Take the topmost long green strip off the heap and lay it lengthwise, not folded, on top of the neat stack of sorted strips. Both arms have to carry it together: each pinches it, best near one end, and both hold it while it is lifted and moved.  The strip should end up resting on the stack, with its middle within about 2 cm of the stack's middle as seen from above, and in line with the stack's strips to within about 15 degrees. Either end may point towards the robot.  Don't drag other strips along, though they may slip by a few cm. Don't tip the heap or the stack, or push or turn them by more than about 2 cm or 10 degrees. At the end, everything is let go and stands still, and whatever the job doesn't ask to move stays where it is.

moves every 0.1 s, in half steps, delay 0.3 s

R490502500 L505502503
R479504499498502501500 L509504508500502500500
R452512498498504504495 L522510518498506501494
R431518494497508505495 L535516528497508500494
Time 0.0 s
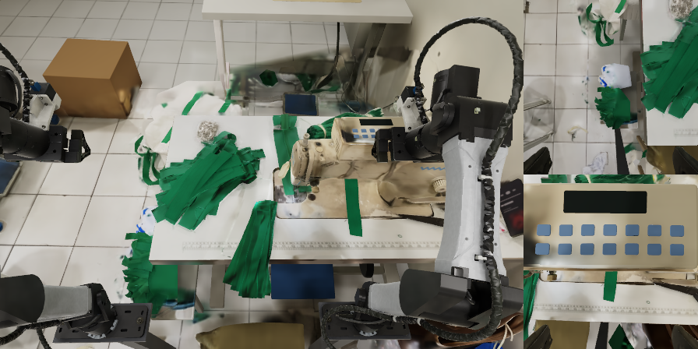C555 R573630361497588547600502504093 L400630357500587549600500501093

R445516493498510504500 L529516526497504500500
R448510493501516504494 L527520527496502498494
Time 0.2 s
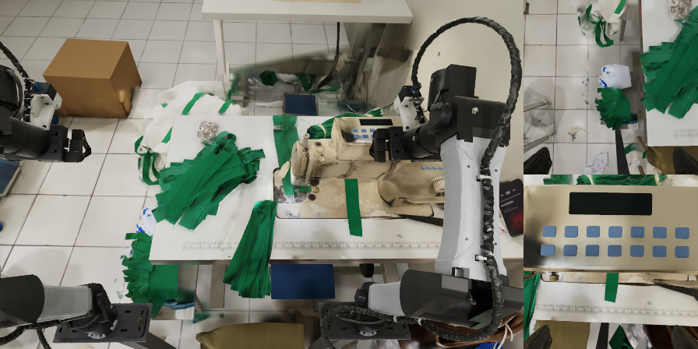C555 R571630362496588547600502505092 L401630358500587549600500500092

R444512494501520504494 L528520529497502500494
R428518494499518506500 L538522534497506500500
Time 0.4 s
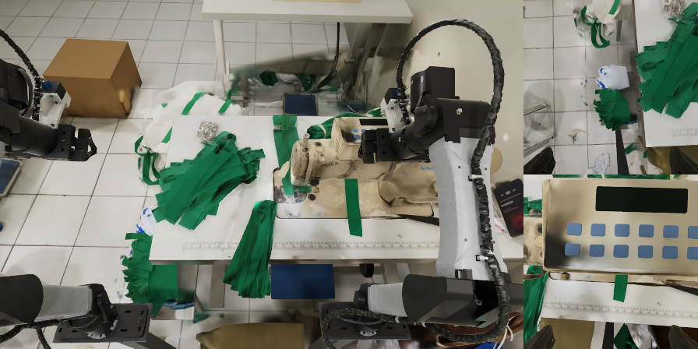C555 R564632362494589545600503507089 L404631360502588548600500495088

R448514496501518504500 L528518529
R452514498501520504494 L527518530497502500493
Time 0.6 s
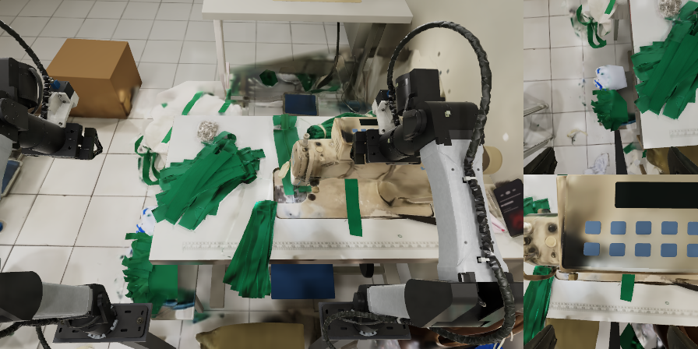C555 R560633361494589545600504505085 L406632362503588548600500494084

R446516500501522504494 L530520530497502500493
R428522497499520506500 L539522535497506500500
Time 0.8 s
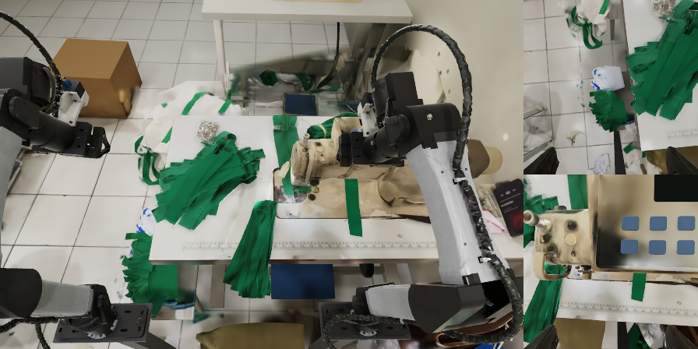C555 R552635361493589544600506505083 L410634364504588547600500491083

R449520500498518504500 L528518529
R451526503498520504493 L528520529499504498494
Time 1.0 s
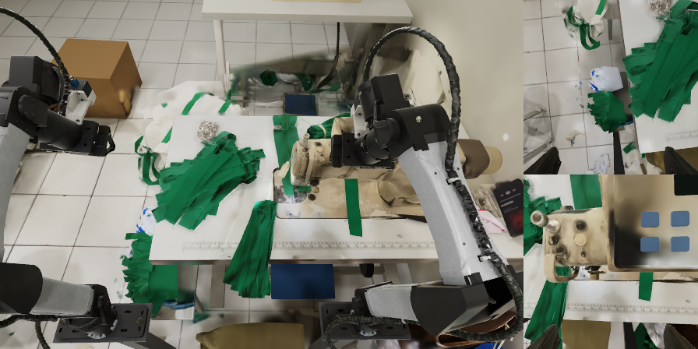C555 R548636360493589545600507502079 L412635366505589546599500489078

R447526504498520504493 L530520530499504498494
R429530501498518504500 L538524534497506500500
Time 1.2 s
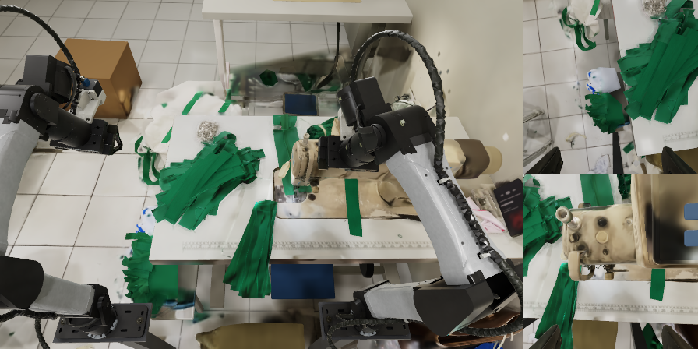C555 R541637360492589544600508501078 L415637369506589545599500487077

R447526502500516503500 L530522527
R450526505500520503494 L530522527497504500493
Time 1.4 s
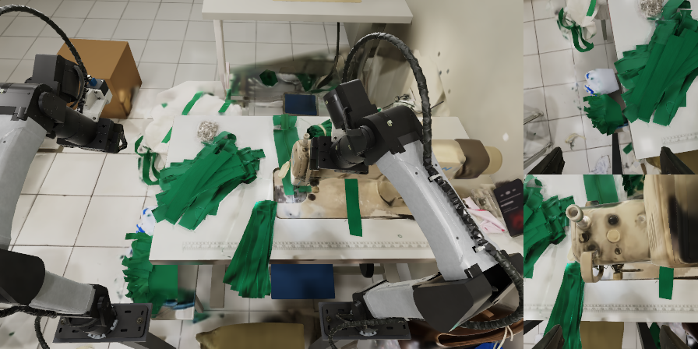C555 R537638360492589544599510498073 L417638370507589545599499485073

R446526503500520503494 L531518529500504500493
R430530503500518503500 L538522534500506500500
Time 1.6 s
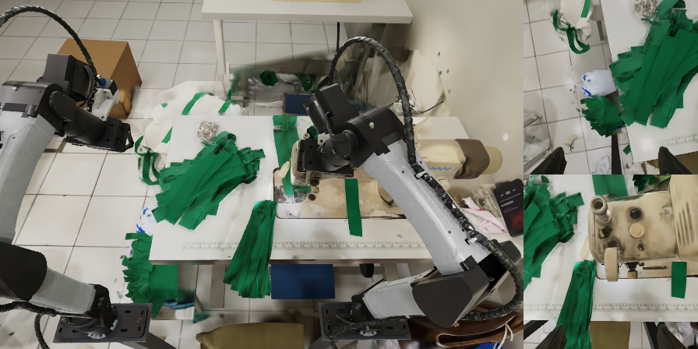C555 R530641359491590543599511497071 L420640373509590543598499482072

R447524504500516503500 L530520530
R449520507501518504494 L530520530497504500494
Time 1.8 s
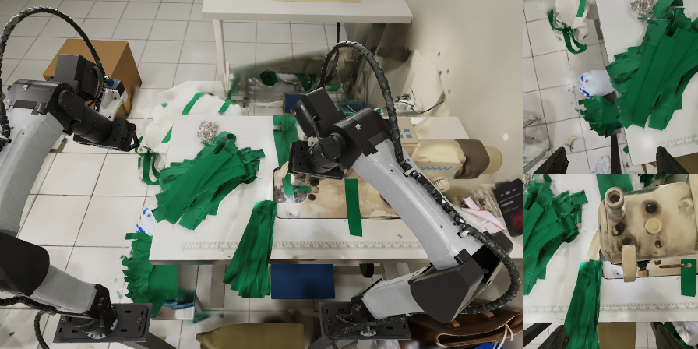C555 R526643359491590543599512494067 L422642375509590542598499481067

R442516508504518505494 L531520532497504500494
R426520504504516505500 L539522535499506498500
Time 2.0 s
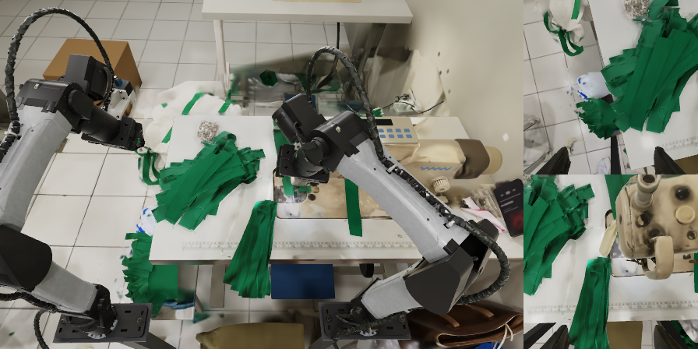C555 R521645359492591541599512493066 L425643376510590542598499479065

R443516505503514503500 L530512530
R445516508504516505494 L530510530502506499494
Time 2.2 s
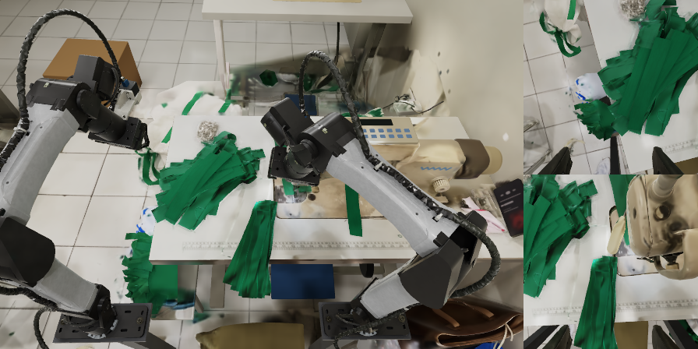C555 R515648359492591540599513489062 L427646378511591540597499477062

R442516508504516505494 L534510532502506499494
R425520506502516506500 L541518538502508499500
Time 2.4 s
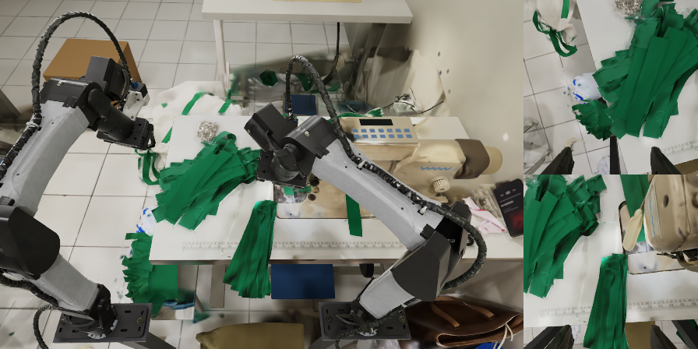C555 R509651358492591540598514488060 L430649381512592538597498474060

R443518505503514503500 L534516529502508499500
R445522506503514503494 L532516530502506499493
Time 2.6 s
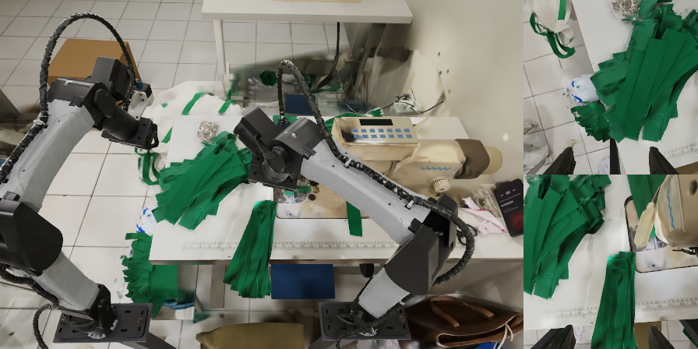C555 R506652358492592539598515486058 L431650382512592538596498473058

R445522506504516505494 L534514532502508499493
R428524504504514505500 L540520537502510499500
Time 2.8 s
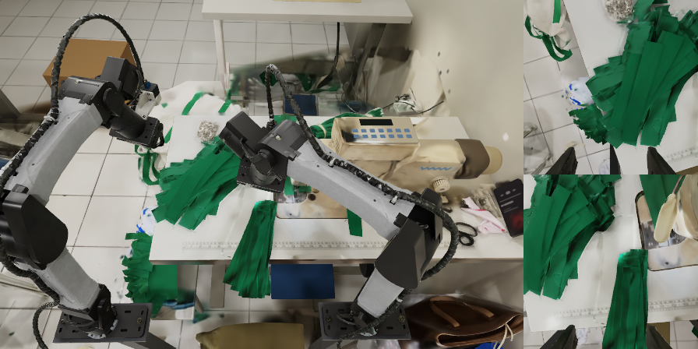C555 R498655358491592539597517484055 L435653385513592537596498471055

R443520505503512503500 L534516529500508500500
R445524506503514503494 L534518529500510500494
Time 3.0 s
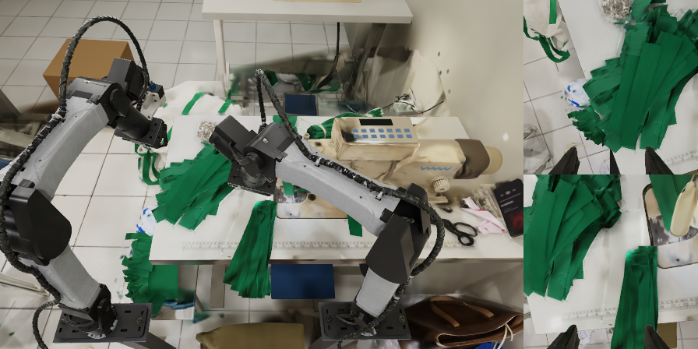C555 R494657358491592538597517481051 L437654386513592537595498469050

R444526507503514503493 L537516529502510499494
R430532505503514503500 L542522536500512497500
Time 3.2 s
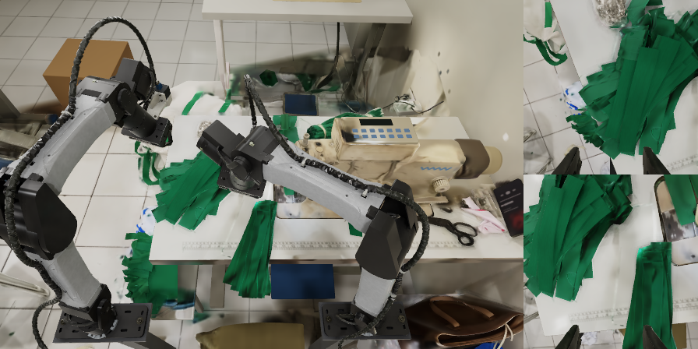C555 R489659358490592538596519480049 L439656388514592536595498468049

R446528503501512502500 L535518528500510497500
R447532502501512502494 L537520527500512497493
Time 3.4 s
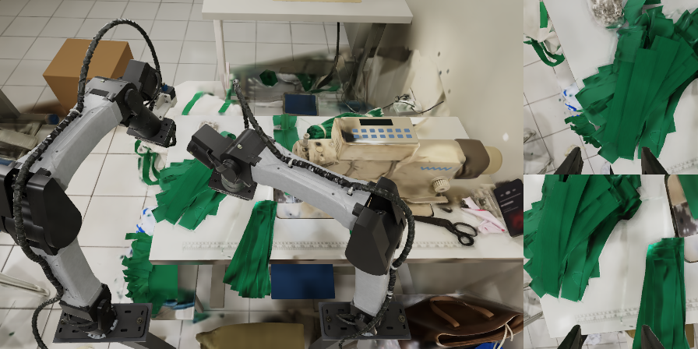C555 R483662358490592538595520477045 L441659390514593535594498466045

R446532503501514502494 L537522527500512497493
R433536503503514503500 L544526532500514497500
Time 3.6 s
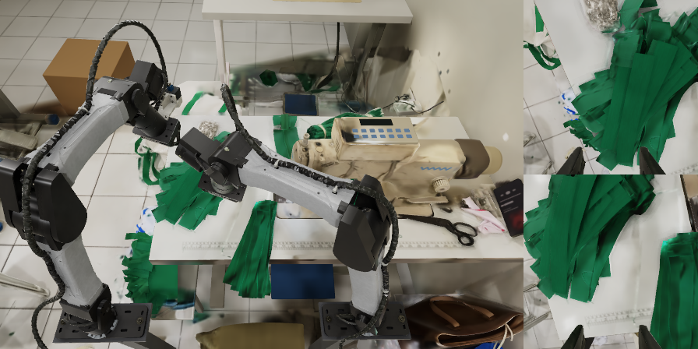C555 R477665358489592538595521476043 L444661393515593534593498464043

R452534501500510500500 L537522527499512498500
R456540500500512500494 L536526525499512498494
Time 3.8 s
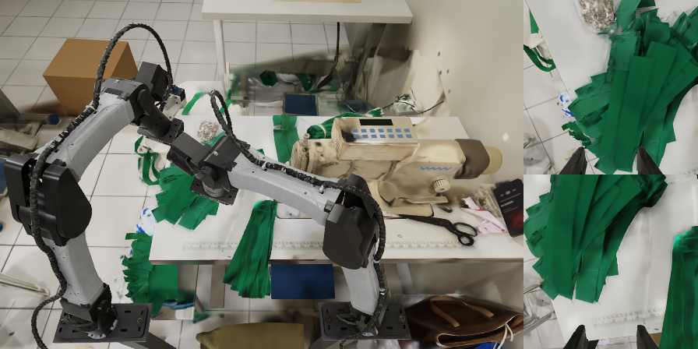C555 R472667358488592537594522473039 L445663394516593533593498463039

R450540502500512500494 L536526525499514498494
R434546502501512502500 L540530527500516497500
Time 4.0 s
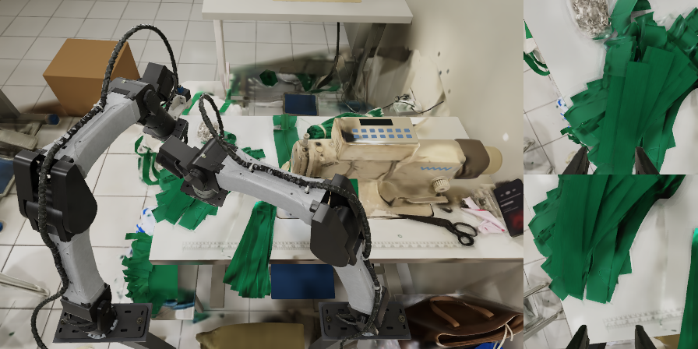C555 R466670358487592537593524472037 L448666396517593532592497461037

R452542498500510500500 L535526521499512498500
R462546495500510497495 L534528519497512497494
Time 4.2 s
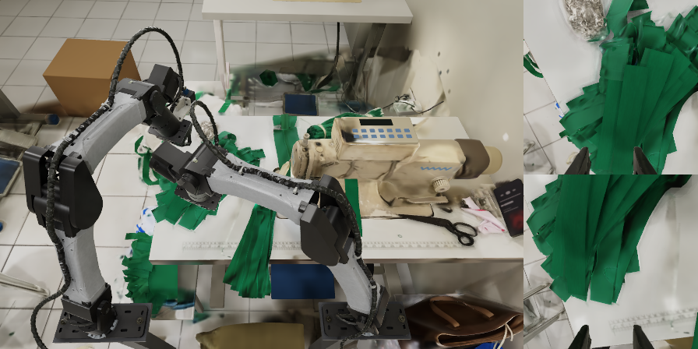C555 R463673358488592537592524470034 L449668398517594531591497459035

R469540500500510497495 L531524519499512496494
R461536503500510500500 L530522522500512497500
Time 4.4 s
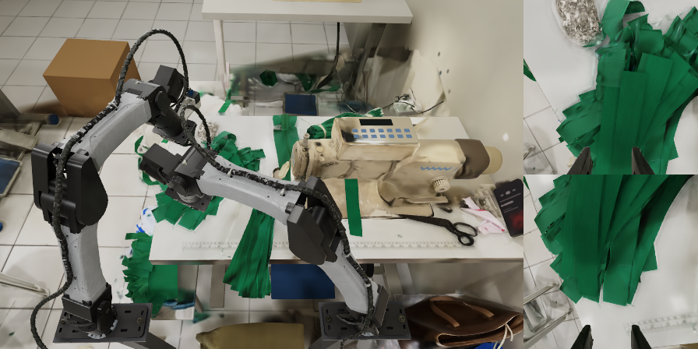C555 R457675359486592537591527468032 L451670400518594531590497457032

R473536499500508497500 L527520514499510498500
R483536495499508496500 L526518513499510498500
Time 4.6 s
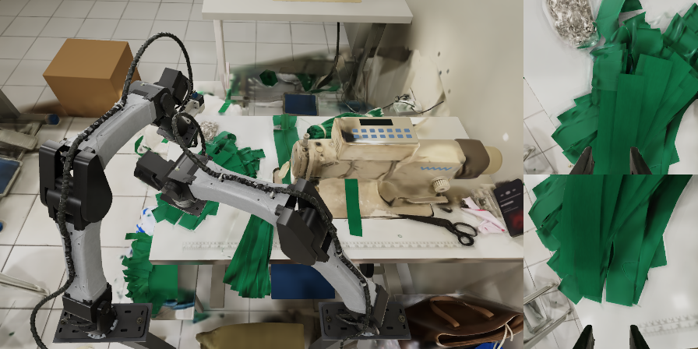C555 R453680358486592536590527466028 L454674401518594529589496455028

R491530495501506494500 L523514510500510497500
R489524496501506494500 L520512509500508497500
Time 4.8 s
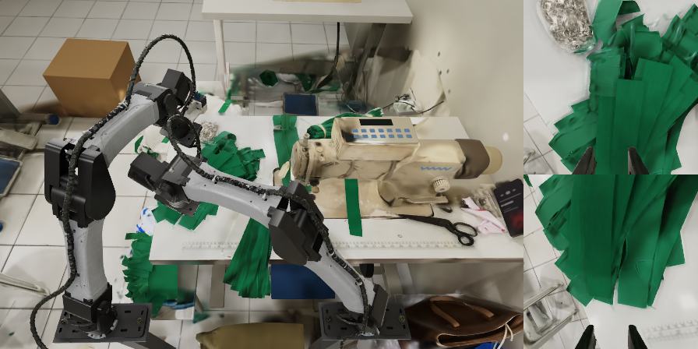C555 R449682359485592537589529465027 L454675402519594529588496453027

R492524496501506494500 L519512508500508497500
R495524497501506494500 L519512508499508498500
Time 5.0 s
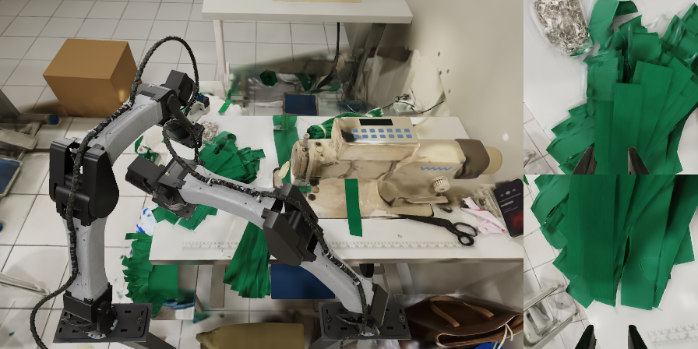C555 R447685358485592536589529463027 L456677403519594528588496452027

R502524496499504493500 L518512506499506498500
R500524497499504493500 L518510506499506498500
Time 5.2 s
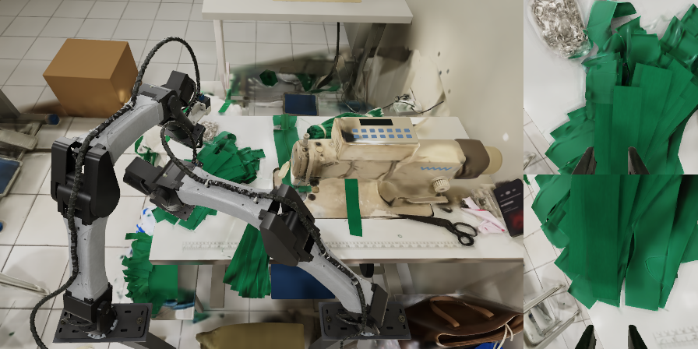C555 R445686358484592536588530463027 L456678404520594528587496451027

R497524497499504493500 L517510505497506497500
R501522494499504493500 L517508505497506497500
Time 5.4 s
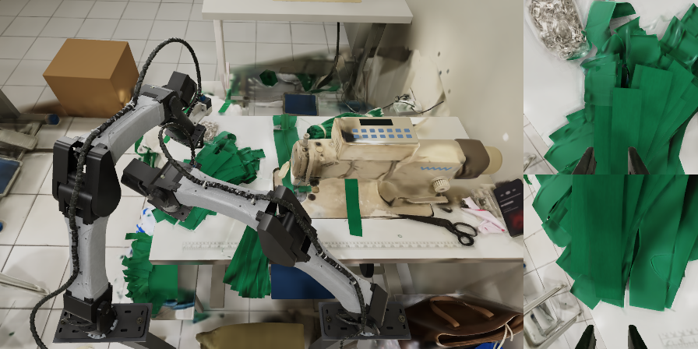C555 R444687358484592536588530462027 L457679404520594528587496450027

R507520492501502492500 L514506504499506498500
R511516491500502490500 L513504503
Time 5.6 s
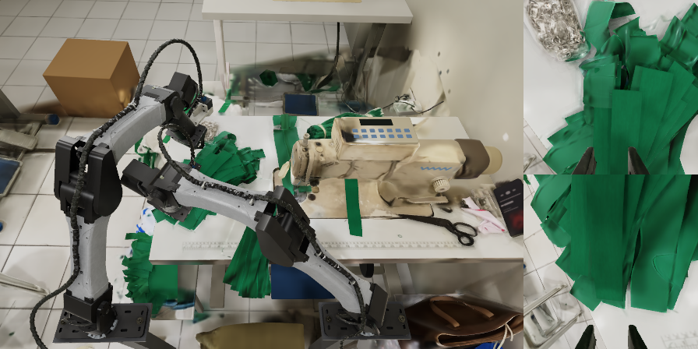C555 R443688359484592536587530461027 L457680404520594527587496450027

R511516494500502490500 L511502501
R512514496501502492500 L511502501
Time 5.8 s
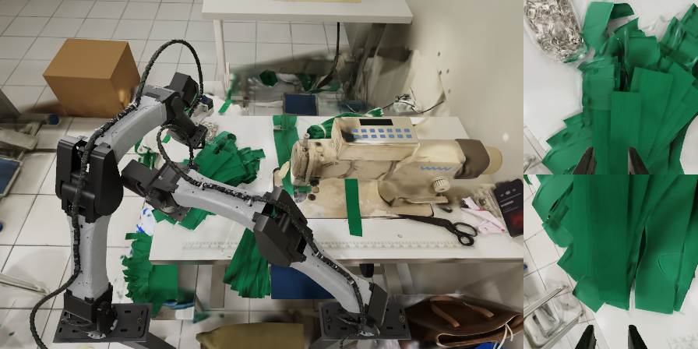C555 R442688359484592536587531461027 L458680405521594527586496450027

R512514496501502492500 L511502501
R512514496501502492500 L510502500
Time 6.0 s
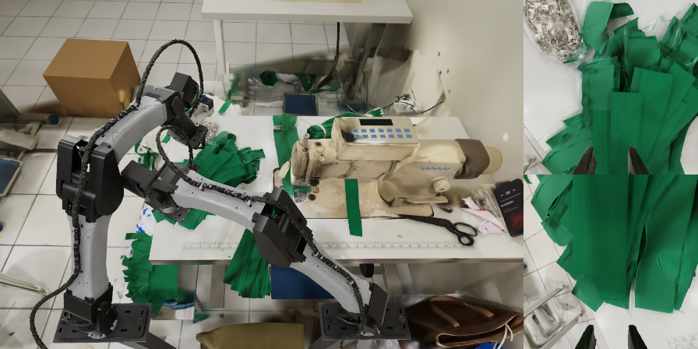C555 R442689359484592536587530461027 L458680405521594527586496450027

R510514497501500492500 L506504498
R510512500501500494500 L503502497
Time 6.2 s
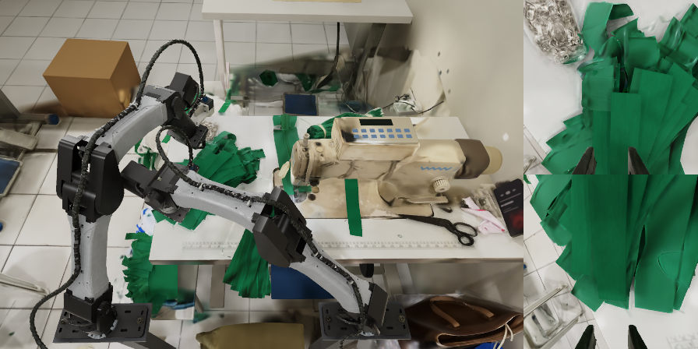C555 R442689358484592536587530461027 L458680405521594527586496449027

R506506501
R504500502
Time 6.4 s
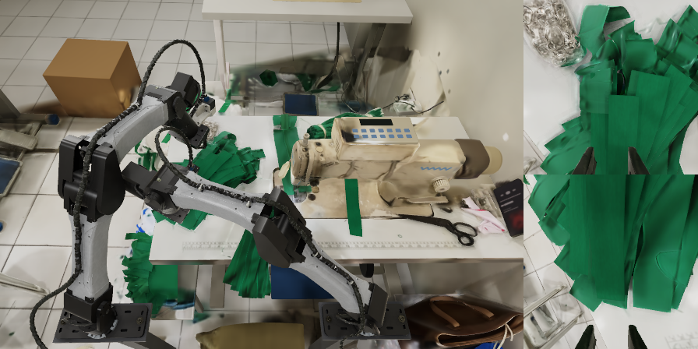C555 R442689358486592536587529461027 L459680405522594527585495448027

R500496503
R498494501
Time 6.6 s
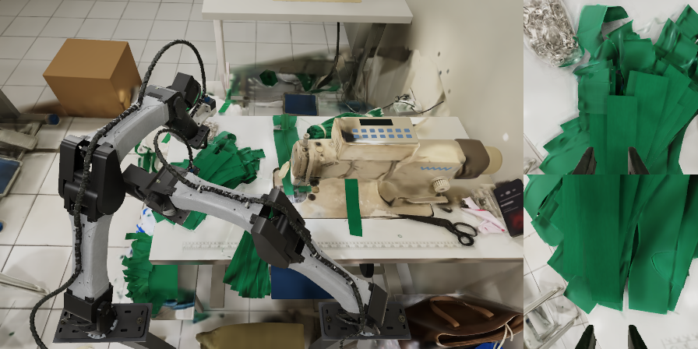C555 R443690358487592536588528461027 L459681405522594527585495448027

R498494501
R497494503
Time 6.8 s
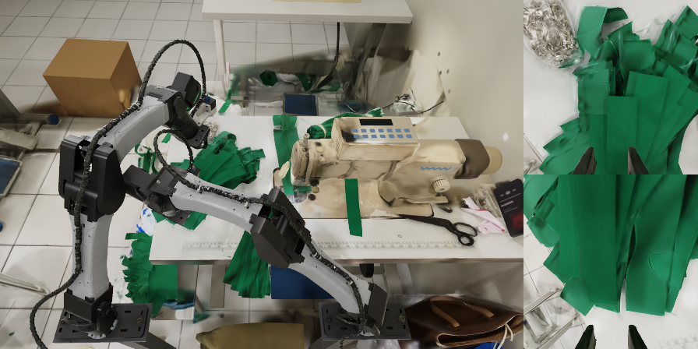C555 R444691358488592536588527460027 L459680405522594527585495448027

R497492503
R497490503
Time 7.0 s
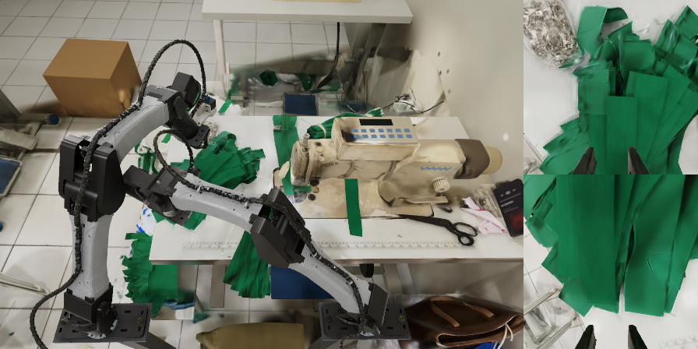C555 R444691358489593536588526460027 L459680405522594527585495448027

R497490503
R498490501
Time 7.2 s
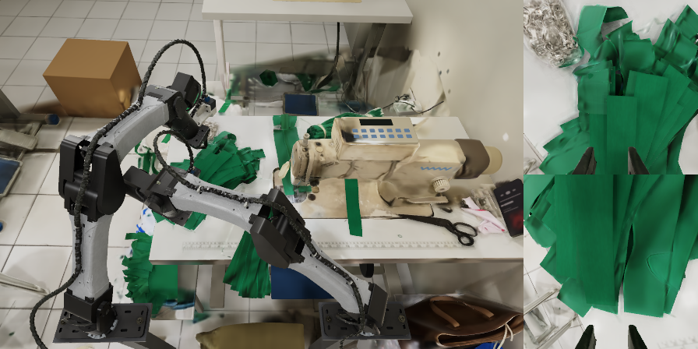C555 R444692358489593536588526460027 L459681405522594527585495448027

R498490501
R498492501
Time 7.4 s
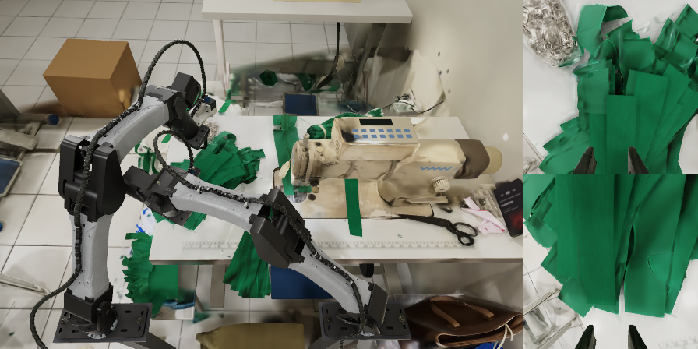C555 R444692358489593536588526460027 L459681405522594526585495448027

R497506505 L502518506497500497500
R492518509501498502500 L506532511498502494500
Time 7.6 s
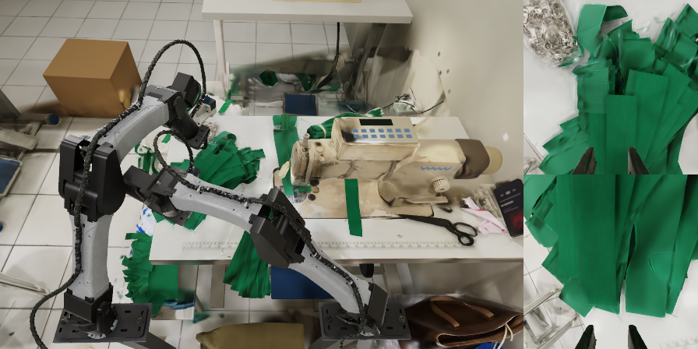C555 R443692358488592536588527460027 L459681405522594526585495448027

R489524509 L507538515498502494500
R492532506 L505536516499502493500
R497538505502496496500 L503530513501502494500
R498544504501496494500 L503524510502502493500
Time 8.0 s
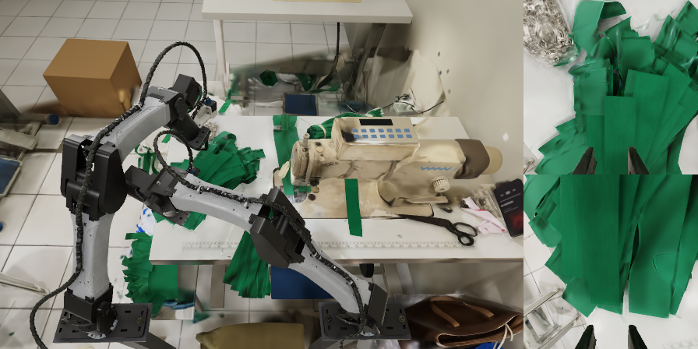C555 R443692358487592537587528461027 L460683405523594524585493447027

R501544504501496494500 L502524509
R499542506501496494500 L499528506
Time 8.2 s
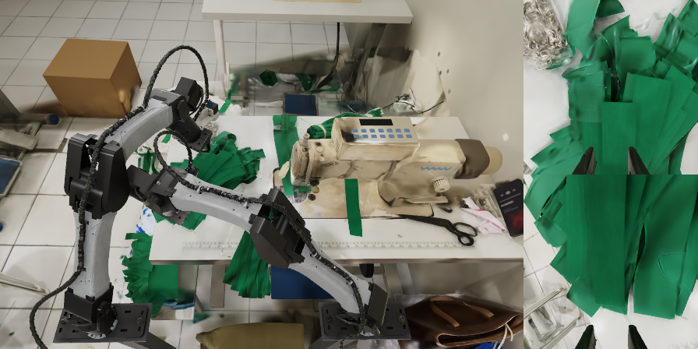C555 R442692358485592538587530461027 L461686406524594523584492447027

R501542504499498493500 L497526505
R501540504501498494500 L495528504497500497500
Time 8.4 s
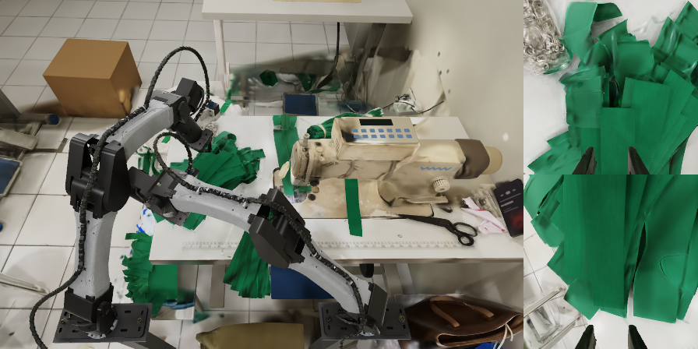C555 R442693359486592538588530462027 L462686406525594524584491446027

R502544506501498494500 L495528504
R502544506499498493500 L495526504
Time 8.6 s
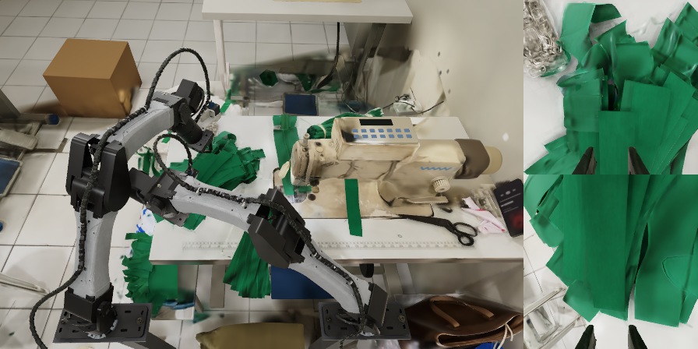C555 R441694359485591538588530462027 L462687406526593524583491446027

R504538505499498493500 L493520503
R503534503499498493500 L493514503
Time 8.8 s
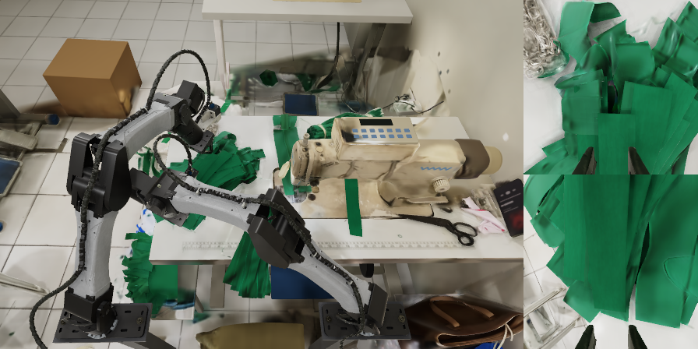C555 R441694359485591538588530463027 L463689407527593524583490446027

R503532503499498493500 L491512502
R503534503499498493500 L491512502
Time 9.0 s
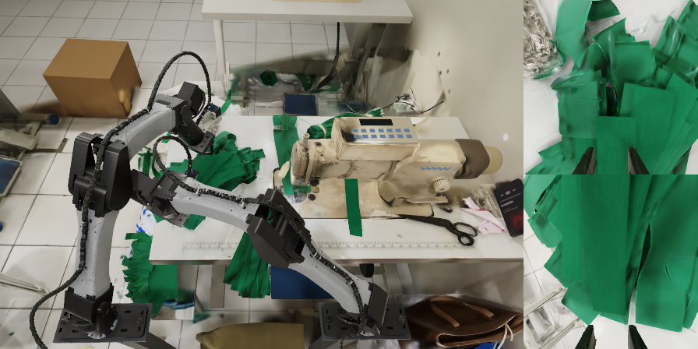C555 R441695359485591538588530463027 L463690407527593523583489445027

R503532503498498494500 L491512502
R503528503 L490510500
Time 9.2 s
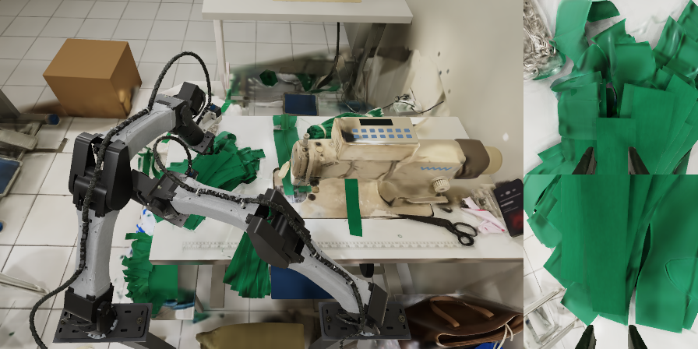C555 R441696359485591538588530463027 L463690407527593523583489445027

R500514503 L491506502
R498500504 L494504502
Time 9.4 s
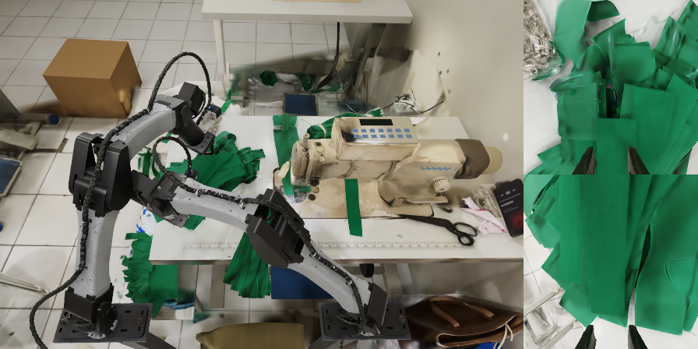C555 R441697359486591538588529463027 L463691407528593523583489445027

R498494504
R500494503
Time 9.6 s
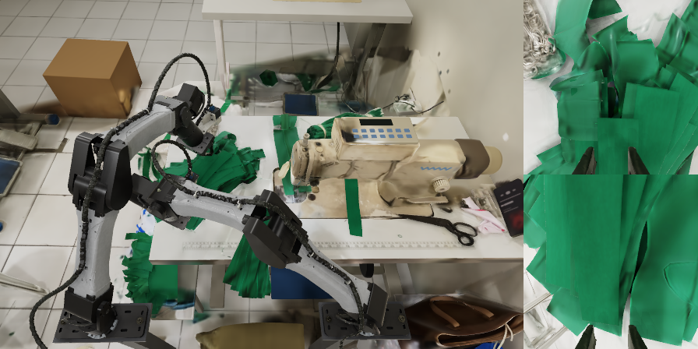C555 R442700359488592538589527464027 L463691407528593523583489446027

hold
hold
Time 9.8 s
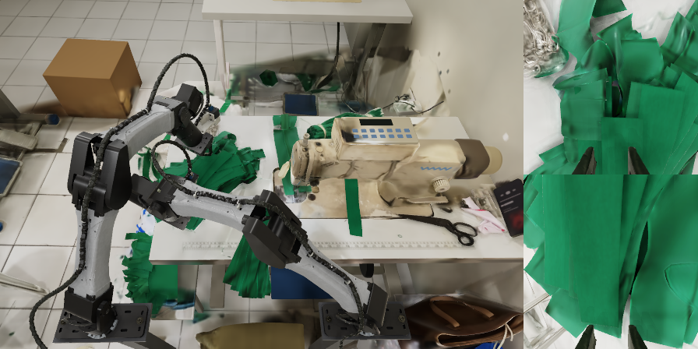C555 R442700359488592538589527464027 L462692407528593523583489446027

R499496498
R499496498
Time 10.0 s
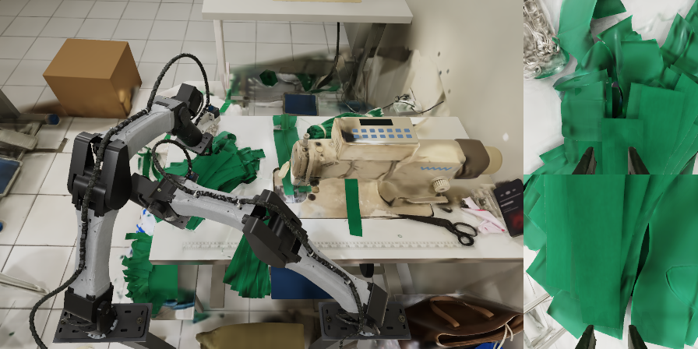C555 R442700360487592538589527464027 L462692407528593523583489446027

R499496498
R499496498
R499496498
R498504501 L500508500
R500510503 L500514503
R498516504 L501518504
R499520506 L501518507
R503528503 L501516507
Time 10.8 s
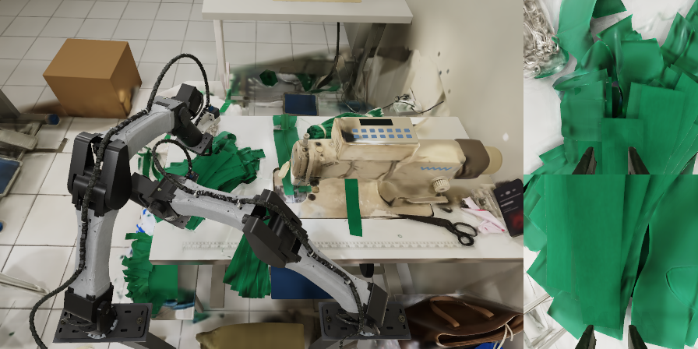C555 R442700360487592538589527464027 L462692407528593523583489446027

R503534500 L501514507
R505538496497498497500 L499512506502498499500
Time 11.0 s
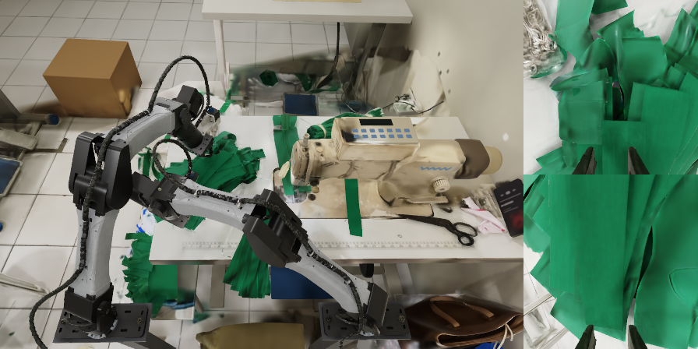C555 R441700360486591538589528464027 L462694407527594522583489446027

R506536495498498494494 L499508506502498499494
R508534494498498494494 L499502506502498499494
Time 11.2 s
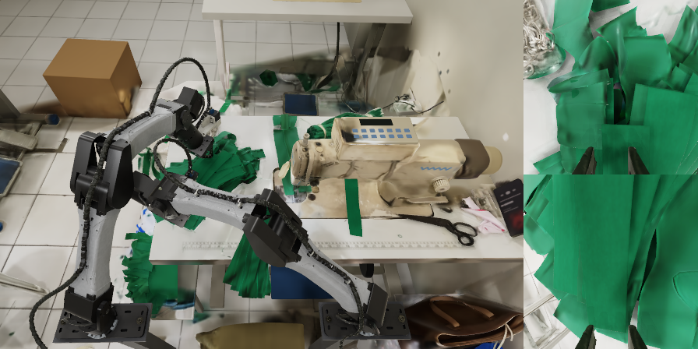C555 R441700361485591539588530464027 L462695407527594522583489446027

R506528495 L499500506
R506528495 L499498506
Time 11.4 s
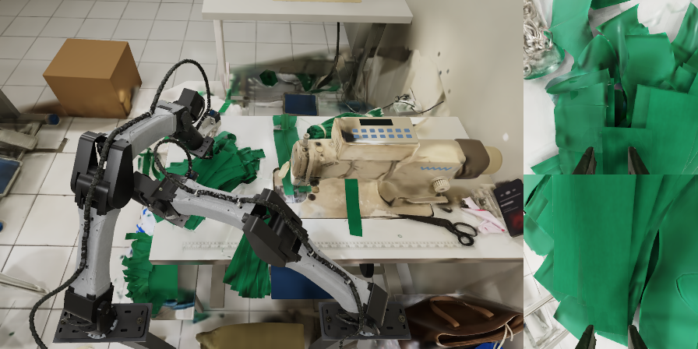C555 R441701361485591539588530464026 L462697407527594522583489446025

R509528495496498495500
R509528495496498495500
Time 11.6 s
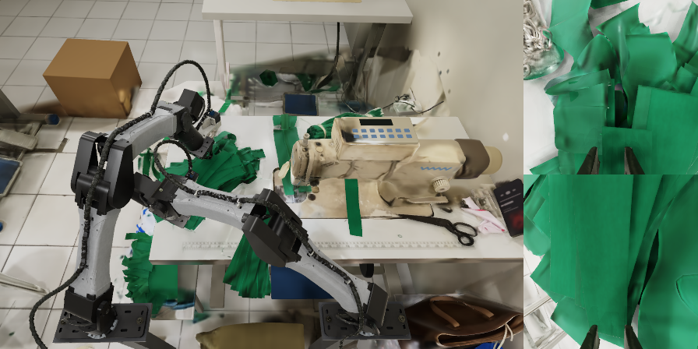C555 R441701361485591539589530464021 L462697407527594522583489446021

R508524494496498495479 L500498503502498499478
R505516496497500497479 L500498503502498499478
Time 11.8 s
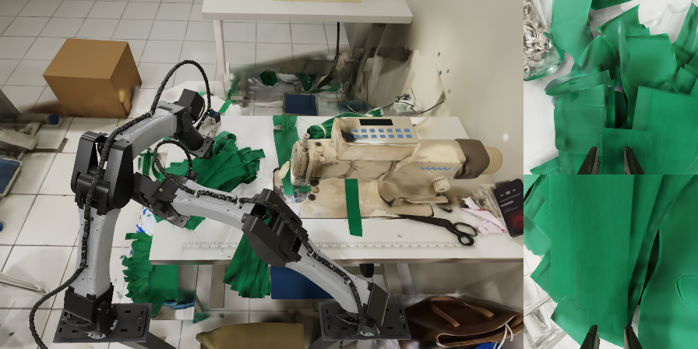C555 R441701361485591539589530464021 L462697408527593523583489446021

R502508499499500498493 L500498503502498499492
R502504499500500500493 L500498503502498499492
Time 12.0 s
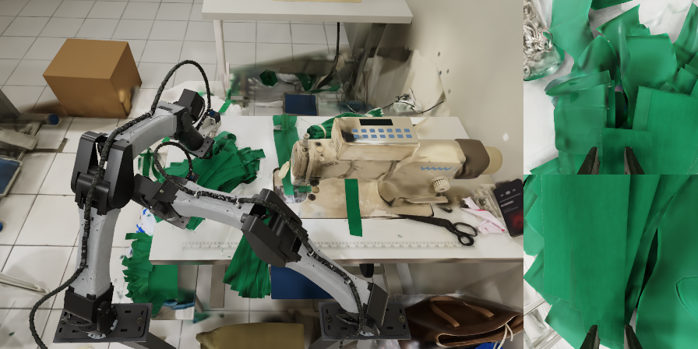C555 R441703361486591539589529465021 L462697408527593523583489446021

R500502497500500500493 L501496502502498499492
hold
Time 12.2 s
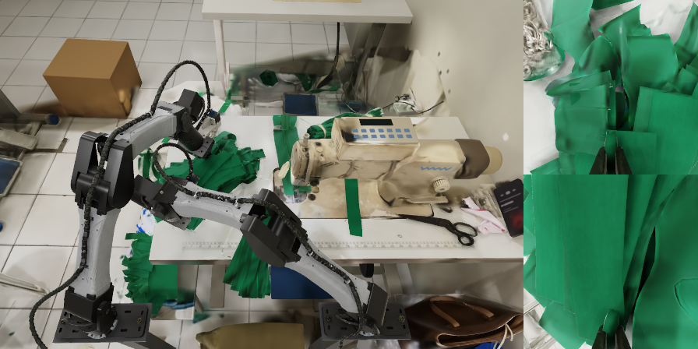C555 R441704361487591538589528465008 L462697408528593523583489446008

L501496502
L501496502
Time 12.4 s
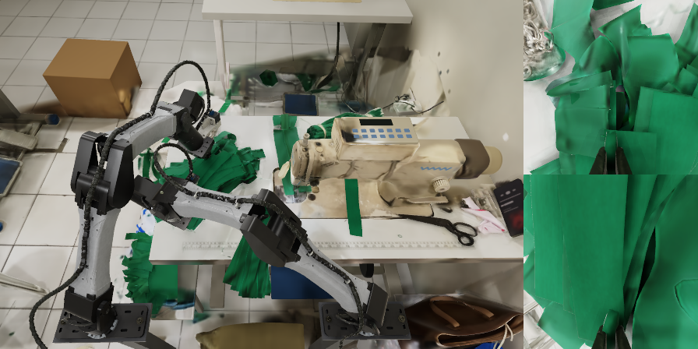C555 R441704361486591538589528465008 L462697408528593523583489446008

L500496500
L501494502
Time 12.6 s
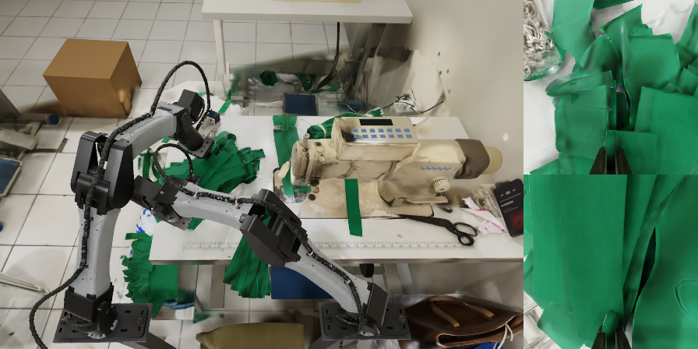C555 R441704361486591538589528465008 L462697408528593523584488446008

L501494502
L500494500
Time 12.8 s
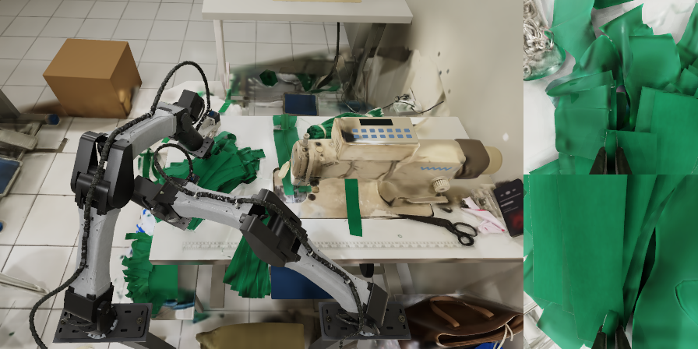C555 R441705361486591538589528465008 L462698408528593523584488447008

L501494502
L500494500
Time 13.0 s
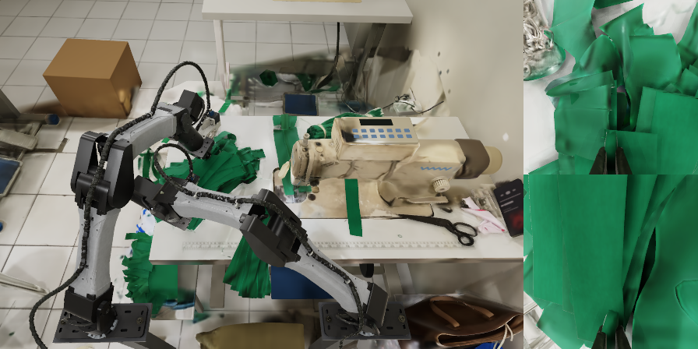C555 R441705361486591538589528465008 L462698408528593523584488447008

L500494500
L500494500
L500494500
L500494500
R500492500 L500492500
R499484498 L501490502
R500466497 L501480502
R499448498 L501468502
R497432500 L503456503
R491420502 L503446503
R493432501 L503448503
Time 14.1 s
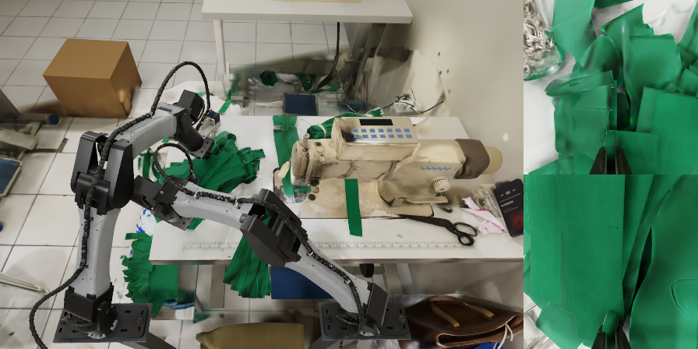C555 R442704361487592538589527465008 L462698408528593523584488447008

R496442498 L502456499
R500468497 L502466499
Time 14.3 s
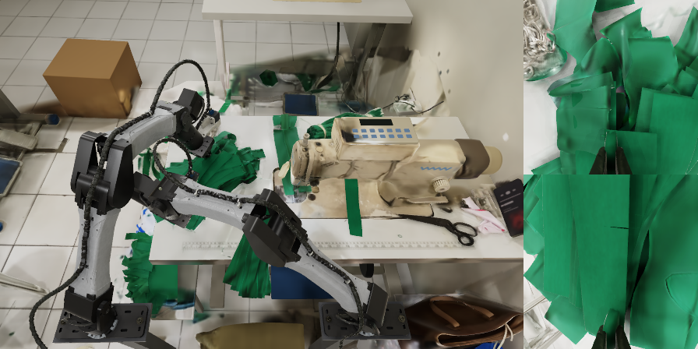C555 R442699361488592538590527464008 L462696408528593523584488447008

R500488497 L502474499
L502478499
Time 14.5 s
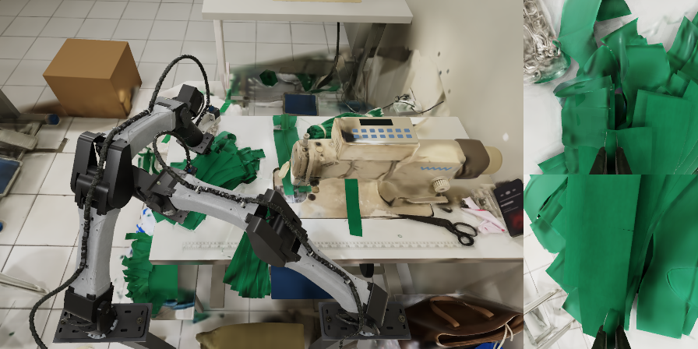C555 R441694361486591538589528465008 L462693409528593523584488447008

R494496499 L500478500
R491492502 L501478502
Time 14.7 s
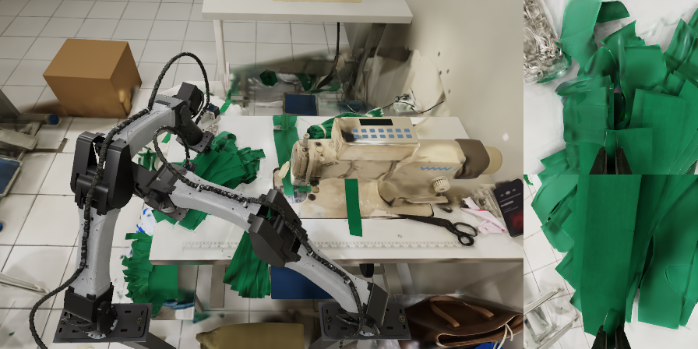C555 R441691361486591538589528465008 L462692409528593523584488447008

R490490503 L501478502
R491492502 L501480502
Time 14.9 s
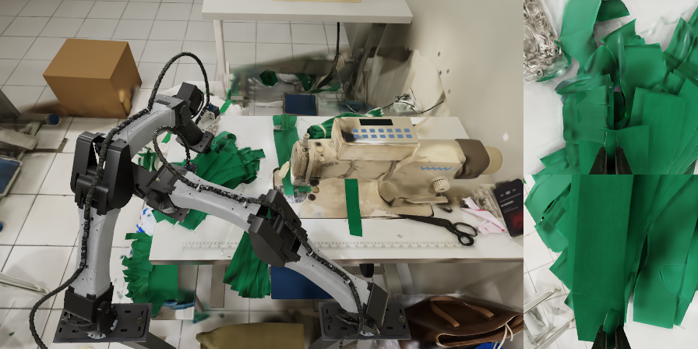C555 R442692361488592538590527464008 L462692408528593523584488447008

R494496499 L500486500
L500494500
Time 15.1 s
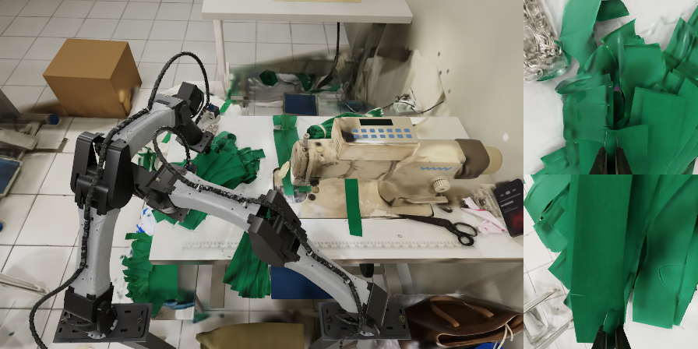C555 R442692361488592538590526464008 L462691408528593523584488447008

hold
hold
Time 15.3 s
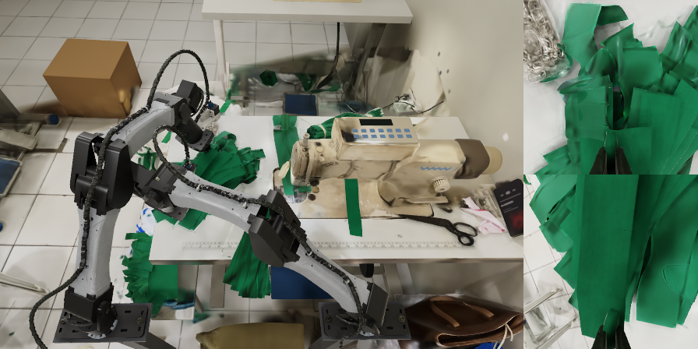C555 R441691361487592538589527464008 L462690409528593523584488447008

hold
hold
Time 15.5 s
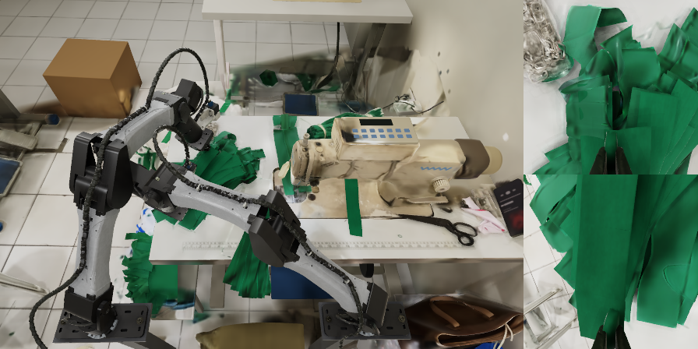C555 R441691361487592538589528464008 L462689409528593524584488447008

hold
hold
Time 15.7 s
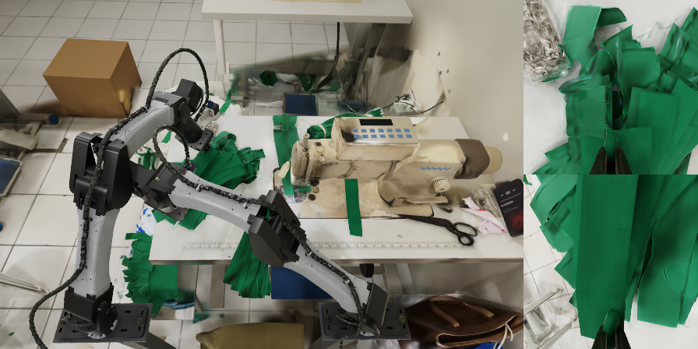C555 R441691361487592538589528464008 L462689409528593523584488447008

hold
hold
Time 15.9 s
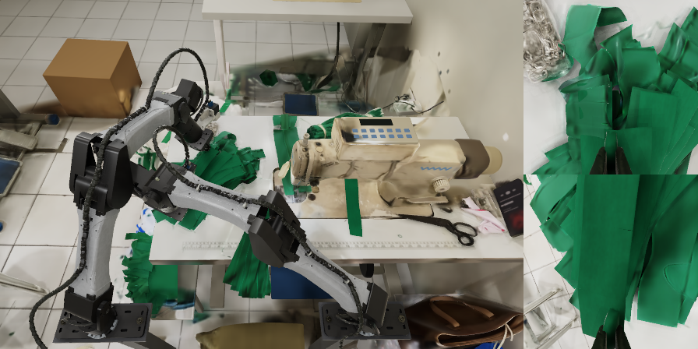C555 R441691361487592538589528464008 L462689409528593523584488447008

hold
hold
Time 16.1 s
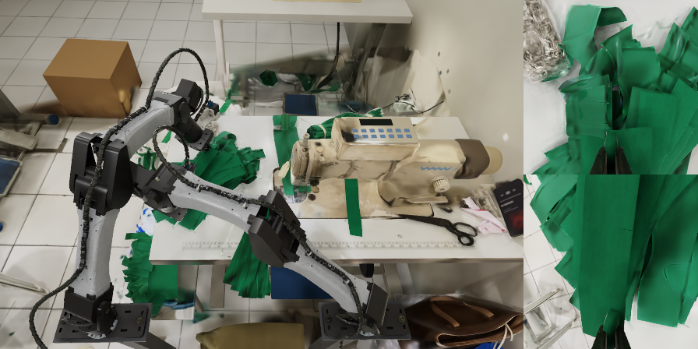C555 R441691361487592538589528464008 L462689408528593523584488447008

hold
hold
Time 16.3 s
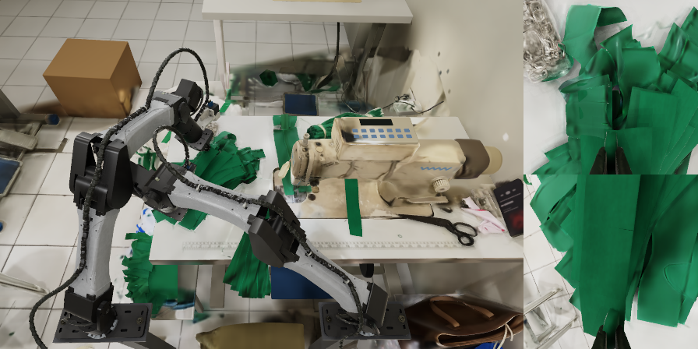C555 R441691361487592538589528464008 L462689409528593523584488447008

hold
R508500494500498500493 L506502495
R517498486 L512502490501498502492
R539496466499492498493 L527502473501492502492
R549466453501488504493 L536502458503488503492
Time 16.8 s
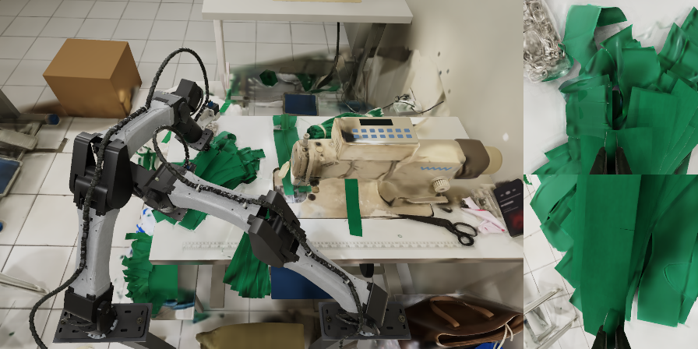C555 R441691361487592538589528464008 L462689409528593523584488447008

R529438463503488513493 L535498464504488502492
R519426466505486519493 L538492467507486502492
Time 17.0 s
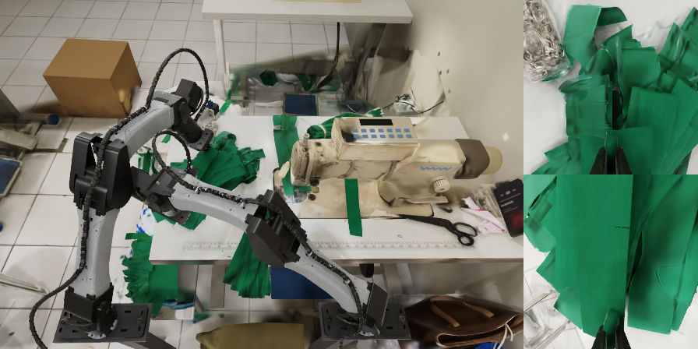C555 R445697359492593536591522464008 L462689408528593523584488447008

R525442464504484517493 L533496468507482502492
R544466456500484510493 L527504463504482505492
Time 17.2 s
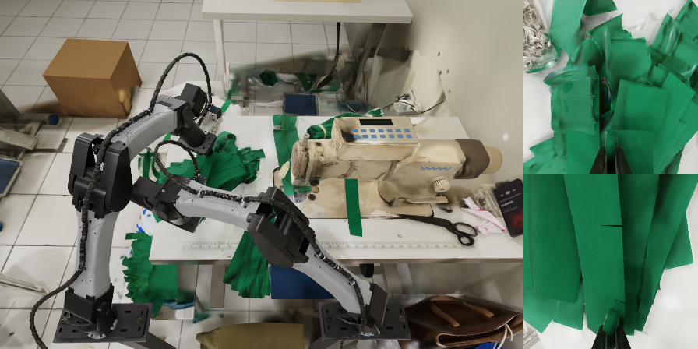C555 R451699354495594534592517465008 L465690404527594523585488449008

R549470450499482508493 L531504459504480505492
R547466449500482510493 L536504455504480505492
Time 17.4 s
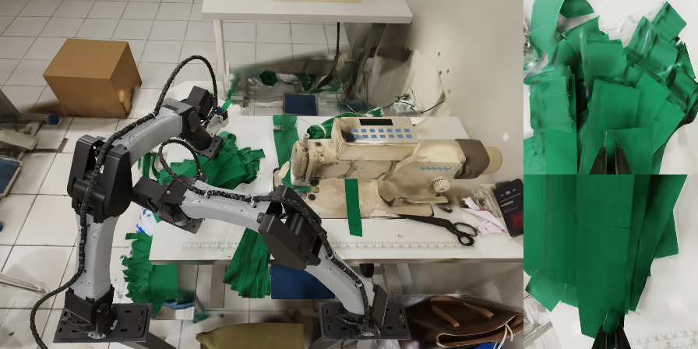C555 R453694352491593536592521468008 L469688401527593524586488450008

R543466452500484510493 L531504459504480505492
R545466451500482510493 L530504458504480505492
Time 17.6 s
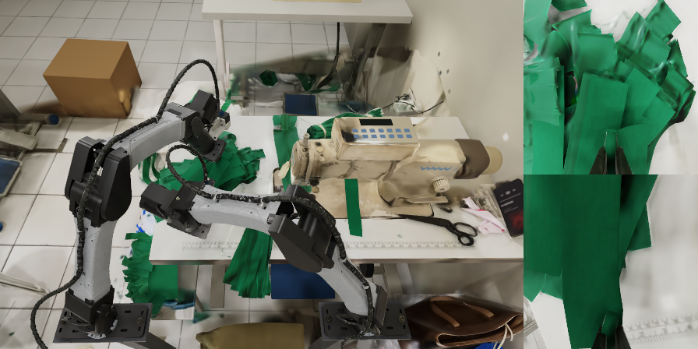C555 R458694348491593535594520471008 L472688398526593526587489453008

R548468448499482508493 L530504458505478506492
R549474450498484507493 L525506461505478506492
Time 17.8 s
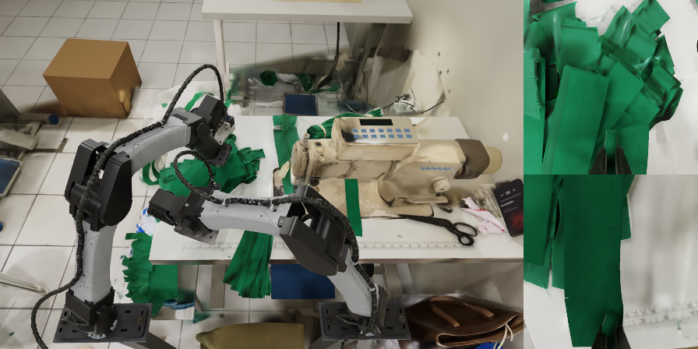C555 R463694344490593534595519474008 L476688394524593527589490455008

R551476448498482507493 L527508457505478506492
R557480446498482507493 L527508457507478505492
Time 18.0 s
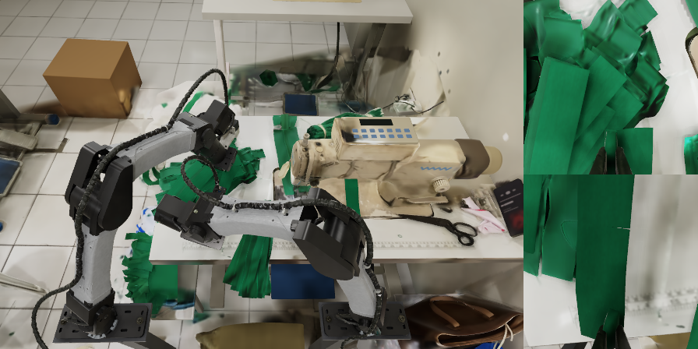C555 R467692340489593534595520477008 L479688390523593528590490458008

R555484448497482505493 L523510461507478505492
R555486448497482505493 L524510460505478506492
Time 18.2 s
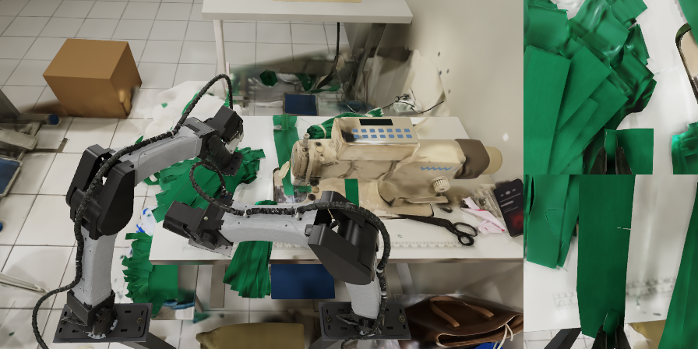C555 R472692336488593534596519481008 L483688387521593529592491461008

R555490448497482505493 L526514459505476506492
R555494450497484505493 L520514461506476508492
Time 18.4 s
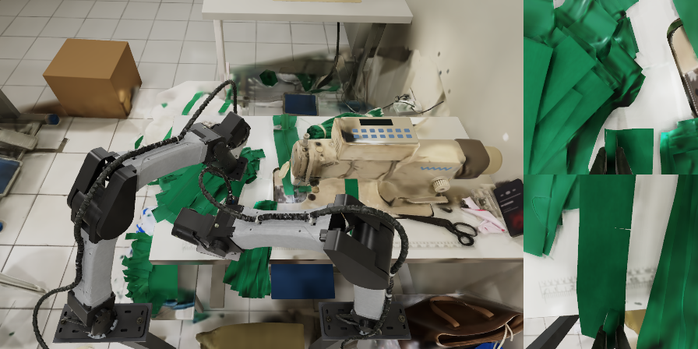C555 R477691332487594533597519484008 L486689383519593530593492464008

R557500446497484505493 L519524456506476508492
R557506446497482505493 L519530456505476509492
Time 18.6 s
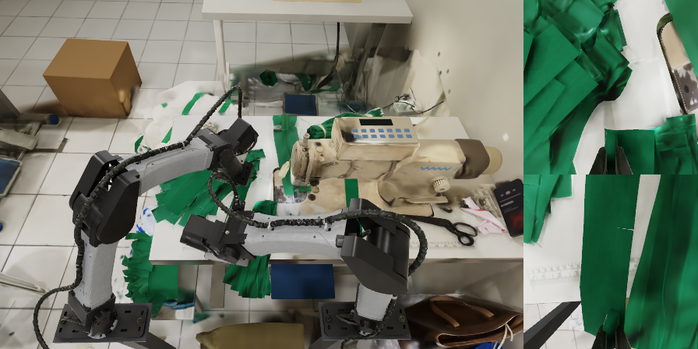C555 R481691328486594532597519487008 L490689379518593531594493467008

R546506455495486504493 L509528467505478509492
R541512462495486504493 L509536472505480509492
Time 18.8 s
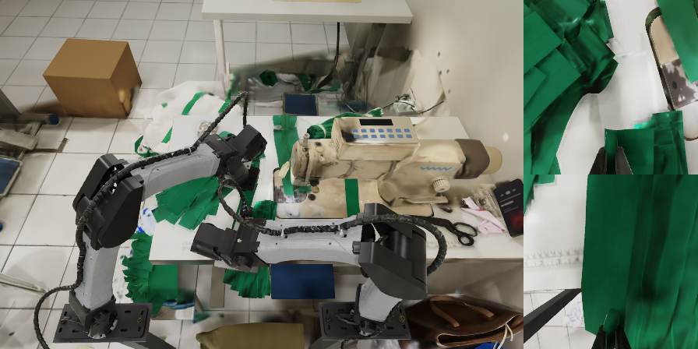C555 R486691325486594532598518490008 L493689376517593532595493469008

R532516466497488505493 L502546477505480509492
R534520469497490503493 L499552480503482510492
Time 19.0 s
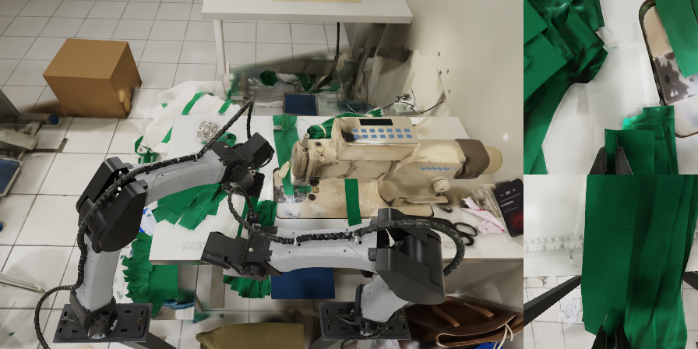C555 R492692320485594531598517494008 L496690371515593533596494473008

R524520473497492505493 L496560485503486510492
R512518480498494507493 L495564491503490510492
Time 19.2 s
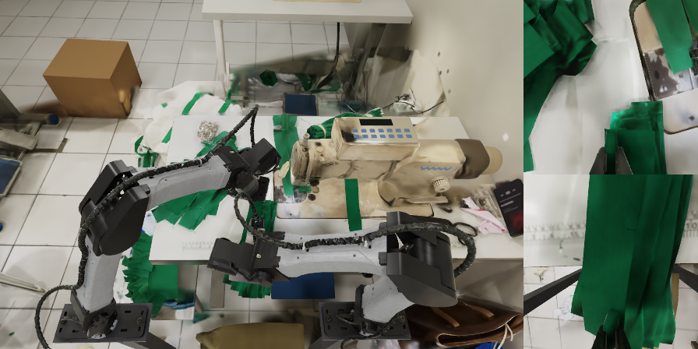C555 R494693318485594530598517497008 L499690369515593534597493476008

R510520484498496507493 L491566495502492512492
R506514488498498507493 L489560499502492512492
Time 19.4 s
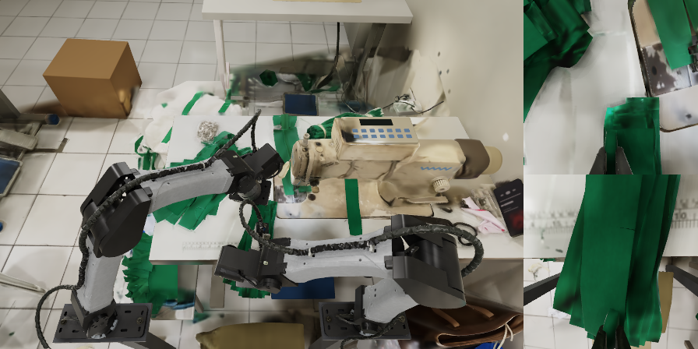C555 R497696315485594530599516499008 L500691367514593535597493478008

R502512490498498507493 L488554502504492512492
R504512492498500507493 L487552503504494512492
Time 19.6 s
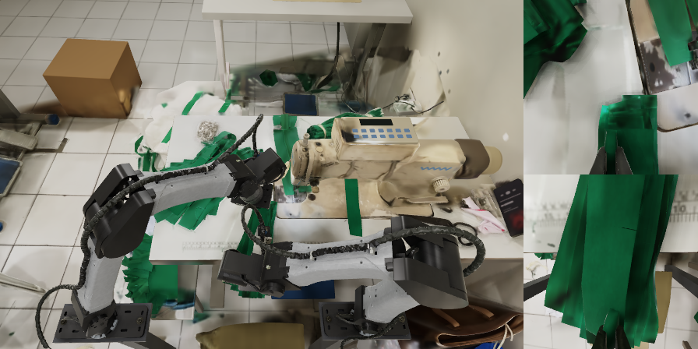C555 R499698314485594530599516500008 L501693366514593535598493479008

R507516492498500507493 L485554504504494512492
R507516492 L484552505504494512492
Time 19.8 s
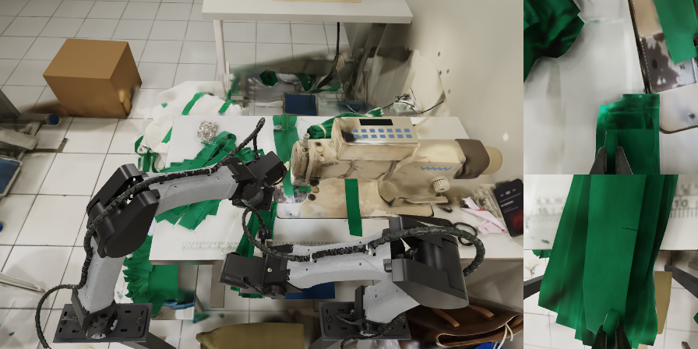C555 R499699314484594530599516501008 L501695365513593534598493480008

R505512493 L484550505504494512492
R502510493 L484548505504494512492
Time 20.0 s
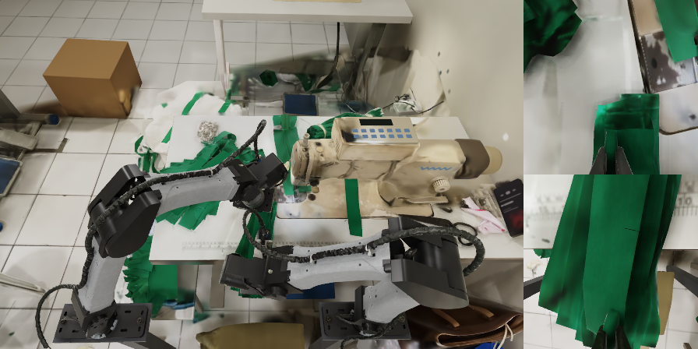C555 R499700313484594530599517501008 L502696365513593534598493480008

R503510495 L484544505506494511492
R505510493 L481542505504494512492
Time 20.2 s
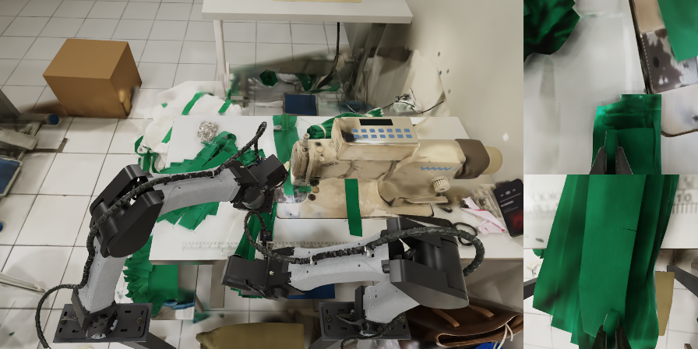C555 R499701313483594530598518501008 L502698365513593534598493480008

R507508492 L481540505504494512492
R508508494 L481536505503494510492
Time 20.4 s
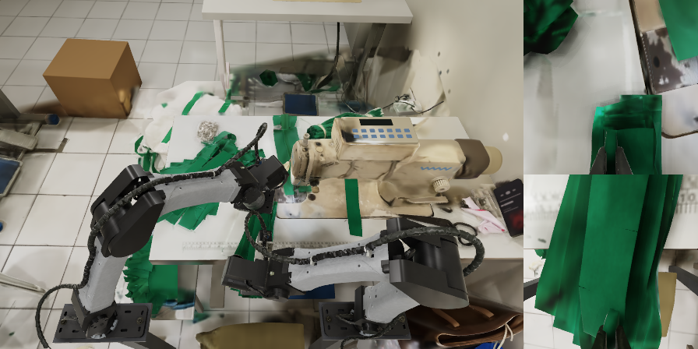C555 R499701313482594530598518501008 L502698365513593534598493480008

R508506494 L481538505503494510492
R509506492 L481538505503494510492
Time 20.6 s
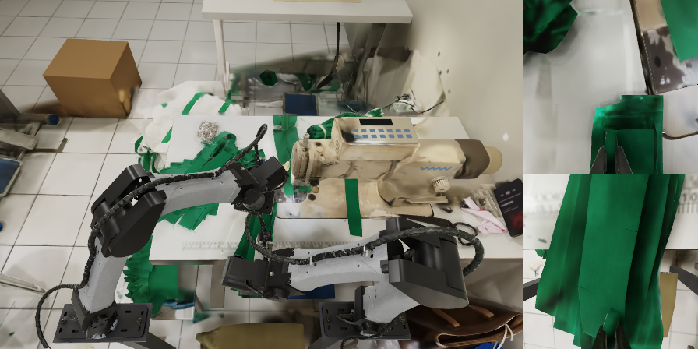C555 R499701313482594530598519501008 L502699365513593535598493480008

R507504492 L484532505503496510492
R502500493 L488518504503496507492
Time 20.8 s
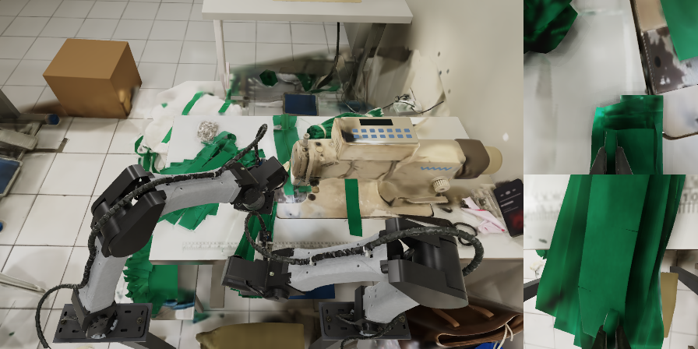C555 R499702313482594530598519500008 L502699365513593535598494480008

R499498496 L495504504
R499496496 L498498504
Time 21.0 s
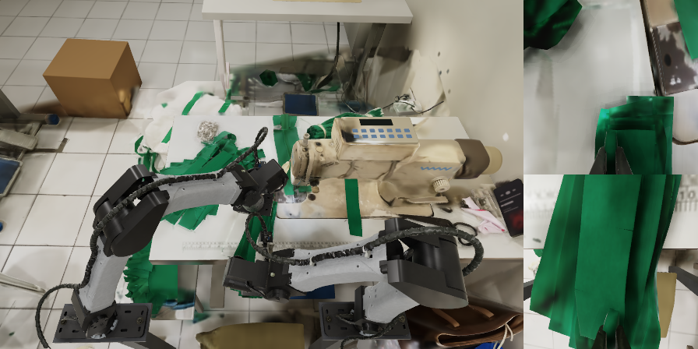C555 R499702313482594530598518500008 L501701365511593535598495481008

R499498496 L498498504
R499498496
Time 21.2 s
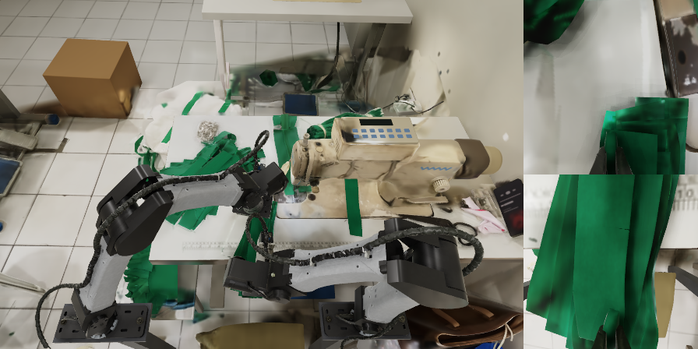C555 R500703313482594530598518500008 L500704365508593535598498482008

hold
hold
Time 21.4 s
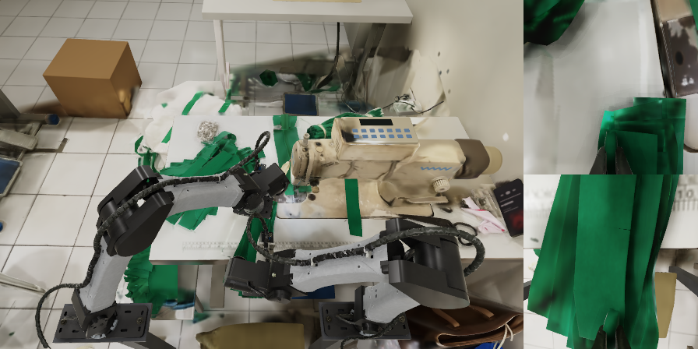C555 R500702313482594530598519500008 L500704365508593536598499482008

hold
hold
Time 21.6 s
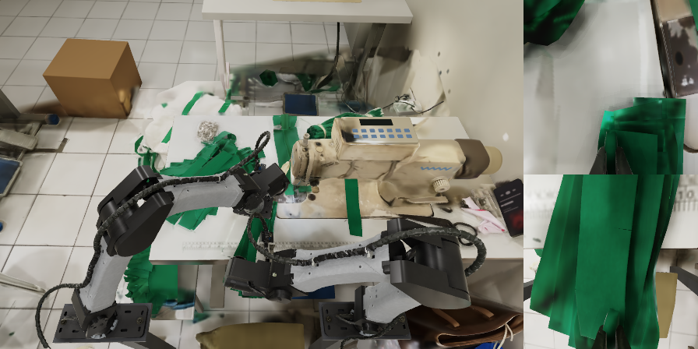C555 R500702313481593530598519500008 L500704365508593536598499482008

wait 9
R502500499499500498518 L501498502502500499518
R502500499499500498518 L501498502502500499518
R501500502499500498514 L501498502502500499514
R500496516506502501500 L501502492
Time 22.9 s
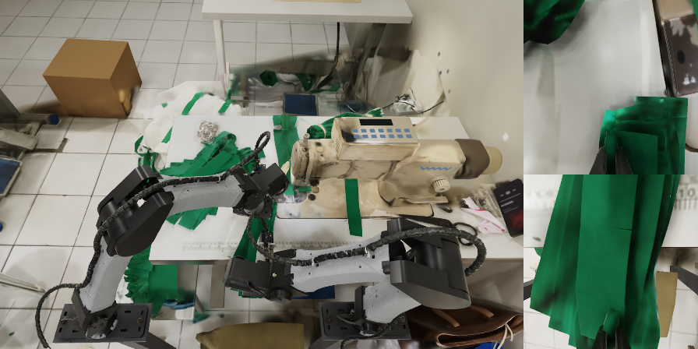C555 R500702313481594530598519500008 L500704364508593536598499482008

R501496520508504501500 L503504485494504499500
R499496518508504501500 L502504483493504501500
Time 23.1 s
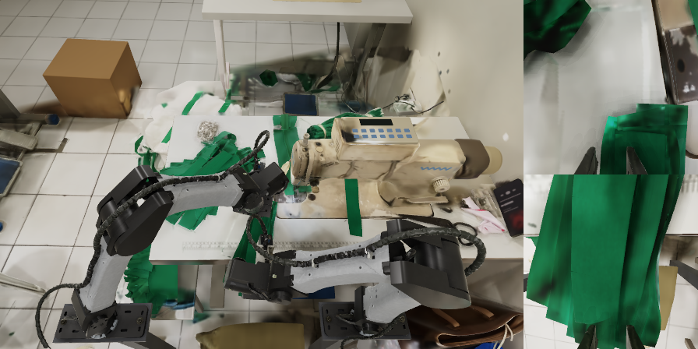C555 R500703310481595525598519502025 L500703366508592539599499483024

R498492517508504501500 L503498485494504499500
R498488517508502501500 L503494485494504499500
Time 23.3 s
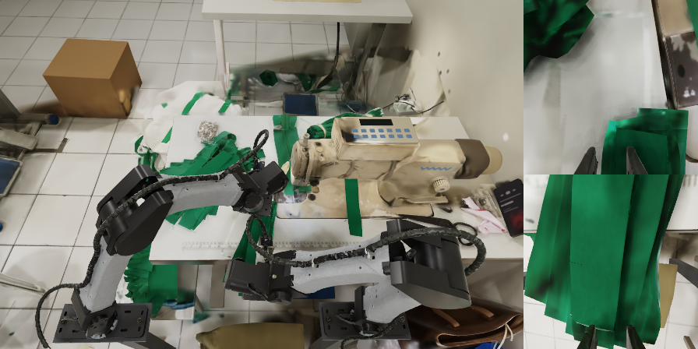C555 R500703310481595524598519502025 L500703367508592539599499484025

R499470514506502501500 L501476489
R497452513506502501500 L500456490
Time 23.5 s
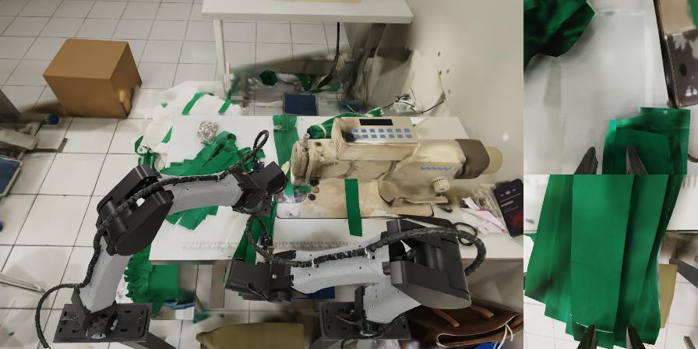C555 R500703310481595525598519502025 L500703367508592539599499484025

R496424511 L502424490
R495406509 L509392495
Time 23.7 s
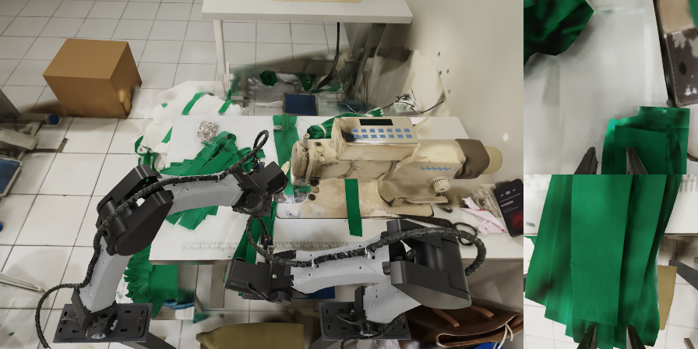C555 R500703310482595526598519502025 L500704367508592538599499483025

R502406509 L510376497501502494500
R511414507503502495500 L506376495
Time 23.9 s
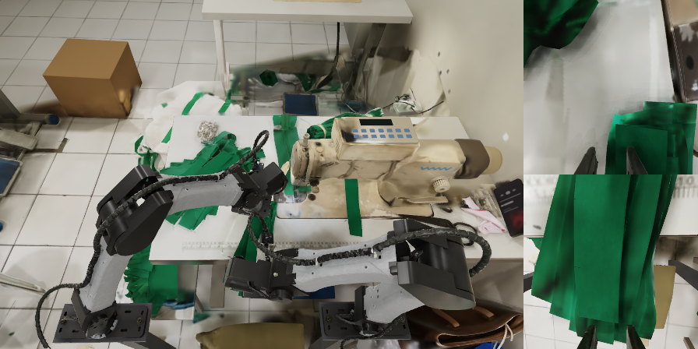C555 R500701311482595526598519501025 L499704366506593537599500483025

R518438506504502492500 L500406490
R519456505502502490500 L494430487
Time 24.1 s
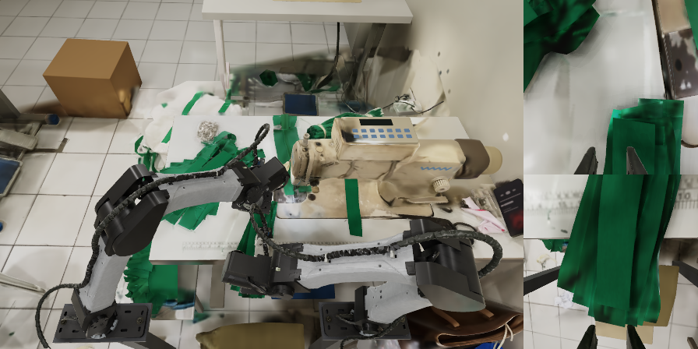C555 R498691311478594527598522501025 L500697366506593537599500483025

R515474506504502492500 L491456486
R509484505503500495500 L496468488
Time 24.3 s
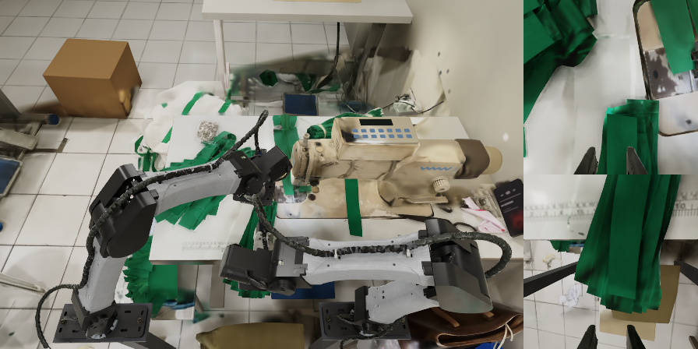C555 R497684311478594527597523501025 L501688367508592538599498483025

R505490506 L500472490
R501490507 L503470495
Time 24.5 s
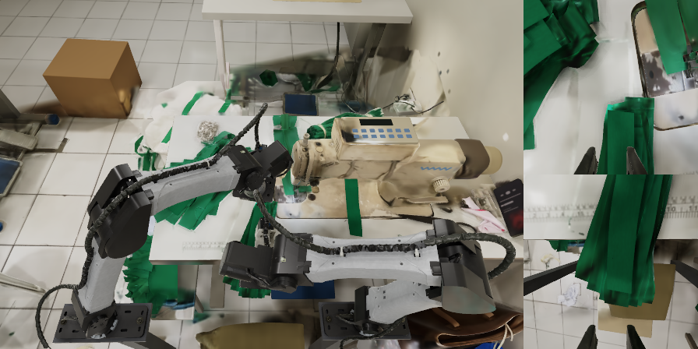C555 R498681311480594527598521501025 L500685367507592538599499483025

R496490508 L505468496
R496490508 L507468497501502494500
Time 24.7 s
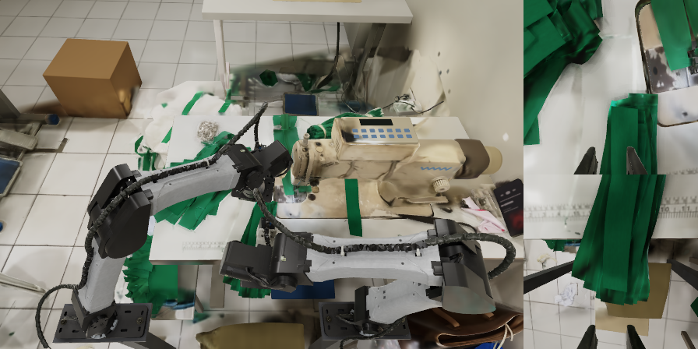C555 R500681311481595527598519501025 L499685366506593536599501483025

R495490507 L507470497502502493500
R497492505 L506478498
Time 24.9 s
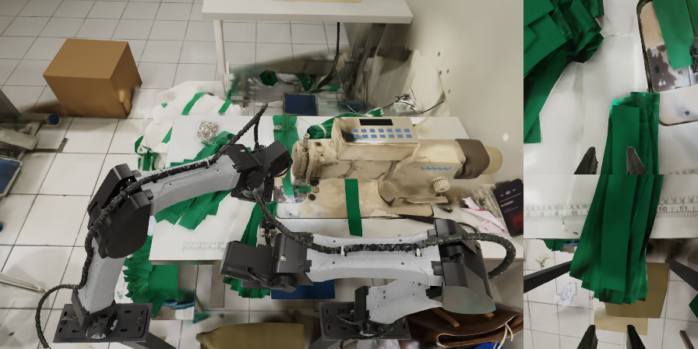C555 R500681311482595527598518501025 L499685366505593536599501483025

R498496504 L503488497
hold
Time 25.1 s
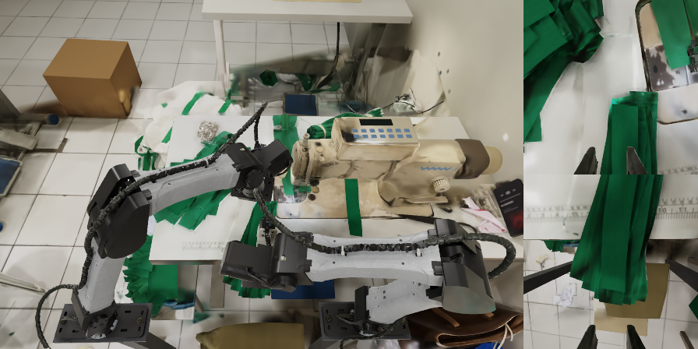C555 R500681311482594527598519501025 L500683366506593536599500483025

L502508499
L502508499
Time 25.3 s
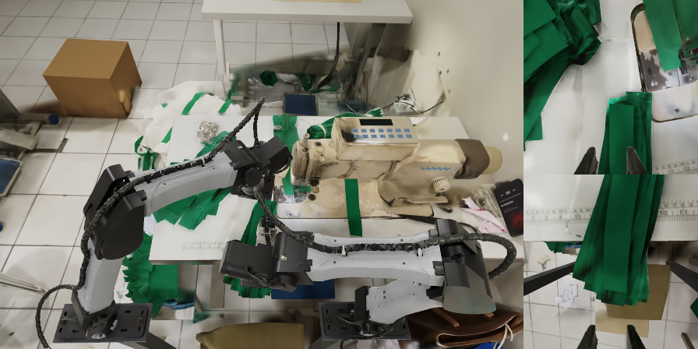C555 R499680312481594528598519501025 L500681366508593537599498483025

L500506500
L500506500
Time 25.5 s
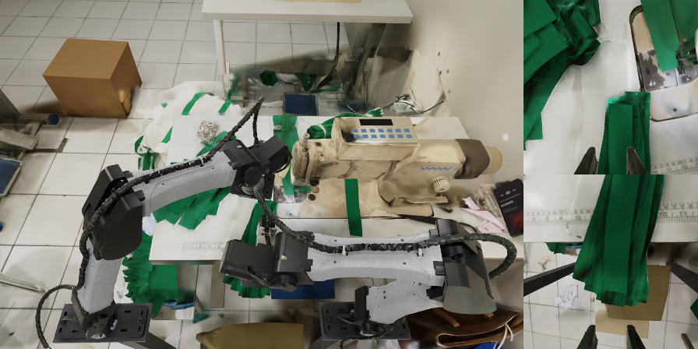C555 R499680312481594528598519501025 L500680366509592537599498483025

L500506500
L500506500
L500506500
L500506500
L500506500
L500506500
L500506500
L500506500
L500506500
L500506500
L500506500
L500506500
L499506498
L499506498
L499506498
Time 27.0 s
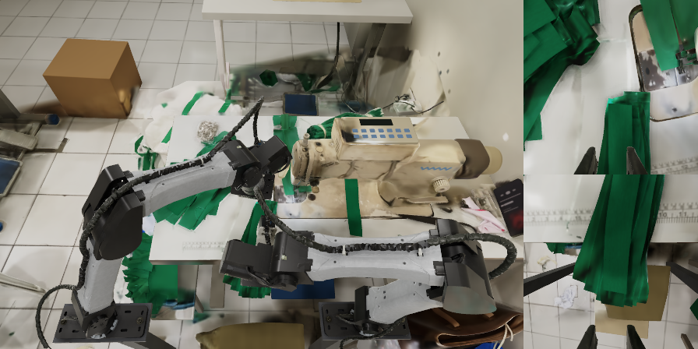C555 R499680312481594528598519502025 L500681366509592537598498483025

done
